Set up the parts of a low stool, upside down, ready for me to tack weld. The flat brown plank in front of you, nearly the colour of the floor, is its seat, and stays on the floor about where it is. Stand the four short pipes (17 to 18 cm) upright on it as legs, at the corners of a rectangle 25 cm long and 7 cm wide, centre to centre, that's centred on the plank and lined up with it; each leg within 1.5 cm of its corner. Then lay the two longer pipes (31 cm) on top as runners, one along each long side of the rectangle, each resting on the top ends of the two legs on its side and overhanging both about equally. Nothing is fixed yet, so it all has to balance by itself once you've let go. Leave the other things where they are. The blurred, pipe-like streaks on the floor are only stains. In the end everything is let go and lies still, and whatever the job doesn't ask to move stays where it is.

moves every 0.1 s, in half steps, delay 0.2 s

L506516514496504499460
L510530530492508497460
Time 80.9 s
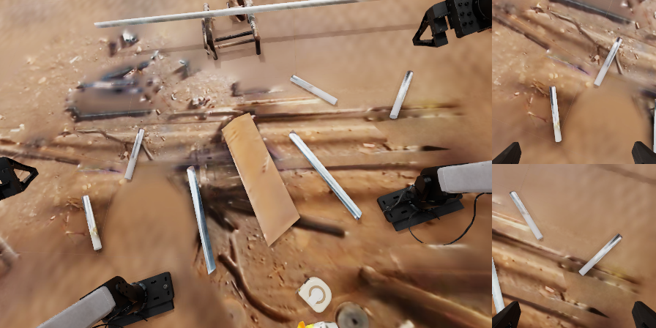C569 R579600354485591540594501533095 L368596284484588544594500534095

L513552547484510496478
L514566559483512494500
L513566558482512496500
L513564558483512497500
L513562558484512499500
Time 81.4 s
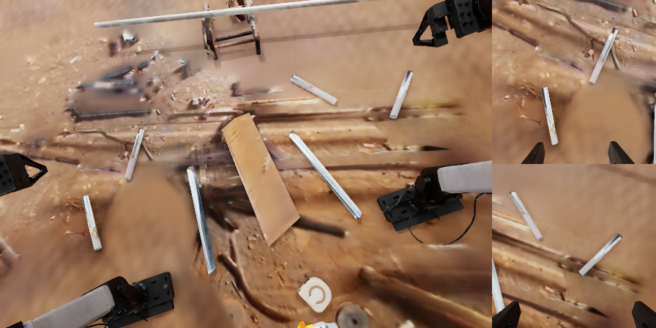C569 R579600354485591540594501533095 L371604291490592538596499528055

L511564557483512497500
L513570555483512497500
L513572555482514499500
L514568554483516500500
L514568554482516499500
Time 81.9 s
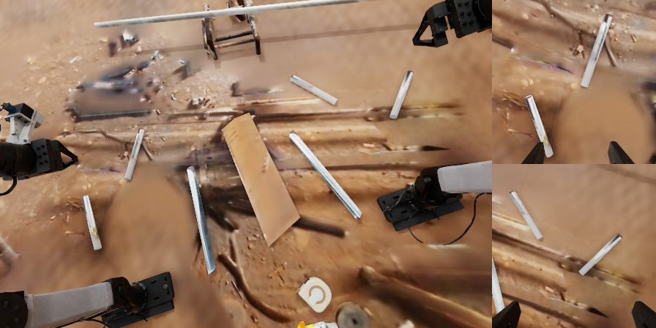C569 R579600354485591540594501533095 L374617302497597526598499518055

L513564555483516500500
L510560555484516501500
L513560555484518501500
L513562555482520501500
L513562552482520501500
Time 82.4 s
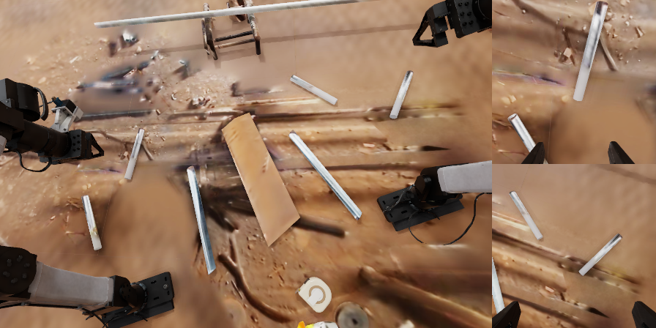C569 R579600354485591540594501533095 L377632312500599512600498509055

L514564548480518503500
L514558537479518501500
L513550533480516503500
L510542521482514501500
L507528504483510500500
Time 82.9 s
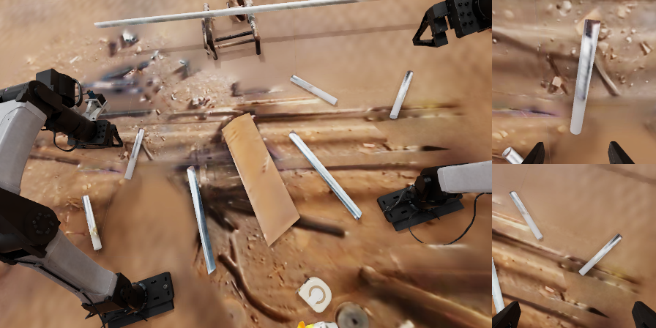C569 R579600354485591540594501533095 L380646325500600503600500498055

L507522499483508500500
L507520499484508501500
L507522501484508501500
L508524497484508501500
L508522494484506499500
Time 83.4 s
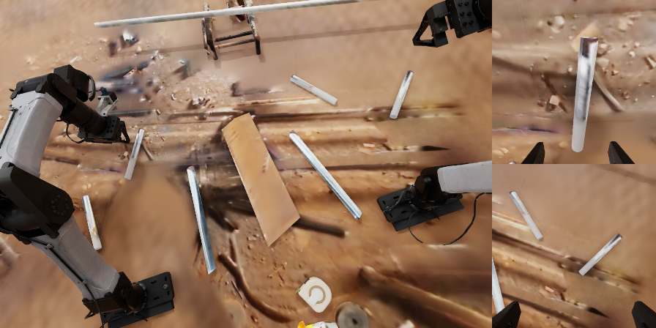C569 R579600354485591540594501533095 L381651330499600498600500493055

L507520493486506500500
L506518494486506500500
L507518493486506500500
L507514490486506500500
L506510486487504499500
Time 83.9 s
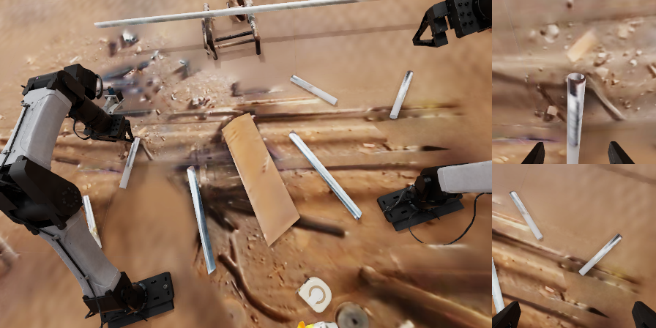C569 R579600354485591540594501533095 L381654332499600495600501491055

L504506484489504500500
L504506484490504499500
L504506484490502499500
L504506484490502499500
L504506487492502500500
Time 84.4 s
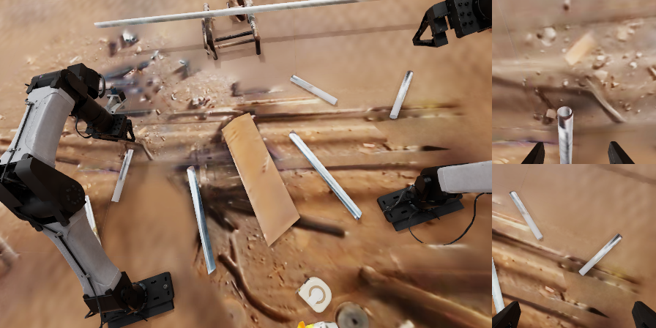C569 R579600354485591540594501533095 L382655332499600494599501490055

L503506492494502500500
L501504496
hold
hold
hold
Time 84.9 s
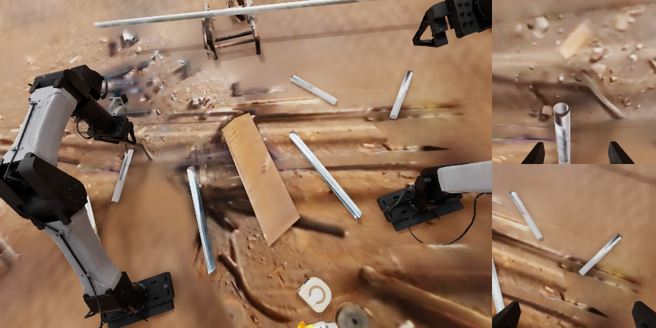C569 R579600354485591540594501533095 L382655331499599490599500489055

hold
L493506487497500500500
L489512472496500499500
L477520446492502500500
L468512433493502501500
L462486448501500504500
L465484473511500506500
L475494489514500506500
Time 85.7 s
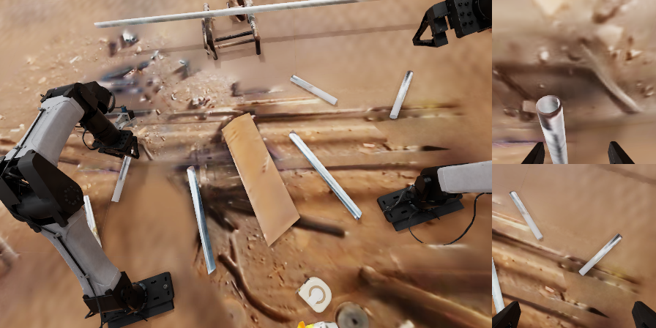C569 R579600354485591540594501533095 L381663320500597477599497487055

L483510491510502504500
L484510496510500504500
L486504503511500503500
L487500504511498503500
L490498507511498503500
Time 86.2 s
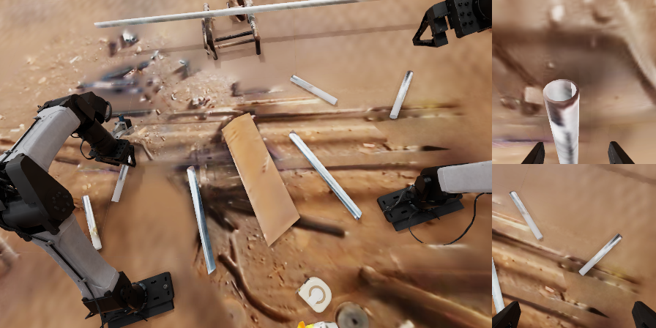C569 R579600354485591540594501533095 L378667316499597477599498486055

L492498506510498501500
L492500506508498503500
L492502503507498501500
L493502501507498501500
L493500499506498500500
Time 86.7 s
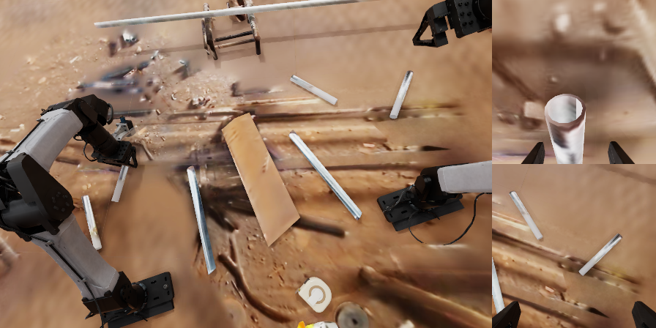C569 R579600354485591540594501533095 L378670317498598480599499486055

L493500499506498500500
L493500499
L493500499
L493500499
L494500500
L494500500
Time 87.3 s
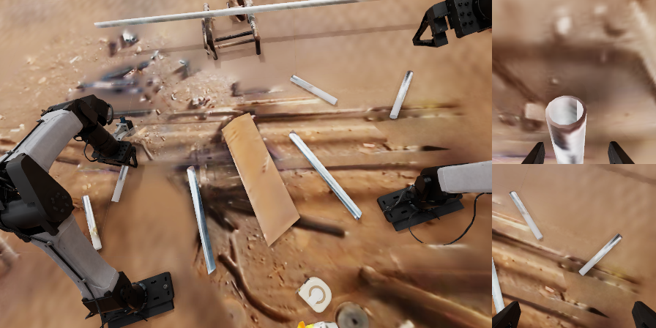C569 R579600354485591540594501533095 L377670317498598481599499486055

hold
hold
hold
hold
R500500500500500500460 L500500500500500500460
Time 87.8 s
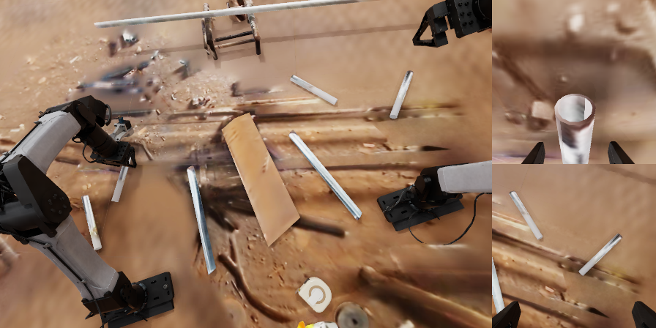C569 R579600354485591540594501533095 L377670317498598482599500486055

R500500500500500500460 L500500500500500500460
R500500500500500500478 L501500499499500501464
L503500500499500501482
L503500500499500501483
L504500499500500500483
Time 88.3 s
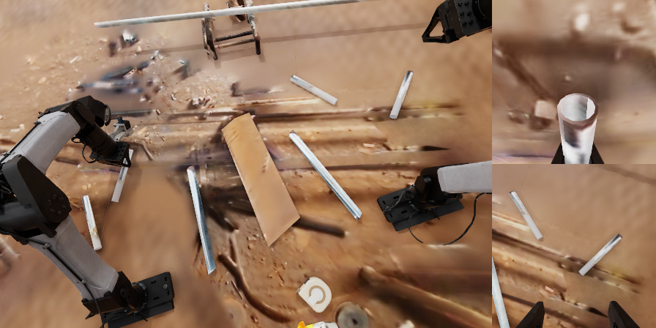C569 R579600354485591540594501533055 L376670317498598483599500487018

R484514507496496499500 L508476500503502500490
R470528513494492497500 L513452504
R452548523490486496500 L531438511516502501490
R442560532487484496500 L547422521527504504490
R442560538489486494500 L561414530537504506490
R441558539492486494500 L564416538542504506490
R439558538492486494500 L559426543544502504490
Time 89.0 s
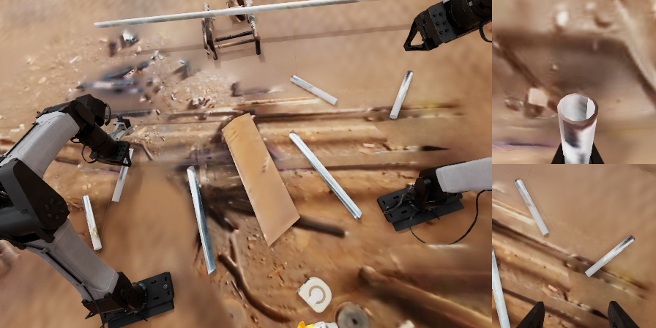C569 R572607355485594532591501541054 L379665317496599487599502485018

R439558538492484494500 L554436540542500503490
R439562538490484493500 L551438537544498499490
R441564537492484491500 L549436535547498499490
R441560534492482491500 L547432538550498496490
R439558535493482493500 L547428541551500494490
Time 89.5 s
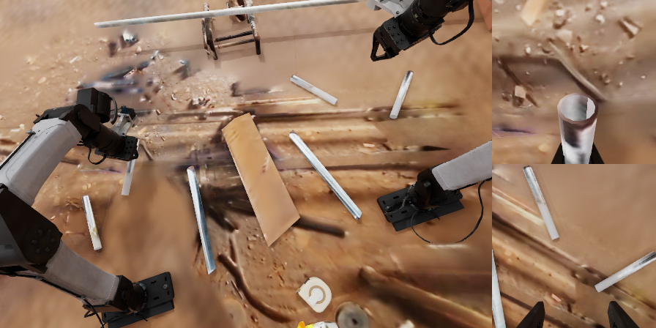C569 R561619361486597521586501551054 L391656319493599508598508483018

R439558535493482493500 L548428543552500493490
R438552539494480492500 L548430543552500493490
R435552539496478493500 L548428543552500493490
R436552538494478492500 L548426543554500492490
R439554535494478492500 L547422544554500492490
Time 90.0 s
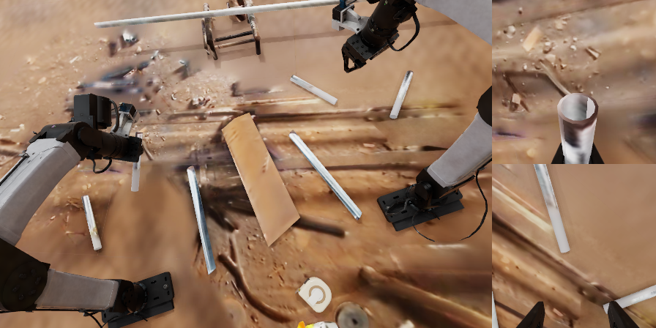C569 R549633366490599511579501561054 L399649320494595529598511484018

R438556534493478490500 L545420543555500490490
R438558531493478490500 L545416545557500492490
R441558528492478489500 L544416544557500492490
R445560524490478487500 L549408544564500490490
R448560521490478487500 L554398545571500489490
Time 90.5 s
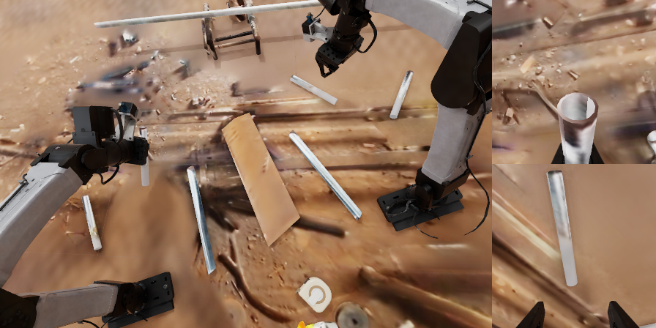C569 R537645373495600505571500570054 L407643321498587549598511485018

R467540507492484489500 L556388545576500489490
R486522497494490492500 L558378550581500487490
R500504489494494494500 L559372551582498486490
R503498492496496496500 L561370550583498485490
R501498493496496496500 L565366548585498483490
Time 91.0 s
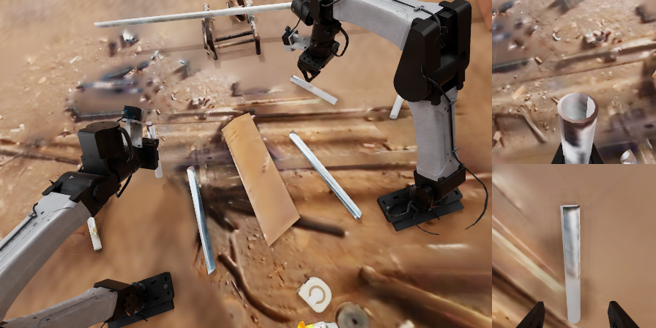C569 R529654378499600502564500577054 L417636322504569572598511484018

R500498494 L568364545586498482490
R500502494 L576364543585500480490
R501508493 L582366540585502478490
R501512493 L564382535569500479490
R500508497 L565408531558502479490
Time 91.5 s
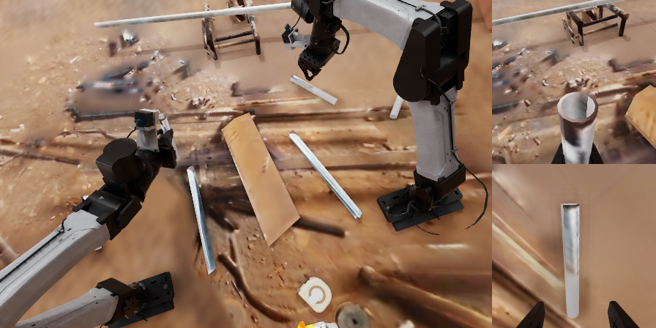C569 R529652377499600501563499577054 L431628325510541591598512483018

L569420527551504477490
L583432524548508477490
L565436517540508480490
L561446516530508479490
L558450519524510479490
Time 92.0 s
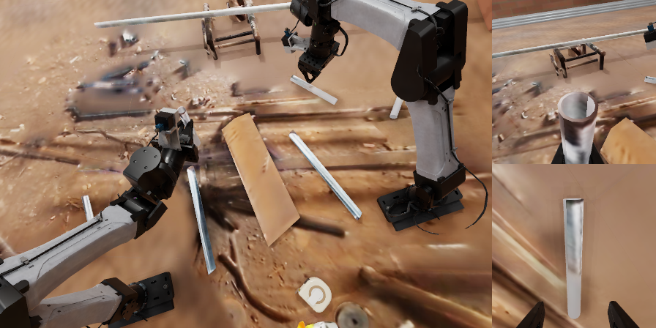C569 R529654377501600499563500578054 L446626329518522596597510480018

L565462520518512479490
L568464520516512479490
L554448517518510479490
L547442518518508479490
L544442518517508480490
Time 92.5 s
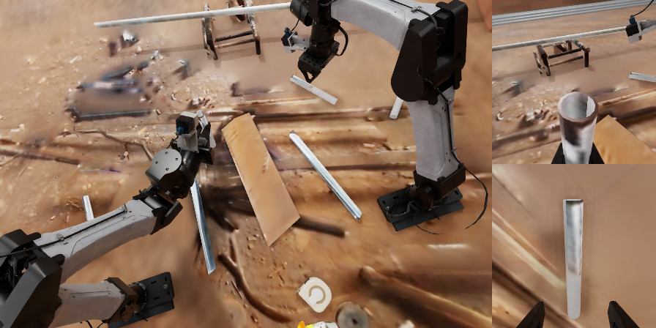C569 R529654377501600500563500578054 L454633330523523595596508475018

L547446518516510482490
L544450516514510483490
L540452514514510483490
L540454514513510484490
L540456514513508484490
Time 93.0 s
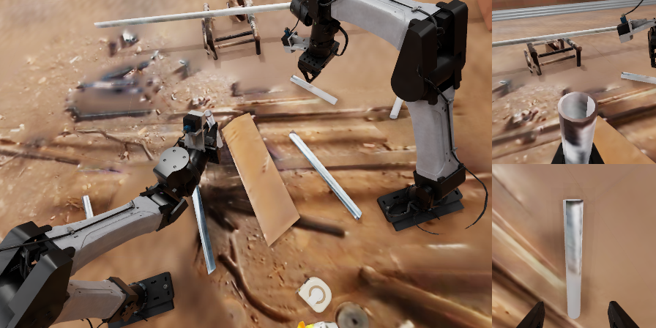C569 R529654377501600500563500578054 L458634330527524593596505472018

L540456514513508484490
L537456514511508486490
L531452514514506486490
L528448514514506486490
L527448513514506486490
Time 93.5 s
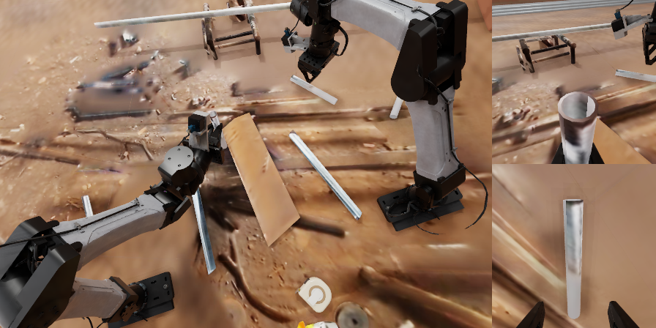C569 R529654377501600500563500578054 L461636331529525592595503469018

L527446513516504487490
L524446513516504487490
L524446513516504487490
L520452511514504489490
L513464507511502492490
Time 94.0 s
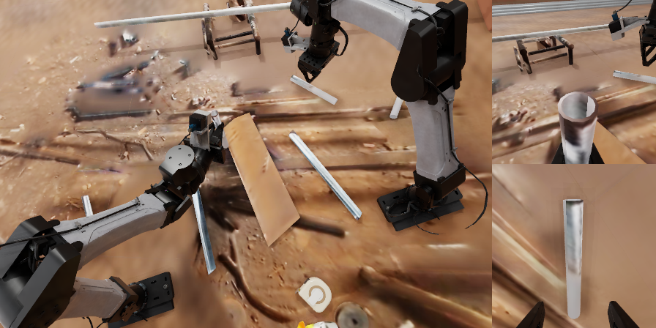C569 R529654377501600500563500578054 L462635331531524592595502468018

L507478504507502493490
L503490503
L501496501
hold
hold
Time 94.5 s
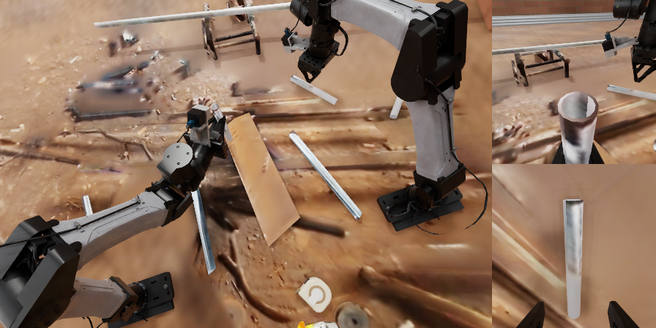C569 R529654377501600500563500578054 L464630332533518593594499467018

hold
R493514504 L501518499
R486530508 L503536497
R480548511 L501546496
R479560513 L499546493
R479560513 L496536490
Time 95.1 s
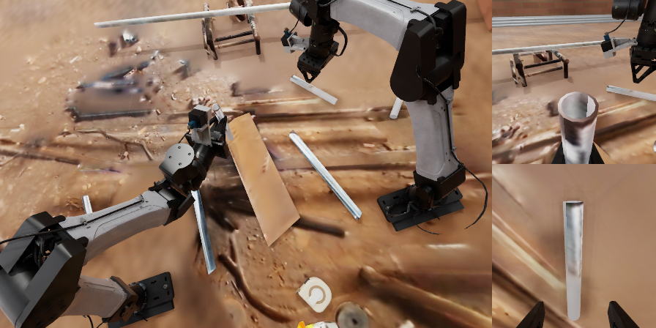C569 R528655377501600500563500578054 L465632333533517593594499466018

R482550513 L496530490
R487534510 L496524490
R492530506 L493522490
R494528503 L492520489
R496530501 L492518489
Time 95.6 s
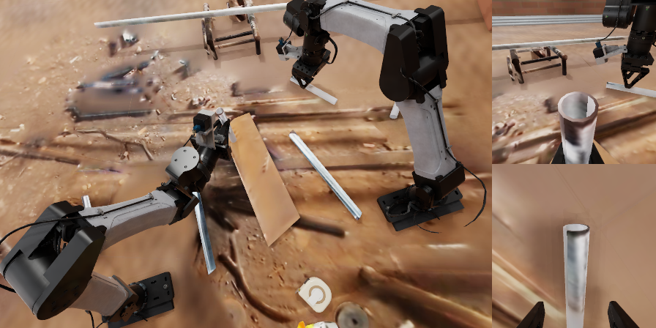C569 R525663379501600499562500578054 L466636333534516593594498466018

R497536497 L492520489496500504490
R500542494 L492522489496500504490
R501544493 L492518491
R501540493 L496508496
R503532492 L497510497
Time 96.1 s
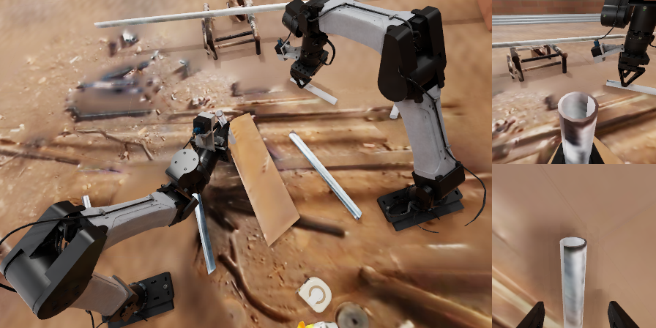C569 R524666381500600501562499578054 L465637332534516593594498466018

R503526492 L497510497
R504522490 L497510497
R501520490 L497508500
R503520489 L499510499
R503518492 L499510499
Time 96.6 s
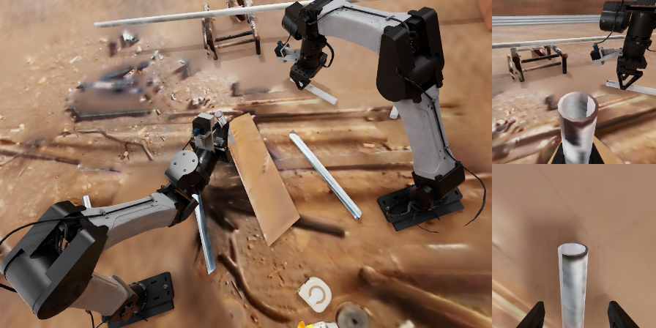C569 R524668381500600501562499578054 L465637332534516593594498466018

R503514494 L499508499
R501508499 L499508499
L499508499
L499508499
L499508499
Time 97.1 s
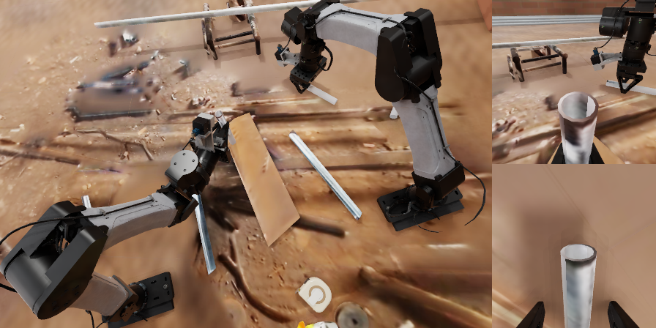C569 R524670380501600499563500578054 L465637332534516593594498466018

L499508499
L499508499
R501498499500500500460 L499508499497500503537
R501498499500500500460 L499508499497500503537
R500498500500500500465 L499504499497500503528
R500498500501500501482 L501488504
R500498500501500501482 L503480506507500496500
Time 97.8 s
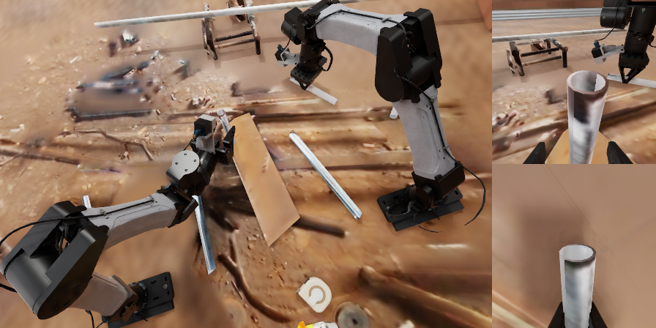C569 R524670379501600499563500578018 L464640331533520592594500466053

R500498500500500500482 L504476504508500494500
L504476504508500494500
R499474499501500501490 L496470484501498496500
R497452497503500503490 L486466463496498499500
R482430484513502513490 L465472445486494503500
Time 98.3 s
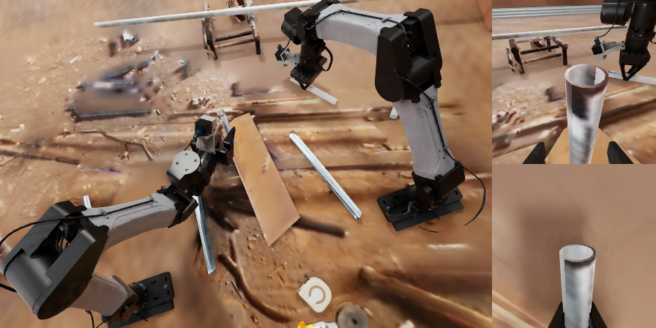C569 R524670379501600499563500578018 L464640331533520592594500466054

R466410472524506521490 L448486436476490504500
R462402470527506524490 L448510450472488506500
R445392481535506533490 L435540457463484508500
R441396494540508537490 L422560464456482510500
R452414494535510533490 L422562464458482508500
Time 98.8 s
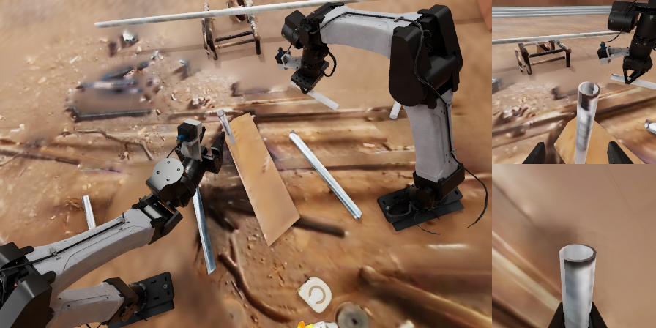C569 R523665372498600504564499577018 L459630322532524592595498468054

R456418496535512533490 L412556466456480507500
R455416500538514535490 L411554462455482506500
R462418504537514534490 L418554460458484506500
R463412506541514535490 L417554456456484504500
R462410510544514538490 L420556450453486504500
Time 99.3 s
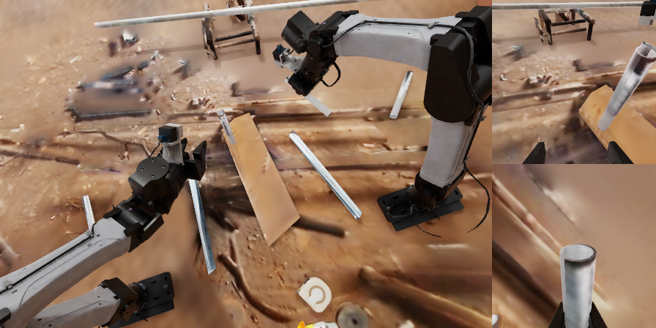C569 R518656365485597519567496574018 L445635318521542588598495479054

R466414508541514535490 L422554450455486503500
R465412510542514537490 L421546449455486503500
R465408513544516538490 L421542449456486501500
R467410513542516537490 L424532452458486500500
R469406514545518537490 L425524453459486498500
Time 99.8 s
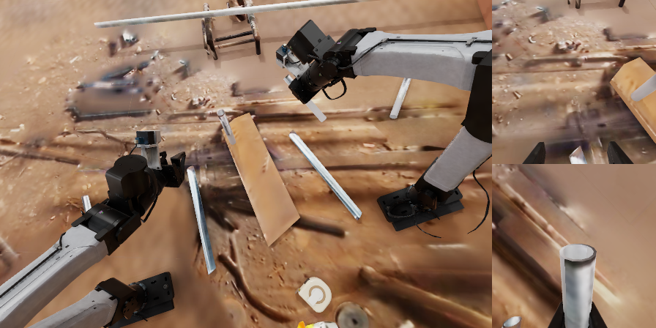C569 R515650360474590536572494569018 L429640312511561579599494490054

R469404514547518538490 L427520452460486497500
R472406514545518537490 L429520452460488497500
R475402514545518537490 L428520448460488497500
R473398515547520538490 L427518446460490497500
R477398514547518538490 L432516446460492497500
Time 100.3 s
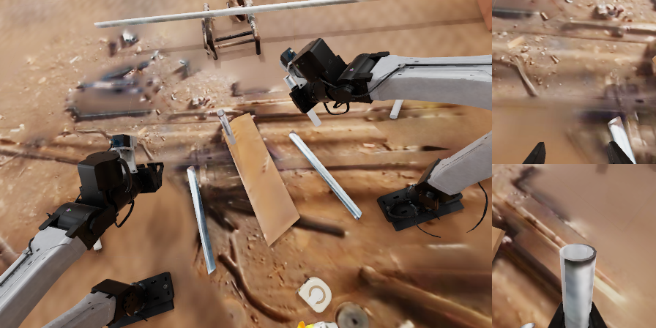C569 R513645356468579552577490562018 L412644306503576565600493504054

R477396511548520540490 L431516445459492496500
R480394511548520540490 L434516445460492494500
R480394511548520540490 L436522445459492493500
R482392510548520540490 L436528442456492493500
R483390508549522541490 L436526442455492491500
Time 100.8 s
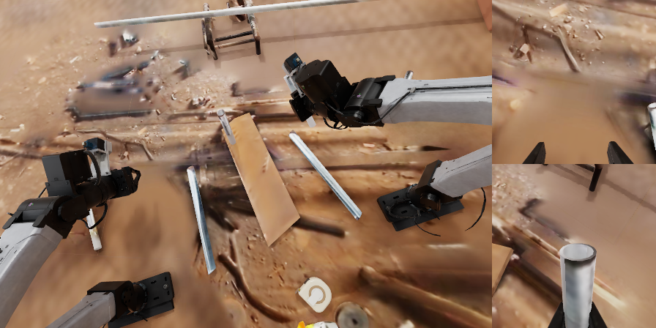C569 R512640353464564568582487555018 L396645299498587550598493516054

R484390507548520540490 L441522443458492491500
R484388504549520541490 L441520443459492490500
R486386503551520543490 L441520440458492489500
R487388501547520541490 L445520445459492487500
R483392497547518541490 L444520443458490486500
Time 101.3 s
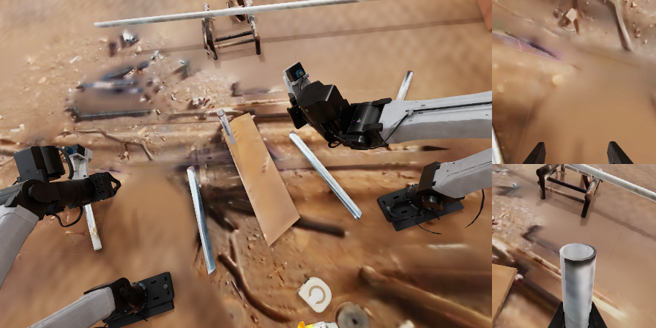C569 R510635350463545582587484548018 L380648293496595530596496527054

R480398497545518540490 L444520440458490486500
R482412496541516535490 L449516443460490486500
R479424493538512533490 L445516439458488486500
R477426491537510534490 L442516436455488486500
R477428491532508533490 L449516440458488486500
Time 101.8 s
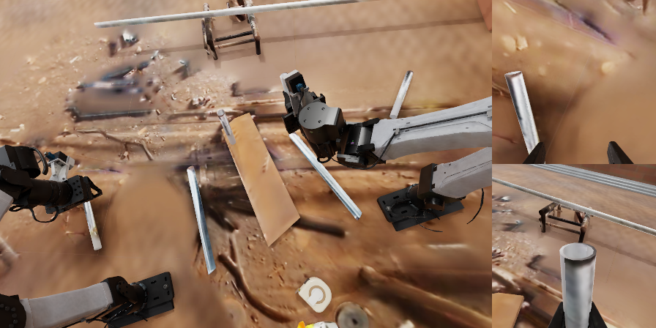C569 R506628346463522590590484540018 L366650287500599511593496537054

R459438484530502535490 L453516439458488486500
R442446479530498538490 L461512438459490484500
R449448483524498535490 L476508448466492486500
R442454487514492534490 L494504455473496487500
R439444493507488538490 L513502462479500490500
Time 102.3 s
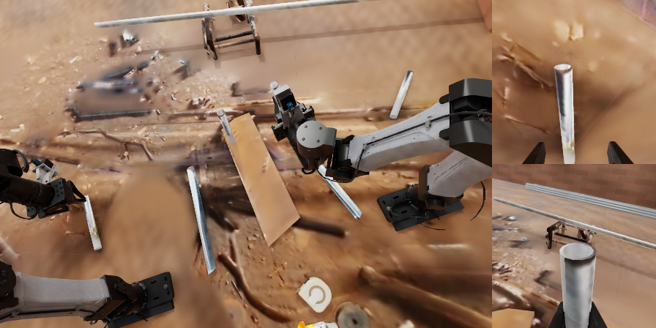C569 R498629343461507592590483540018 L352653282503600495589499545054

R432450494504484538490 L517500469482500490500
R434468490501482533490 L516500473484500490500
R449470489501484527490 L514500475484498490500
R453466490500486525490 L514502477487498493500
R456460493499486527490 L511502480490498493500
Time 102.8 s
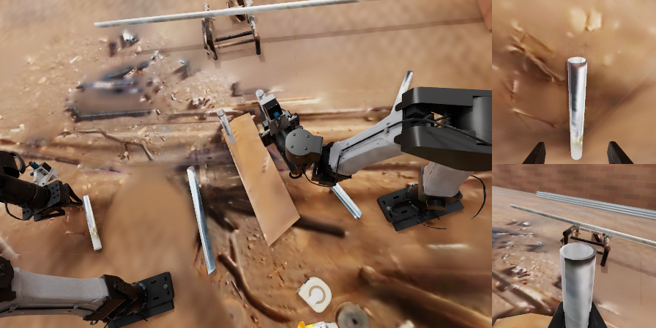C569 R489632341455503589588487545018 L351653280505599490589500546054

R456460496499486527490 L509500486493498496500
R459466496499488524490 L506502492
R462470496500490520490
R463470497499490518490
R465470499499490518490
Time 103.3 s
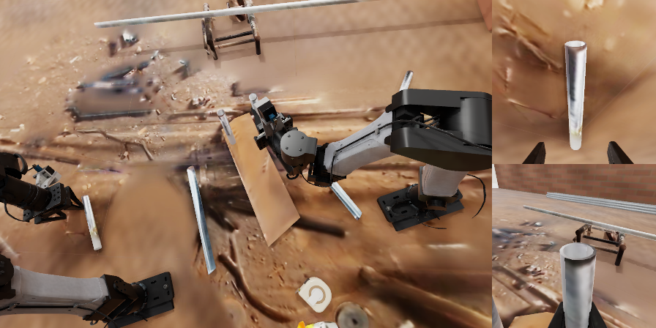C569 R485634340449504586586492551018 L353653277509598484589500546054

R465470499499490518490
R469468500500492517490
R475466503501496516490
R480462503503498517490
R480460503501498518490
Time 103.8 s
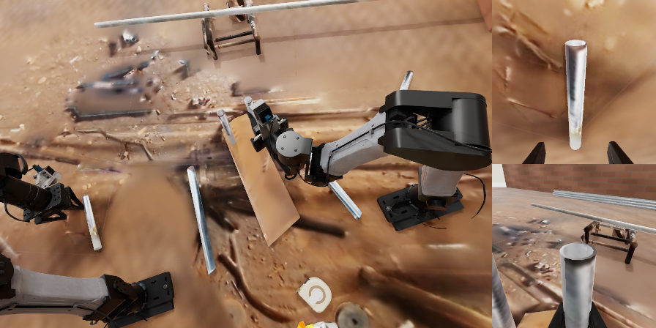C569 R482636339446506584584494554018 L353653277509598484589500546054

R482460504501498518490
R483458503503498517490
R486462503503498517490
R493474501503500511490
R497482503503500508490
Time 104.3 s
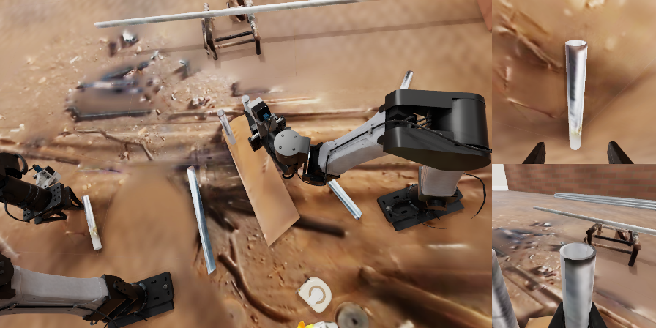C569 R480633339445504583583496555018 L353653277509598484589500547054

R500488503
R500494503
hold
hold
hold
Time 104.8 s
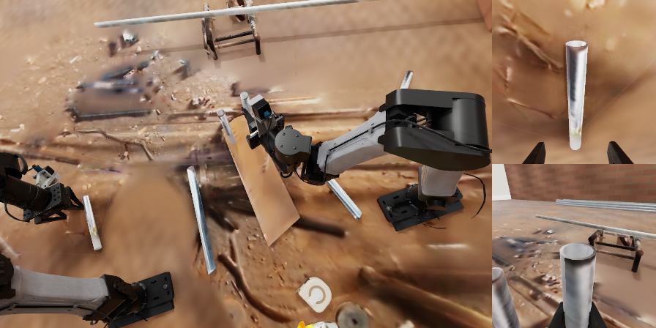C569 R479630339445500583583500555018 L352653277509598484588500547054

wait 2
R500518497 L499514504
R499538496500498497490 L497530506
R500546497 L496548510
R503542497 L497556508
R506528497 L494552511
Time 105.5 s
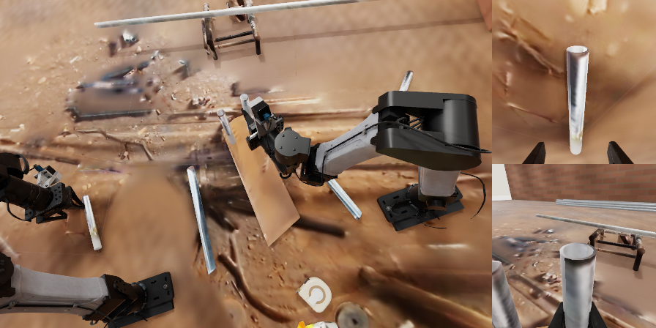C569 R478634339444501583583500556018 L352656278509598484588500547054

R506518497 L496542513
R507514499 L496526513
R508512497 L497522508
R508508497 L499520507
R508508497 L501522504
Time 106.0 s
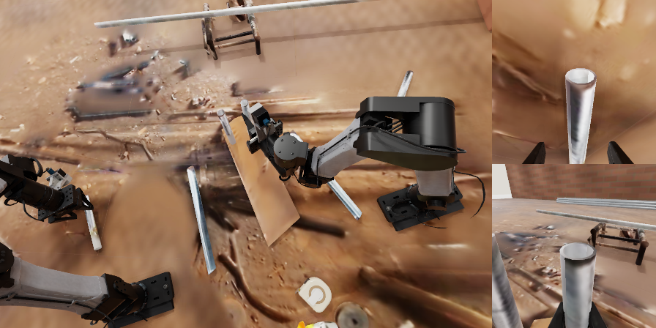C569 R478638339444501583583500556018 L351664279509598484588500547054

R508510497 L503524503
R508510497 L503522503
R508510497 L503522503
R506508497 L503518503
L504512501
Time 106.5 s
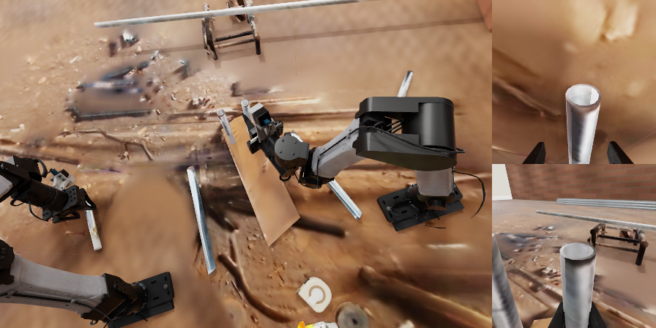C569 R478638339444500583583500556018 L351668279508598484588500547054

L504506501
L504504501
L506504500
L506504500
L506502500
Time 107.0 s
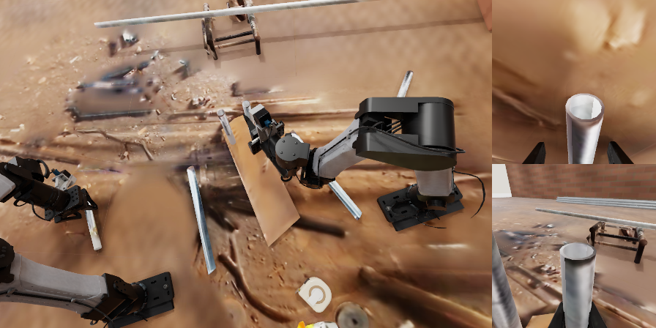C569 R479639339444501583583499556018 L350669279508598485588500547054

L504502501
hold
R500500500500500500537 L501500499500500500460
R500500500500500500537 L501500499500500500460
R500500500500500500528 L500500500500500500465
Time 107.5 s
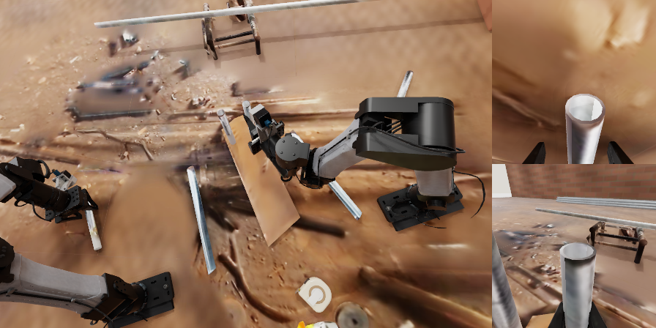C569 R479639339444501583583499556022 L351670279509598484588500547045

L500500500500500500482
L500500500500500500483
L500500500500502500483
R514496480496500496500 L504478501501502501490
R528488463490500493500 L508456503
R548490461484502490500 L535442507511506506490
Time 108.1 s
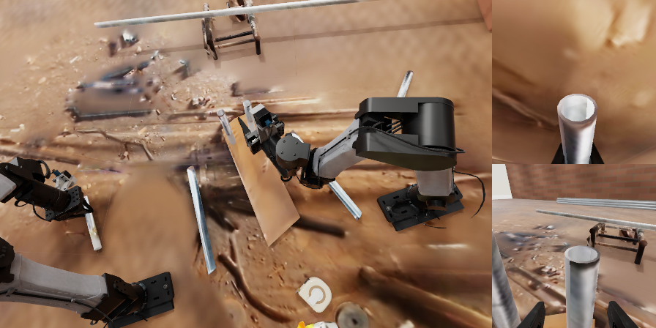C569 R479639339444501583583499556054 L351670279508598484588500547018

R559492475479508493500 L558430513520508509490
R568510489475514491500 L574422517530510513490
R551526497477514489500 L552440519524506510490
R555542504476514487500 L548450523527504510490
R564550510473516487500 L555456524528504509490
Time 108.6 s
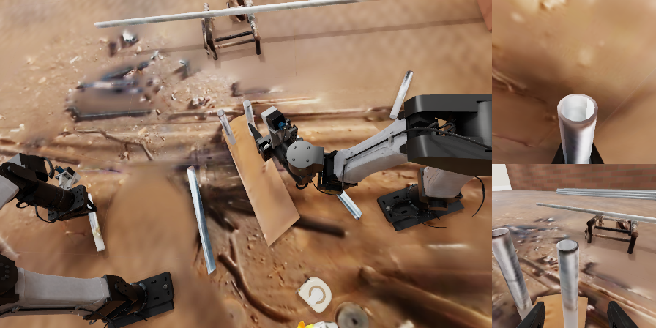C569 R487636332444509582583502556054 L360662279504599490591501542018

R581554513469520486500 L571450523533506510490
R562538514475518491500 L554450526530504507490
R568536517473520493500 L551448531534504509490
R579544523470522490500 L555452527535504510490
R588546526468522487500 L562452523537504511490
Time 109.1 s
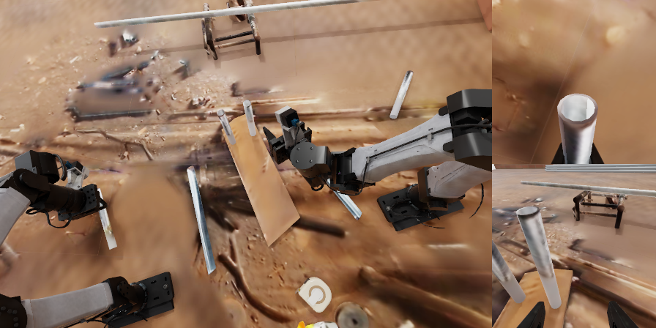C569 R497641331450524583586506551054 L372656281499600503593500536018

R592542527465524487500 L569442527541506513490
R596544529460522486500 L564440530545504514490
R590544523463520483500 L554446528541502513490
R593544523460520483500 L552446527542502511490
R595542521459520482500 L551444528544502513490
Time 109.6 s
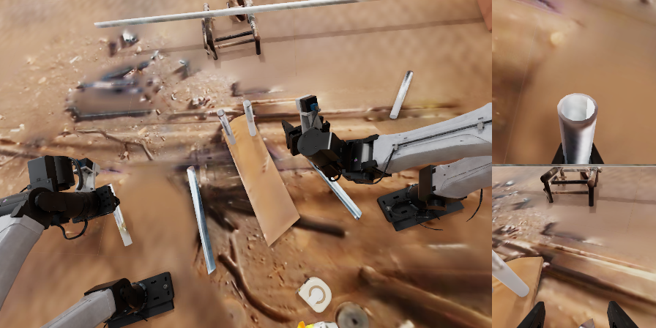C569 R511644336461540583592511538054 L387649282494597522596499528018

R588536520462518484500 L544446527542500511490
R586526521462518487500 L548442528545500511490
R585520523460518489500 L548438531548498511490
R576512523462516490500 L541442530547498510490
R575506521462516493500 L545438531549498507490
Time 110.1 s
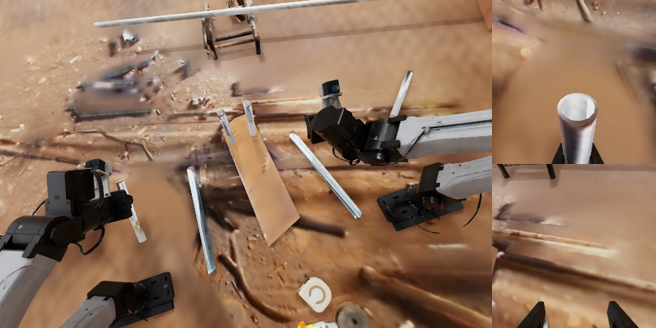C569 R527649342475559576597511523054 L400644283491591540598500520018

R576506520459516493500 L545434531552498507490
R572506519462514493500 L540436531549496507490
R574504517462514493500 L545430531552498504490
R575504516459512493500 L547428533557496503490
R569500516463512494500 L540430531554494503490
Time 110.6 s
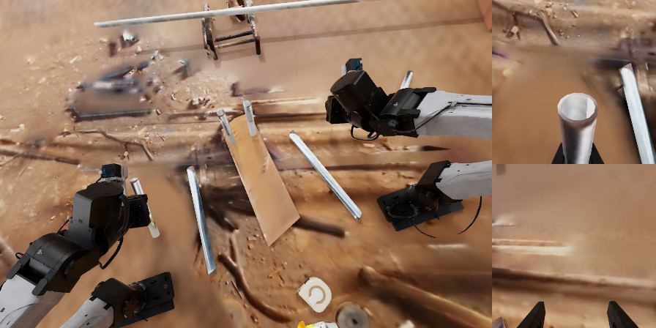C569 R542650350486575565599512507054 L413638283491581558599503511018

R572502516460512494500 L548426531555496499490
R575510513455512494500 L549420533558496499490
R569514507458510494500 L544424530555494496490
R572512507458512497500 L552422527555496493490
R572512504456510498500 L557422526555496493490
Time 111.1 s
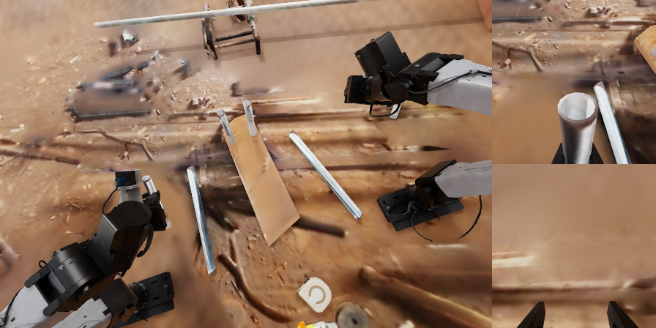C569 R556649357494587550599511492054 L425633284492566575600507504018

R564510504459508498500 L551426523551496492490
R569510504458510500500 L561426519552500490490
R571512500455512503500 L565426517552500487490
R565510497458510503500 L564428516550500487490
R572510499456514504500 L572430510548504486490
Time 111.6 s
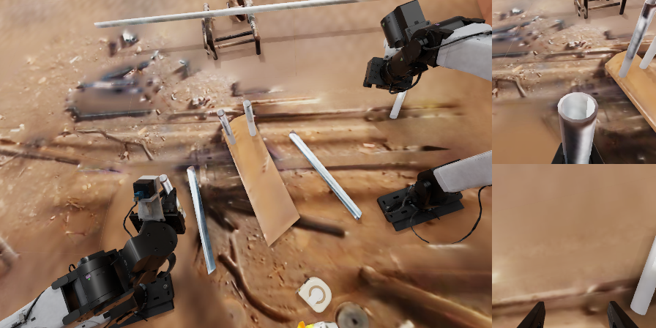C569 R570650363498595531597509479054 L437628285497548588600509498018

R572512496452514506500 L574428509548504483490
R561510493458512506500 L564432507541502482490
R566512490455514506500 L568436503537504480490
R568512483452514508500 L572438499535506479490
R559508486456512507500 L565444497531506477490
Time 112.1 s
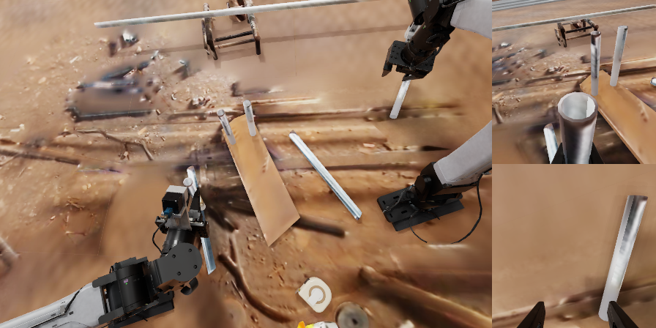C569 R584652369499599512594505466054 L452626284506531595599511490018

R554510480460512508500 L569452493526506477490
R541506470460510508500 L572454490523508475490
R538504473462510510500 L582460486521510476490
R524504473469506508500 L561454490517506475490
R516502468475504506500 L559456489513506473490
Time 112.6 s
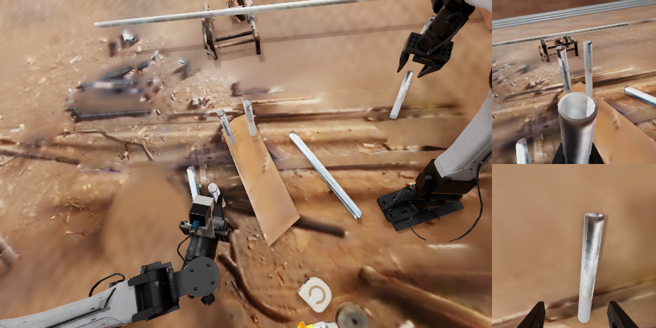C569 R595654373496600496591502458054 L466627282516521596598511481018

R503500463479502504500 L562456489509506472490
R500498469483502506500 L569464485506508472490
R501498473484502504500 L567468485504508473490
R500498475484502504500 L547462493504504473490
R500500477487502504500 L542460494503504475490
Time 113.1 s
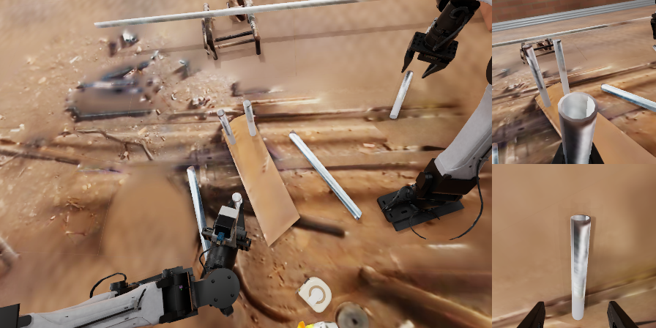C569 R598654373494599490590501456054 L477631278524519595596511474018

R500500480489502503500 L540460494501504473490
R501500484493502501500 L542462492500504475490
R500500492 L541466493501506476490
L537466494500504477490
L534468494501504479490
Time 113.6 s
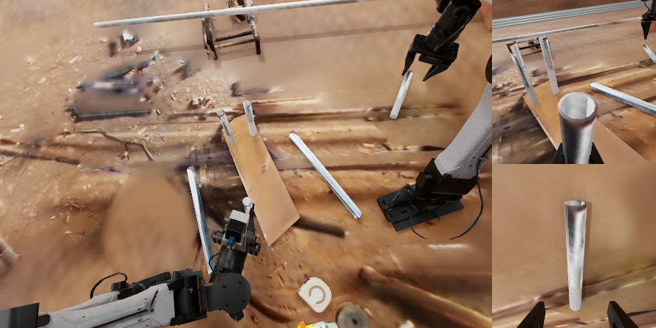C569 R598654370493598484589499455054 L482632276527520594595508471018

L535464496500504477490
L535466496501504479490
L531464497501504479490
L527462499501502482490
L524458499501502479490
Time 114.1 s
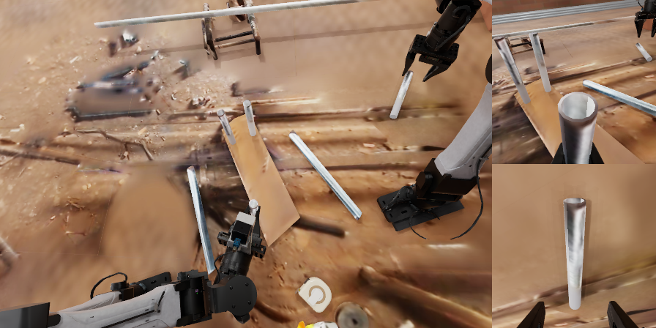C569 R598654369493598484589499455054 L485634275530521593595507468018

L523458500503500480490
L520460500503500480490
L518460501504500482490
L516464501503500483490
L510472501501500487490
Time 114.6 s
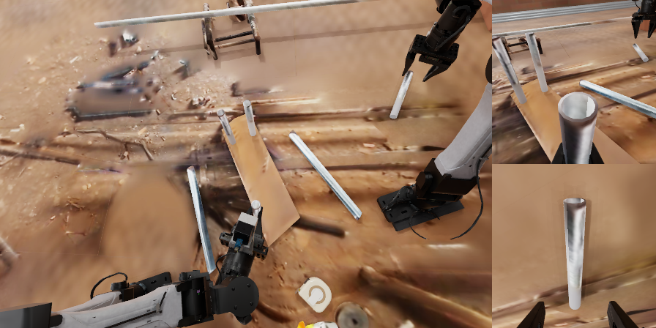C569 R598654369493598484589499455054 L487633275531521593594505468018

L504482501501500493490
L500488500
L500492500
L497494500
L497496500
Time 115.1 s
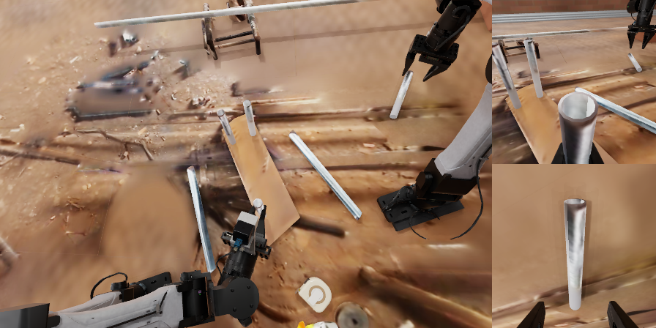C569 R598654370493598484589499455054 L489630275532518593595500467018

L497496500
L497496500
hold
hold
hold
hold
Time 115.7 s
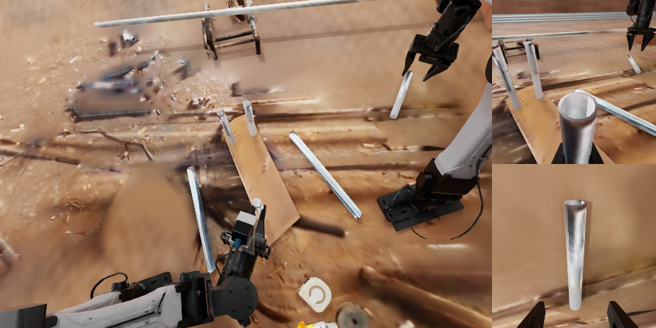C569 R598654370493598484589500455054 L489629275532518593595499467018

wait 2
R501516501 L499522499
R503530506 L499538496
R506548508 L499550496
R506558511 L499556496
R507558510 L499550499
R507548510 L497540500
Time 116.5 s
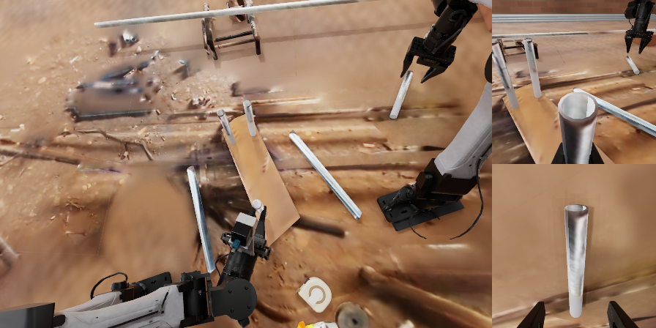C569 R598658370493598484589500455054 L489631274533517593594498467018

R507532510 L497530500
R506526508 L497526500
R506526506 L497524500
R504528501 L497524500
R503530500 L496526499500498506490
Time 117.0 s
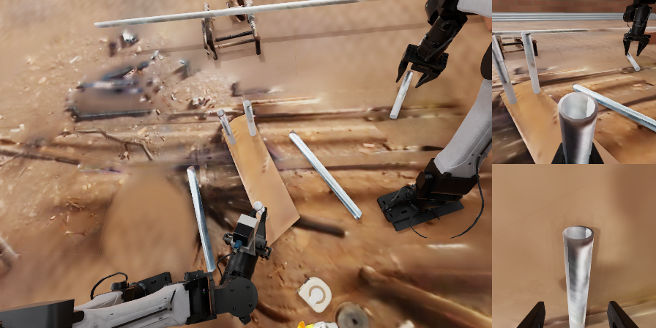C569 R598664372493599485589500455054 L489634274533517593594497467018

R503528500 L494526500499498507490
R503528500 L494522500499498507490
R503522500 L494512500
R504518499 L496506501
R504512499 L497506500
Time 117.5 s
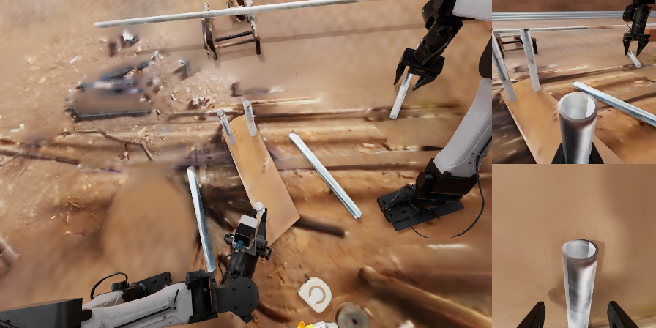C569 R599668372493599485589500455054 L489636274533517593594498467018

R503510497 L497506500
R504510496 L497506500
R504510496 L499504499
R503508494 L499504499
R501506496 L500504500
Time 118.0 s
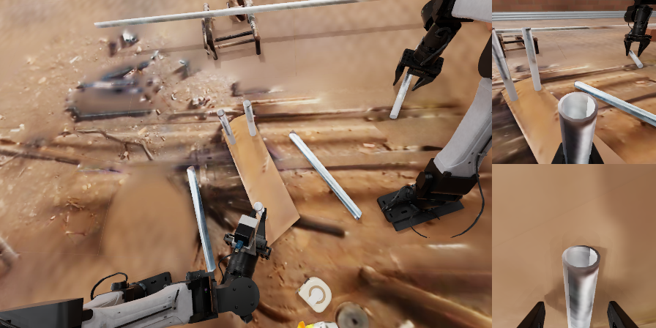C569 R599669373493599485589500455054 L489637274532517593595498468018

L500504500
L500504500
L500504500
L500504500
L500504500
hold
R500500500499500501460 L500504500500502503537
R500500500499500501460 L500504500500502503537
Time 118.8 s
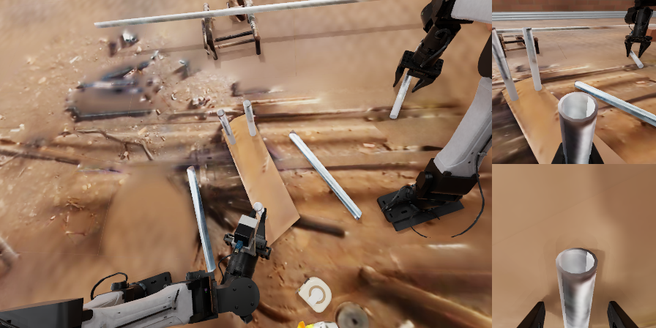C569 R599670372492598484589500455054 L488637274532517593595498468018

R500500500500500500465 L500502500501502501528
R499500501500500500482
R500500500500500500482
R500500503500500500482 L506494500
R500500500 L506492500
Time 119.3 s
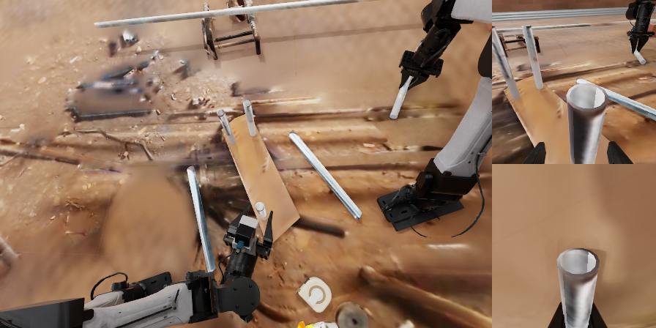C569 R599670372492598484589500455018 L488638274531518593595501468053

R496476499503498500490 L494488480497502497500
R490452496 L486482460493502499500
R469440483513492496490 L473486450490502499500
R446428472523486494490 L463486455487498499500
R432420466533484493490 L453498467487492501500
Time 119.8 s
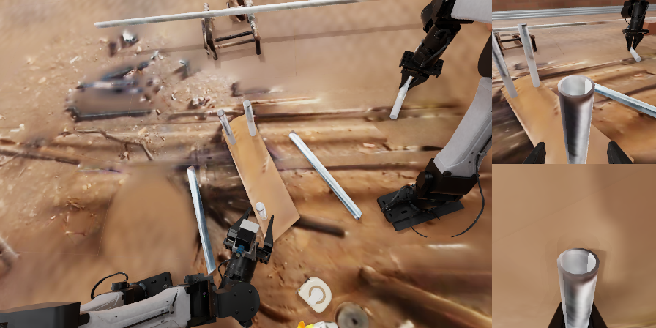C569 R599670371492598483589499455018 L488637270535520592594500465053

R425420473538482493490 L443524477482490504500
R431428481544486493490 L436540481476488504500
R436438481541488493490 L431548487475486503500
R436440479544488493490 L434548490470486504500
R435438480547488493490 L435546491466486506500
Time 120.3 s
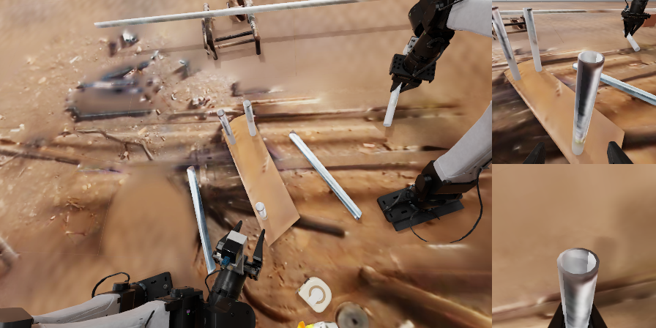C569 R586660362496600497595503468018 L482639264534529589594495466053

R446444486545490494490 L443536494467486504500
R446442486547490496490 L445526498463484506500
R446442486550490496490 L449518506460480506500
R453450490545492497490 L459506507467482504500
R452444489550492499490 L460502508466482506500
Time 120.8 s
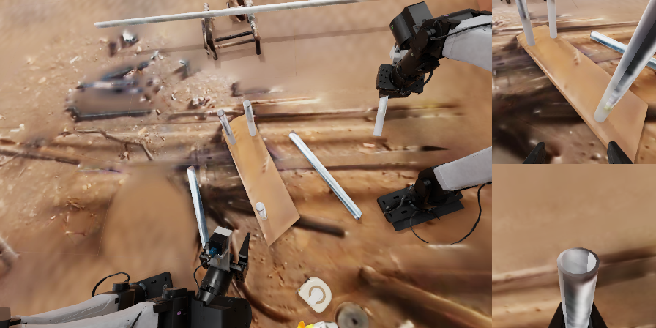C569 R573652353499599517598504481018 L473647262527547584596493473053

R451442487554492500490 L455502508462480507500
R459448493545496500490 L463496508469482506500
R455442491549494504490 L463492508466482506500
R452438491555494504490 L460494508462482507500
R463448494547496504490 L465492507469484506500
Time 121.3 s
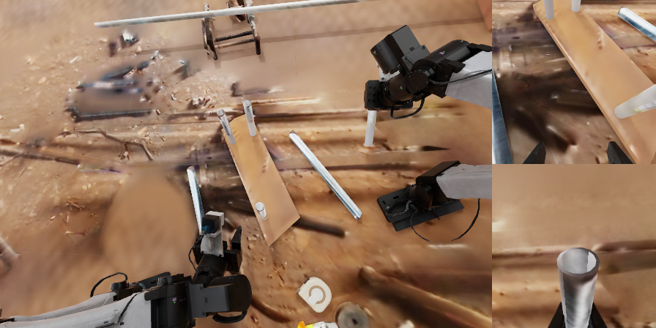C569 R563646346499593537600504495018 L467649265517565575599491485053

R458440491551496509490 L463492506466482506500
R456434493555498510490 L458494503462482507500
R443432477562492511490 L450494510458476506500
R441424474565490517490 L445498510455474506500
R445420479566494521490 L439508501450476507500
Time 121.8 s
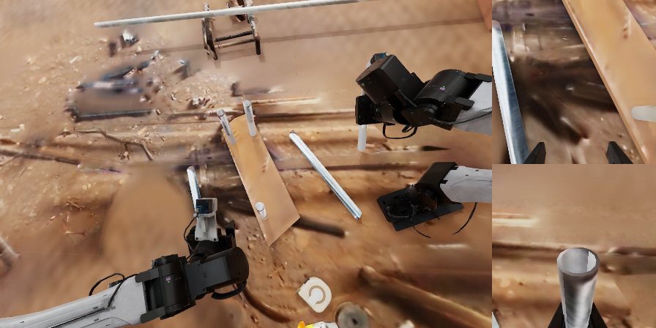C569 R554642338494583556600501509018 L463649269508579561600491498053

R446418480566494524490 L436514496448476507500
R443416477565494528490 L431518490446476506500
R445416473565494531490 L428520487448478504500
R444416469561492535490 L432520483453482504500
R444418463558490538490 L439516481459484504500
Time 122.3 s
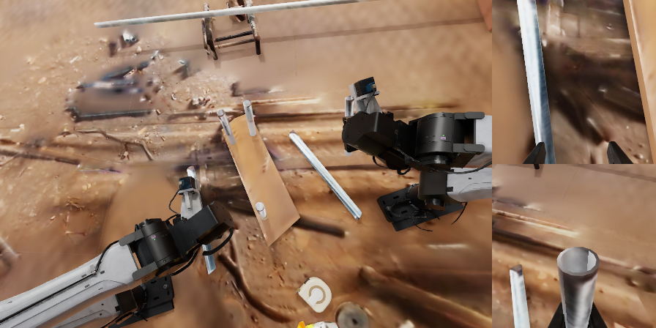C569 R541635328479561576596497528018 L452651273499593537598493519053

R460426480544498535490 L460508480470492504500
R460430474538496535490 L476500482480496503500
R455432466537492537490 L487494484489500503500
R459442465531490531490 L489492489492500503500
R456446459528488531490 L487490490494498503500
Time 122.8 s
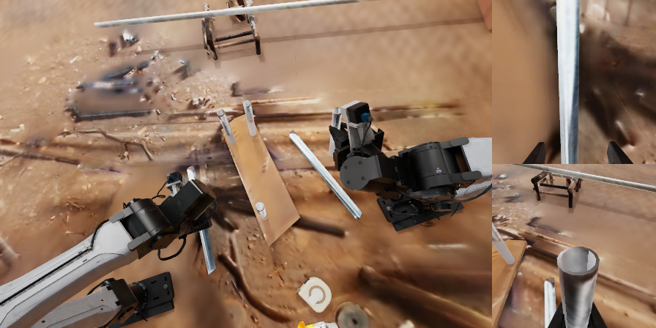C569 R531628320463538585591497541018 L445655273498598519596497528053

R453444456525486534490 L486490491496498504500
R446450440523480534490 L489490494
R444452435518476535490 L492492497
R461448455511486534490 L496492499
R462452453506484534490 L497496500
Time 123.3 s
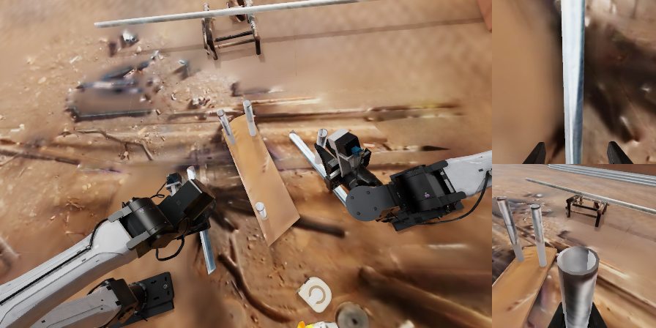C569 R521628309446523581582492556018 L444654271497599516596499528053

R461456446500482531490 L501496501
R456468436500476528490 L501496501
R456478431494474523490 L503496503
R458482432490472521490 L501496501
R461482435486474520490
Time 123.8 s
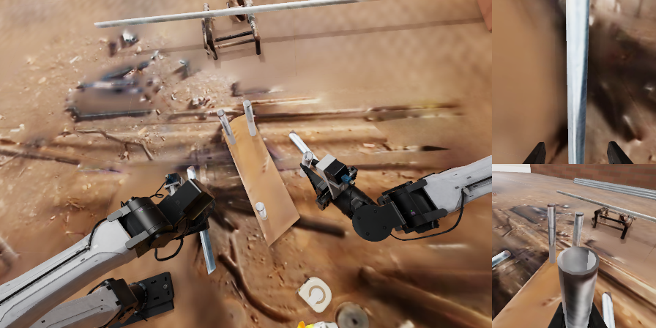C569 R512629297433515573573491568018 L443654271496599515596500528053

R463478443486476520490
R472468460484484521490
R473462465484486521490
R473460465484488521490
R475464463484488521490
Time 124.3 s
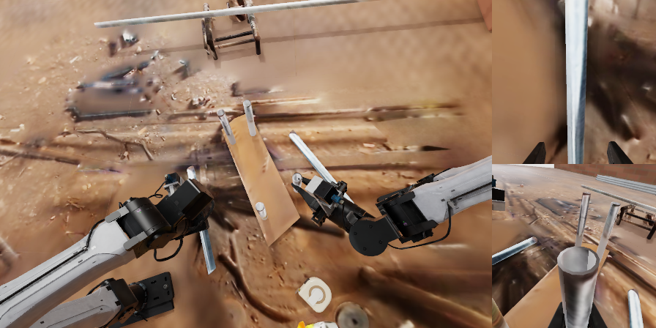C569 R508634289424519563562489578018 L443654271496599516596499528053

R476466465486488520490
R480464469484490521490
R479462470484492521490
R477460469483492523490
R477460469483492523490
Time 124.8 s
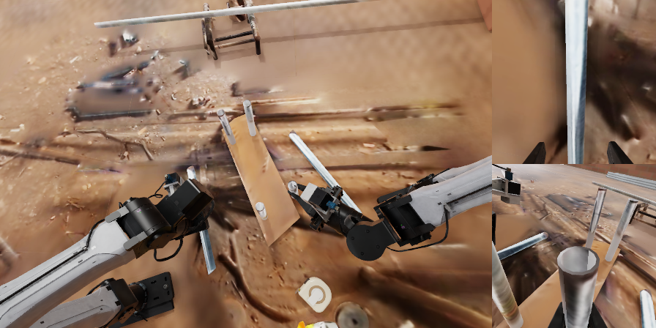C569 R505636285421521558556488582018 L443654271496599516596499528053

R482458476483494523490
R483456480484496524490
R486452483484498524490
R487452484484498524490
R486450486486498525490
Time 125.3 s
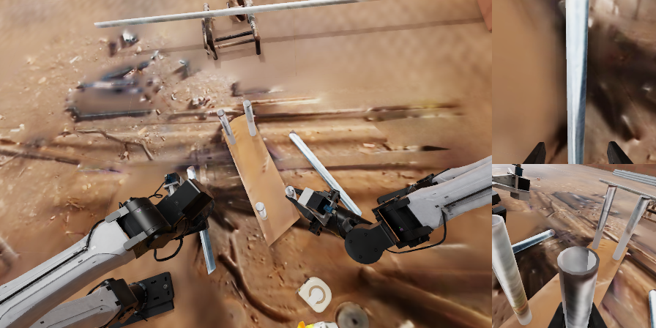C569 R504637282420523555554488584018 L443654271496599516596499529054

R486450486486498525490
R489454489486500523490
R492462491490500518490
R497474497493500513490
R500488500497502506490
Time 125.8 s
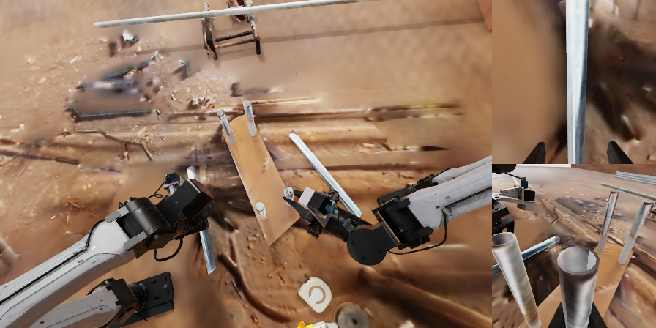C569 R502633281418520553553495584018 L443654271496599516596499529054

R503498503
R503502503
R503502503
R503502503
R503502503
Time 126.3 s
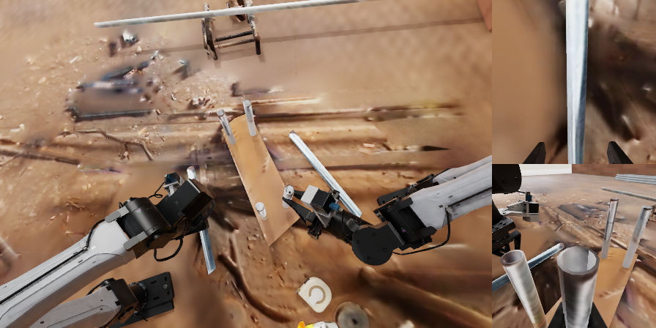C569 R502631280417518552553500585018 L443654271496599516596499529054

R503502503
hold
hold
hold
hold
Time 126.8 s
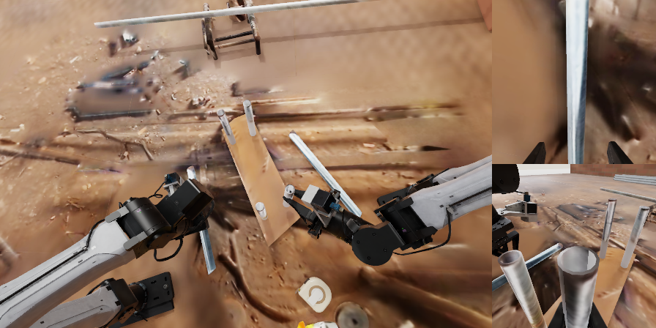C569 R502631281417518553554500584018 L443654271496599516596499529054

hold
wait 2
R500518497 L499516504
R500536497500498500490 L499530510
R500546497 L496550513
R504552499 L494560514
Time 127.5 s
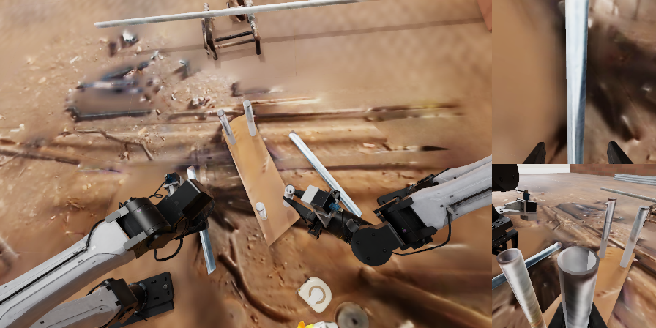C569 R502631280417518553554499584018 L443654271496599517596499529054

R506544500 L494562514
R504534499 L500554514
R504524501 L503536511
R506520500 L503532508
R507516501 L499532504
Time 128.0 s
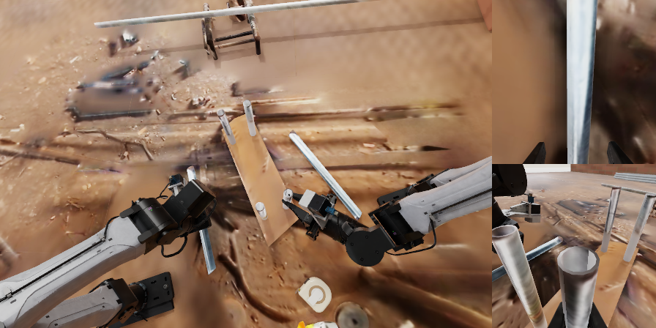C569 R502637280417518553554499584018 L442662273496599517596499529054

R507518501 L496536501
R507520504 L494536500496502504500
R508520503 L496534501
R506518503 L496534501
R503510500 L494530500
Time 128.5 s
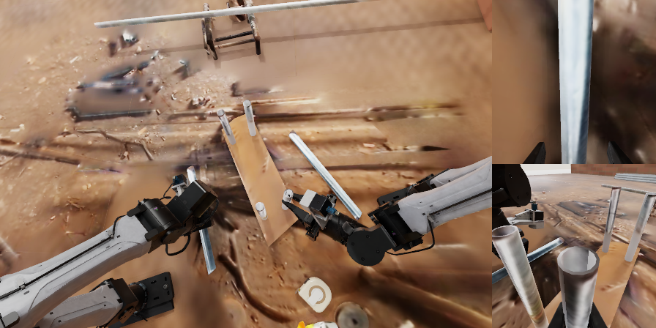C569 R502637280417517553554500584018 L443666274497598518596498529054

R500504500 L493524499
L493518499
L492516497
L490518496
L490516496496500504500
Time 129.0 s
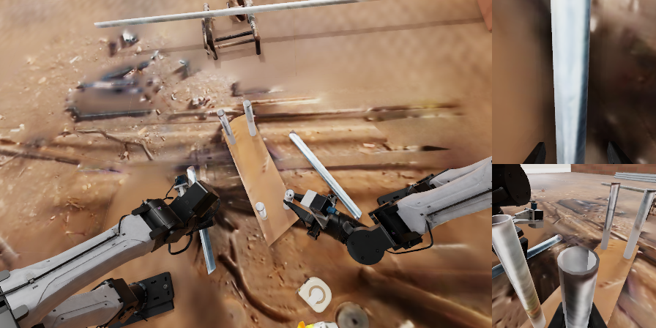C569 R503639280417518553554500584018 L443668275497598518596497529054

L492514497
L496508499
L499504499
hold
hold
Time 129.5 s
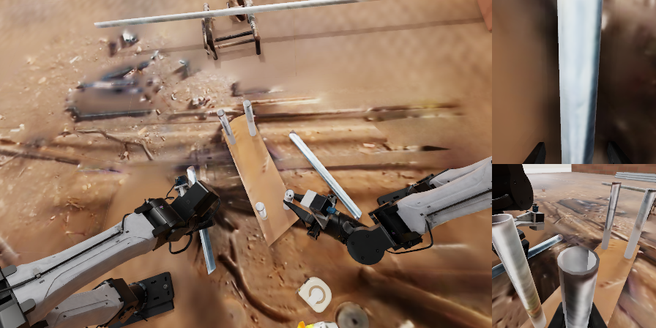C569 R503639280417518553553500585018 L442670274496599516596499529054

R500500500500500500536 L500502500500500500460
R500502500500500500536 L500502500500500500460
R500502500500500500528 L503500500499500499465
L501502499499500499480
R501504501 L501500499499500499480
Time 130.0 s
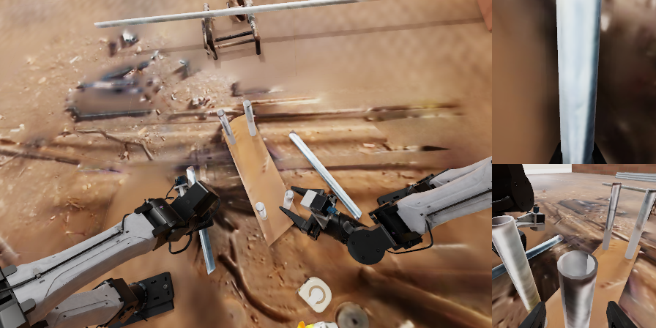C569 R502639280417517552553501585053 L442670274495598517596500529021

L501500499499500499480
R521496493500498494500 L506478500
R542490486499496493500 L507454501499500496490
R552486485497494492500 L521428513501498487490
R552486493494498492500 L534406526506498477490
R549500502496502487500 L545392537511496472490
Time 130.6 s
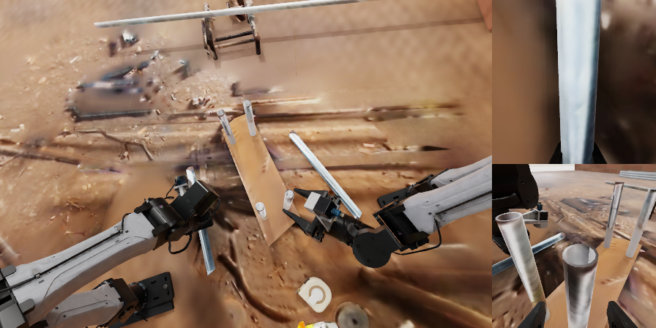C569 R505637278415519549550501586053 L442669274495599515596501529022

R538510504500504486500 L535412530510498476490
R535512510499504487500 L537414528509498477490
R532508516496506487500 L538414527509498475490
R532498516492506489500 L545400534510496470490
R525496511492504491500 L542410531511496472490
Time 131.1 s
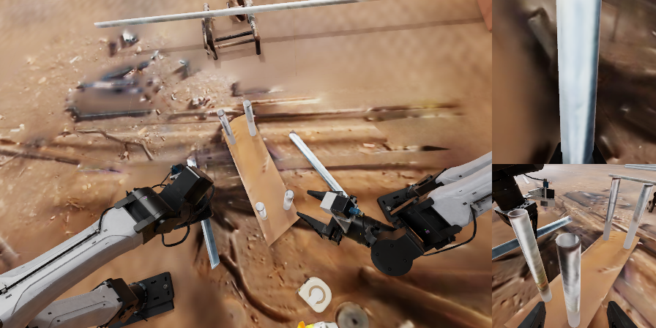C569 R512636277415524547549502587053 L448657279506598517594489531022

R525494509490502490500 L544404533513496470490
R527494507487502487500 L545402531513496468490
R531490509484500487500 L551390537514496463490
R525490506486500489500 L545402534514496466490
R527502510484502484500 L545398534516496465490
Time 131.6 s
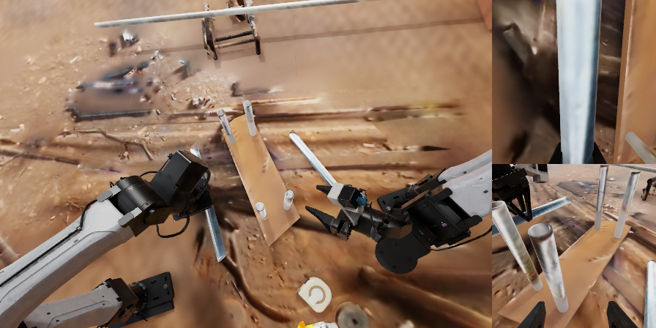C569 R517636279418532547551505586053 L454646284518596520592476532022

R528508514483502480500 L548394534516496465490
R531508517479504479500 L555380541518496459490
R527502516482504484500 L548392537518496465490
R517512517480506480500 L547394535518496465490
R513522518480508477500 L551390537518496465490
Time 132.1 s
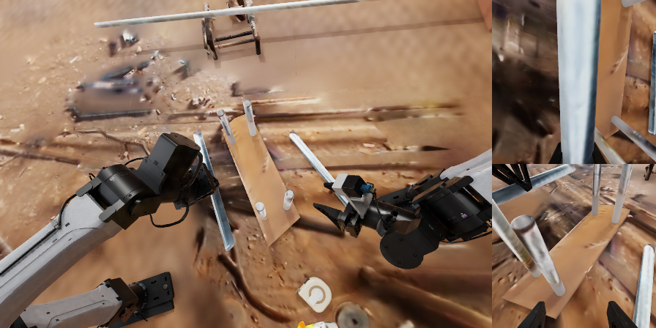C569 R522636281421543543552510585053 L460634290532591525586461533022

R507526521477510474500 L559376545521496459490
R506518511482506479500 L552390541520498463490
R501522510482506479500 L551396543517498466490
R496526510479506479500 L554398543518496468490
R491532514477510477500 L559382548521496465490
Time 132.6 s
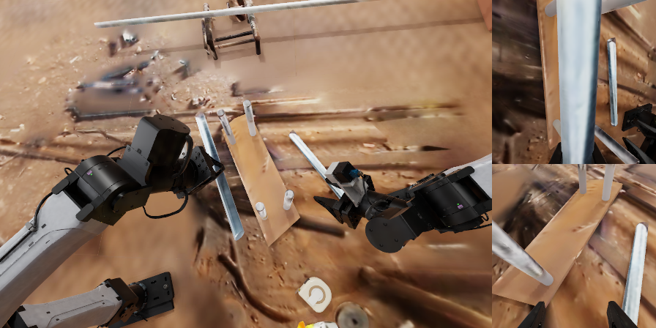C569 R523641285430558542558512581053 L467622295544584531579447532022

R493522507482506482500 L549392538520496469490
R486528508476508479500 L549414535520498469490
R480536514472512474500 L551438534520498469490
R484542524468518467500 L544450527518500473490
R493542521466516463500 L537452523517500477490
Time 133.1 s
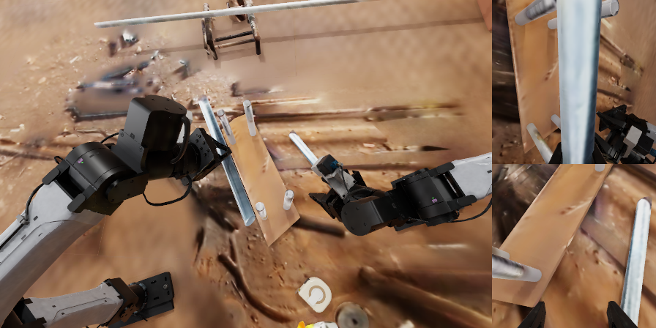C569 R522649289443572539565511575053 L472613301551578536572438533022

R511528523465516462500 L530452516516502482490
R524518524465514462500 L527452513514502483490
R544506524468512462500 L525452511514502483490
R552500519472508463500 L524452510513502484490
R555496513476504465500 L521454510513502484490
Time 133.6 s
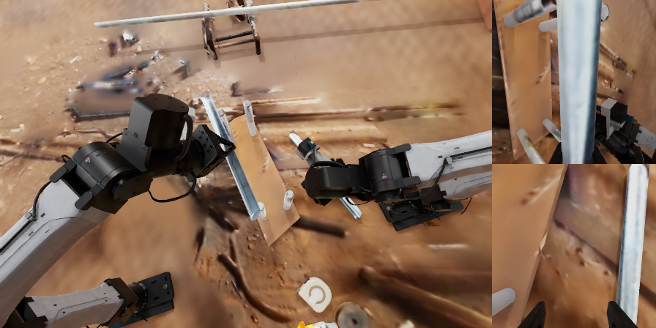C569 R520657296466589530578510562053 L474613303553576538569435532022

R547494504482502470500 L517460506511502489490
R542492503486500475500 L513464504510502490490
R538490501489500480500 L506470503507502493490
R535488504490500482500 L501476501504500496490
R533488504492500483500 L497482500
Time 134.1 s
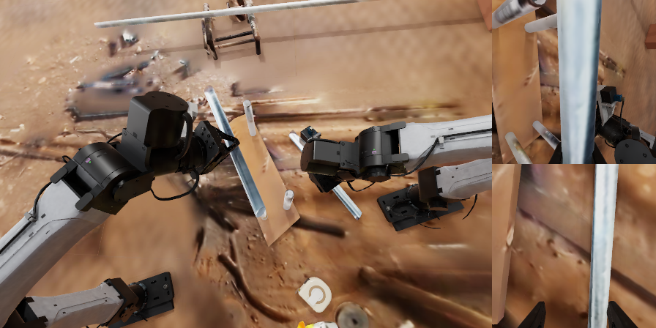C569 R526656300481596520582505556053 L477610304557571540566431529022

R530486504493500484500 L496490499
R528488506492502486500 L494496497
R527488504492502486500 L494498497
R521488501494500489500 L496500499
R517490497496498490500 L497502497
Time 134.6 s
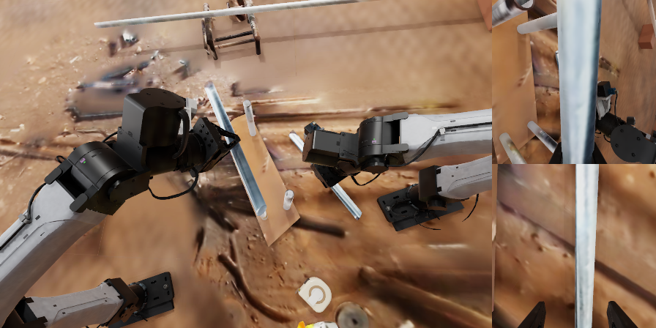C569 R530656302487598516584502555053 L477607304559569541564429528022

R514490497497498492500 L497504497
R511490497499498493500 L497504497
R510490499 L496504499
R510490499 L497504500
R508492500 L499504499
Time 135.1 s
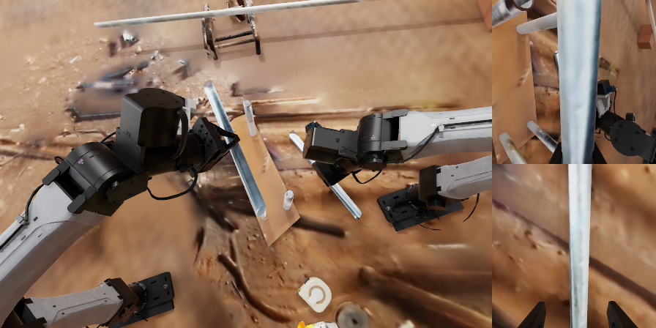C569 R531656302490598515584501555053 L477607304559569542564429528022

R507494499
R506498500
hold
hold
hold
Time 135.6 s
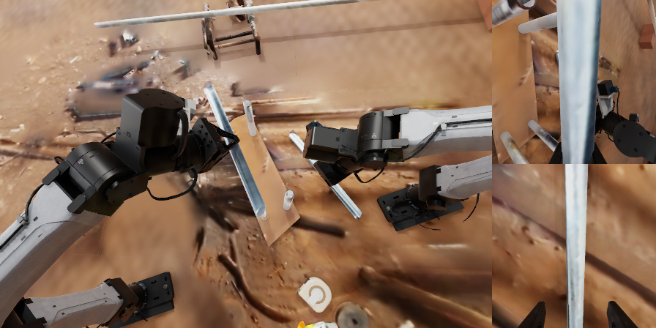C569 R533654302492599514583499555053 L477607304559570541565429528022

hold
R496514504 L500516500
R491530508 L500532500
R489552511 L500544500
R490566513 L503550500500502500490
R490566510 L506542503
R489548508500500506500 L507526504506502497490
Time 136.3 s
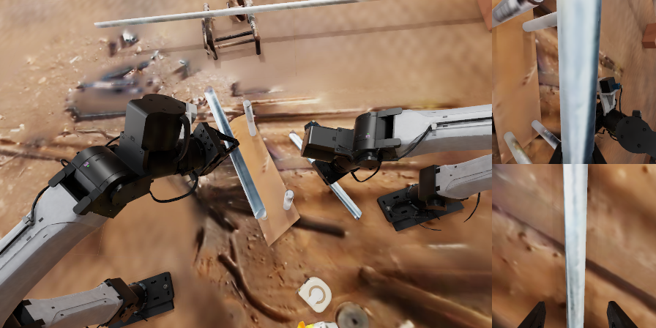C569 R532658303493599514584498555053 L476611303558571540565430529022

R486538506501500507500 L507520507507502496490
R490536504501500507500 L506518506507502496490
R493536501 L507520504506502497490
R500536500 L506520503
R500530500 L506520503
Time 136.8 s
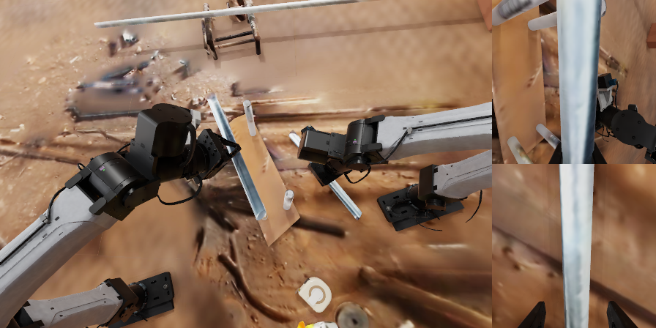C569 R531666304492599514584499555053 L477616303558571540565430529022

R500526500 L506518503
R500520500 L504520501
R501516499 L504522501
R504512499 L504522501
R506512497 L504518501
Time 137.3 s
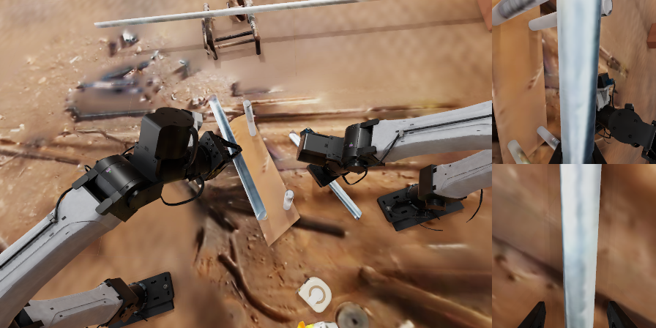C569 R530669305491599514584500555053 L477619304558570541565430529022

R508512497 L504510501
R507512499 L504508501
R507512499 L504510501
R501506499 L503510500
L503510500
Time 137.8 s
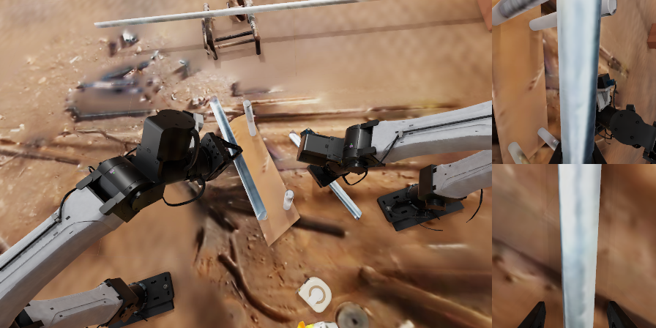C569 R530670305491599514584500555053 L477620304558570541565429528022

L503504500
hold
hold
hold
hold
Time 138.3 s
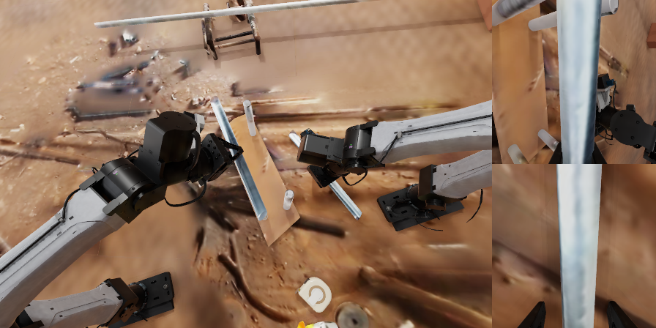C569 R530671305491599514584500555053 L477621304559569541565429527022

R501500499499500499460 L500502500500500500534
R501500499499500499460 L500502500499500499534
R501500499499500499466 L499502499497500500527
R503500500499500499479 L496512493494500503500
R503500500499500499479 L494518492493500504500
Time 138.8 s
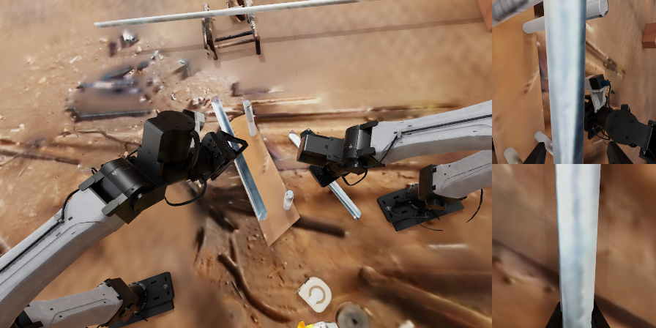C569 R530671304491599514584500555021 L478619305560567543563427525054

R503500500499500499479 L494518492493500504500
L496518493493500504500
R500478500 L480504483493500504500
R499456501499500501490 L468488476494500506500
R475418506494502514490 L448458462
R449384511490504530490 L435432455
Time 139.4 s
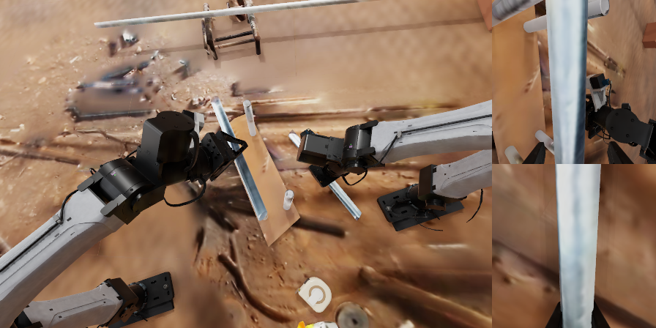C569 R530670304492599513584500555022 L477619304560568542564428526054

R424358517486506545490 L420414450
R415348517482506549490 L417408447
R426364508480504545490 L431422456499500501500
R439382501480502537490 L446442460
R448390496482502535490 L458462469496500504500
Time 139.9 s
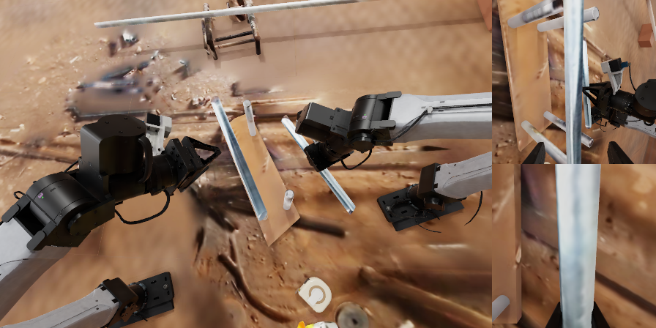C569 R521651308476597506585518549022 L464605295560568543564427526054

R460414494486502528490 L472480480494500506500
R458410497487504530490 L483488489
R455404500486506531490 L490490496
R446386503483508537490 L494490500
R452406503489506534490 L496488501
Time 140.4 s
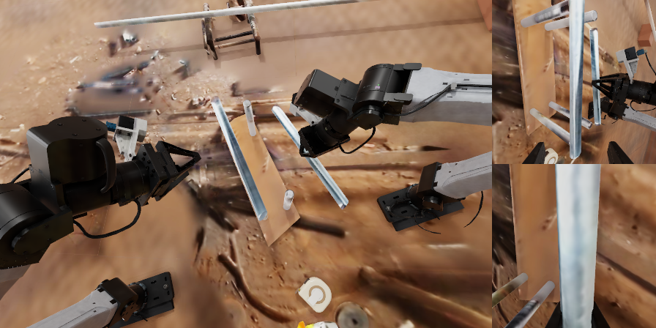C569 R515638308464593495583534544022 L458599290558570542565429528054

R449410500487506532490 L496486504
R448412496486506531490 L499488504
R436392501486508537490 L500492503
R443406503491506534490 L501496501
R443412500493506533490
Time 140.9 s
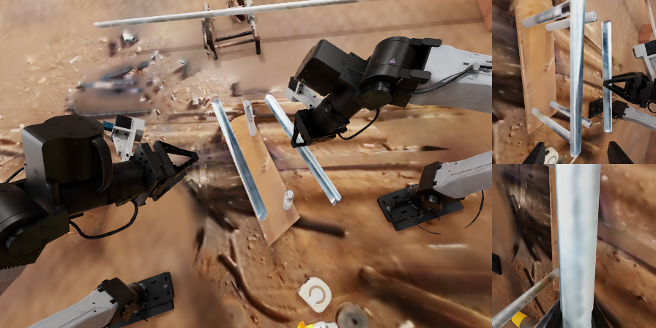C569 R508625309453587489580548536022 L458598290558570542565429527054

R445422498494506531490
R439420498496506533490
R441418500499506533490
R442420501500506534490
R445422498501504533490
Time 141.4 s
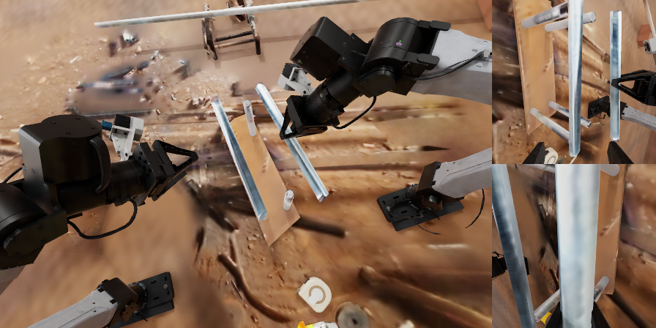C569 R502616310444582487577557529022 L458598290558569542565429527054

R446436497503502531490
R448444496504500530490
R446452497506500531490
R448456498506500531490
R449462497504500530490
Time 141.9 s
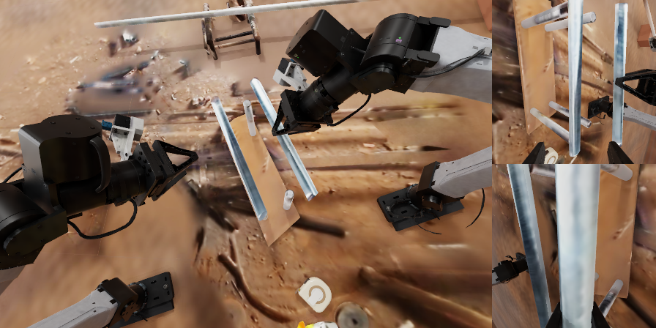C569 R498613310440579488575561525022 L458598290558569542565429527054

R455466497504500527490
R460462497504500524490
R465460499504500524490
R467460499506498523490
R470460499506498523490
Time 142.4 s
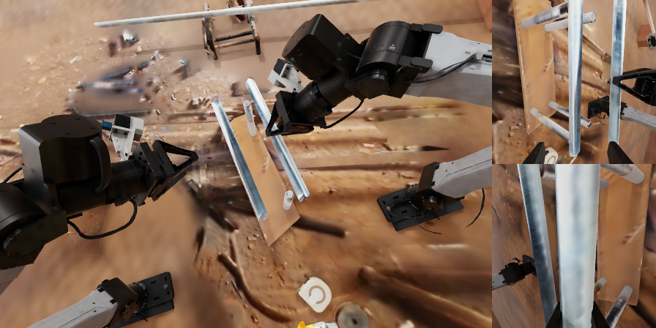C569 R495613310437577489573564523022 L458598290558569542565429527054

R472460497506498523490
R475464497506498520490
R480468497506498517490
R489472500504498513490
R494476500503500508490
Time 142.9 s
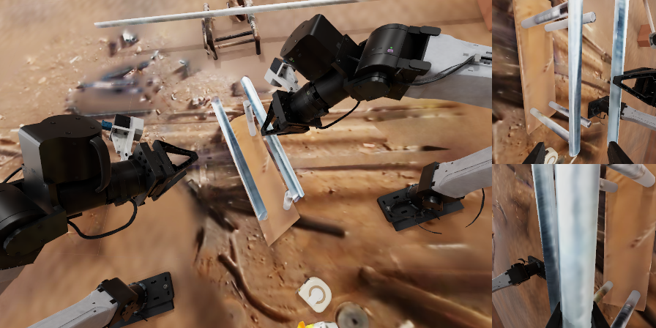C569 R492611309433574490570567524022 L458598290558569542565429527054

R499482501503500506490
R501486501
R501490501
R500496500
hold
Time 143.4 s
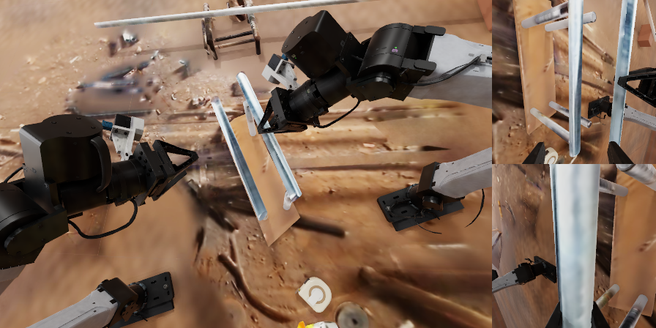C569 R491609309430571490567570525022 L458598290558570542565429527054

hold
R500514500
R499528499
R499546496500498500490
R499554496
R497544497
R494532497
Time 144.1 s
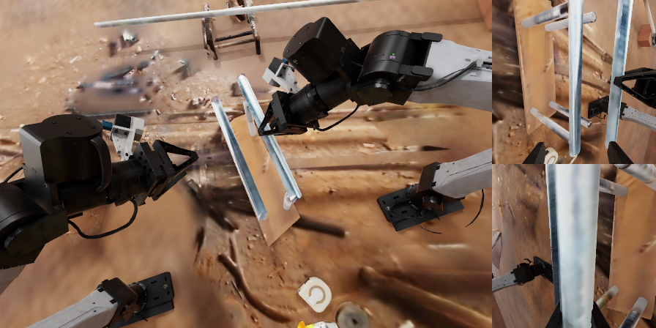C569 R491612309430570490567570525022 L458598290558570542565429527054

R494524497
R497526497
R500526497
R500522497
R499520499
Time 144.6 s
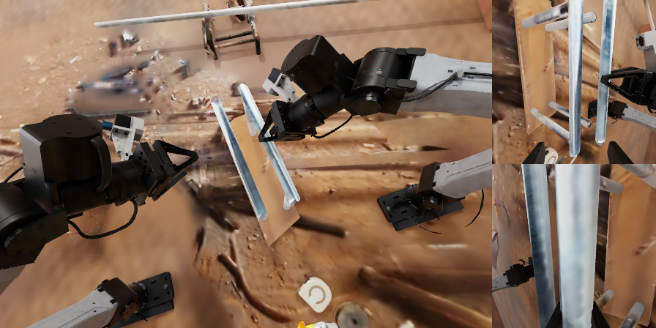C569 R491618309430570490567570526022 L458598290558570542565429527054

R500522497
R500522497
R503520497
R501514499
R501510499
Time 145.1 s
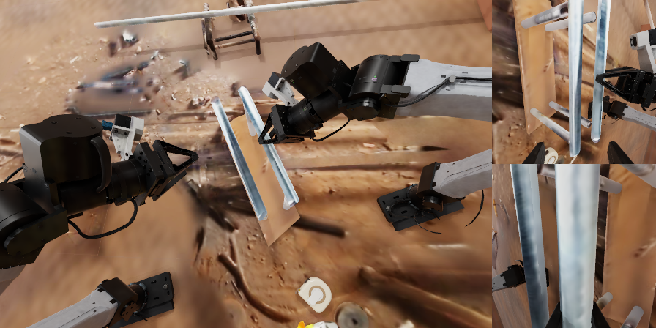C569 R490621309429570490566570526022 L458598290558570542565429527054

R501510499
R503510497
R503510497
R503510497
R501506499
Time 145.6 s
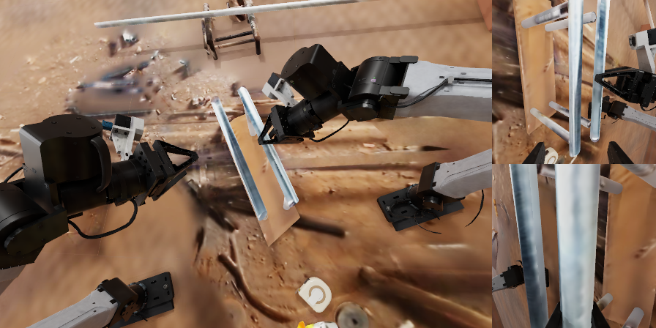C569 R490621309429570490566571526022 L458598290558570542565429527054

R501504499
hold
hold
hold
hold
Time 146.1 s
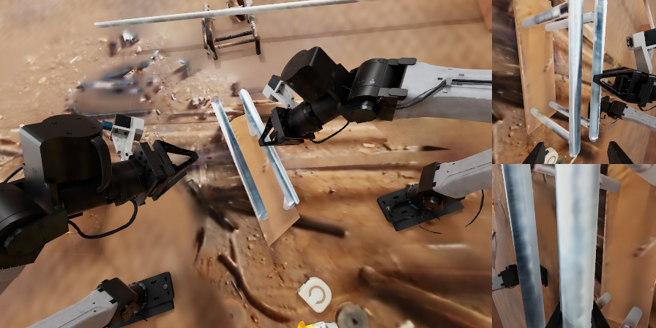C569 R491622308430570490566570526022 L458598290558570542565429527054

hold
R501500501500500500533
R501500501500498500533
R501500501500498500527
R503510500
R506516500499500493500
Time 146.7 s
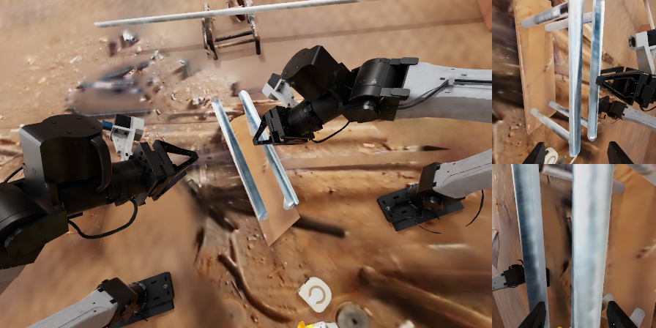C569 R490621308428568490564572527053 L458598290558570542565429527054

R507516501499500493500
R518506504499500493500
R531496506499502493500
R549474507499502493500
R564452510
R575430510
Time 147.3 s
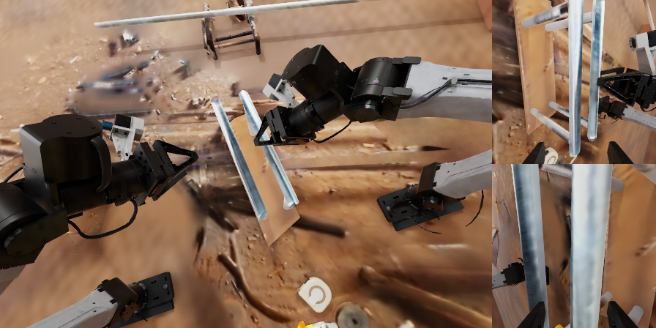C569 R492621308429569489565571527053 L458598290558570542565429527054

R581420504
R575430502
R568446500499498493500
R547476496497498492500
R530496493496498490500
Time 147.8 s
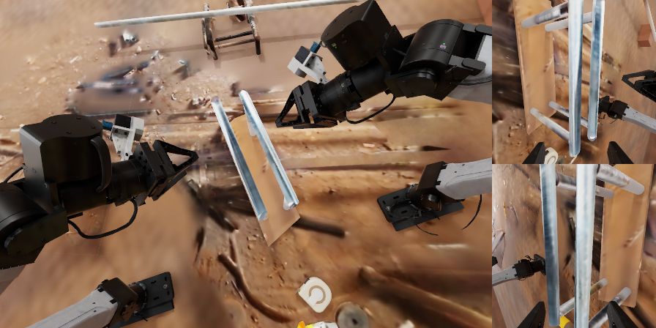C569 R504606312427568492564572527053 L458598290558570542565429527054

R518506490496498493500
R511502494496498496500
R508498497
R507498499
R504496499
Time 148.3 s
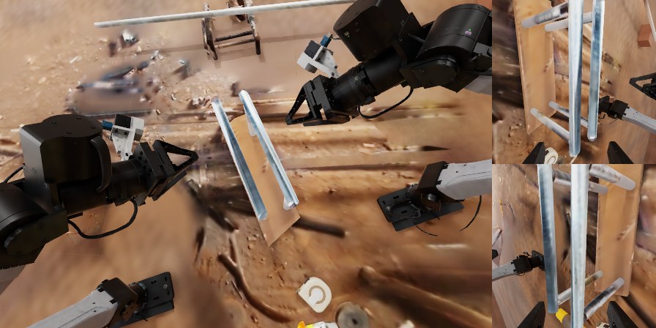C569 R508605311429570491566570526053 L458598290558570542565429527054

R501496499
R500496500
hold
hold
hold
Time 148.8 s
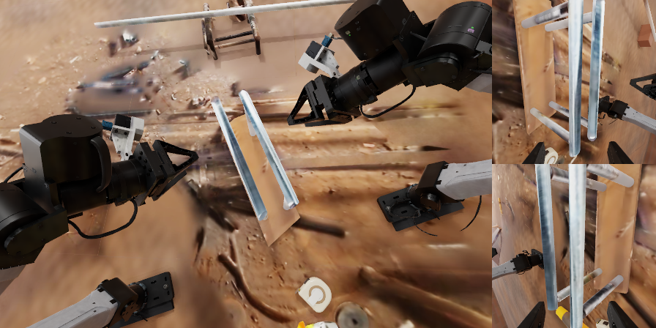C569 R509605311430570490566570526053 L458598290558570542565429527054

hold
hold
hold
hold
hold
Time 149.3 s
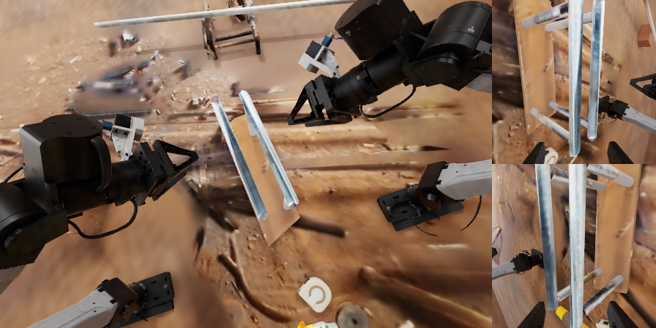C569 R509605311430570490566570526053 L458598290558570542565429527054

hold
hold
hold
hold
hold
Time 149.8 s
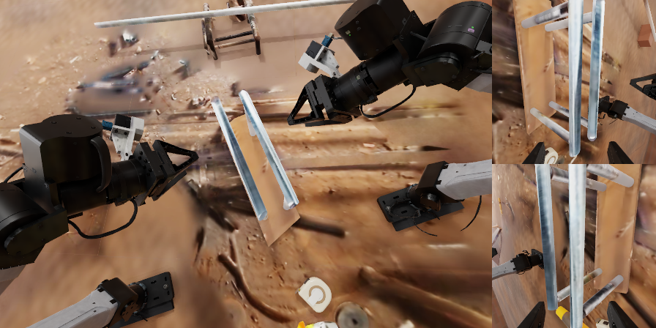C569 R509605311430570490566570526053 L458598290558570542565429527054

done
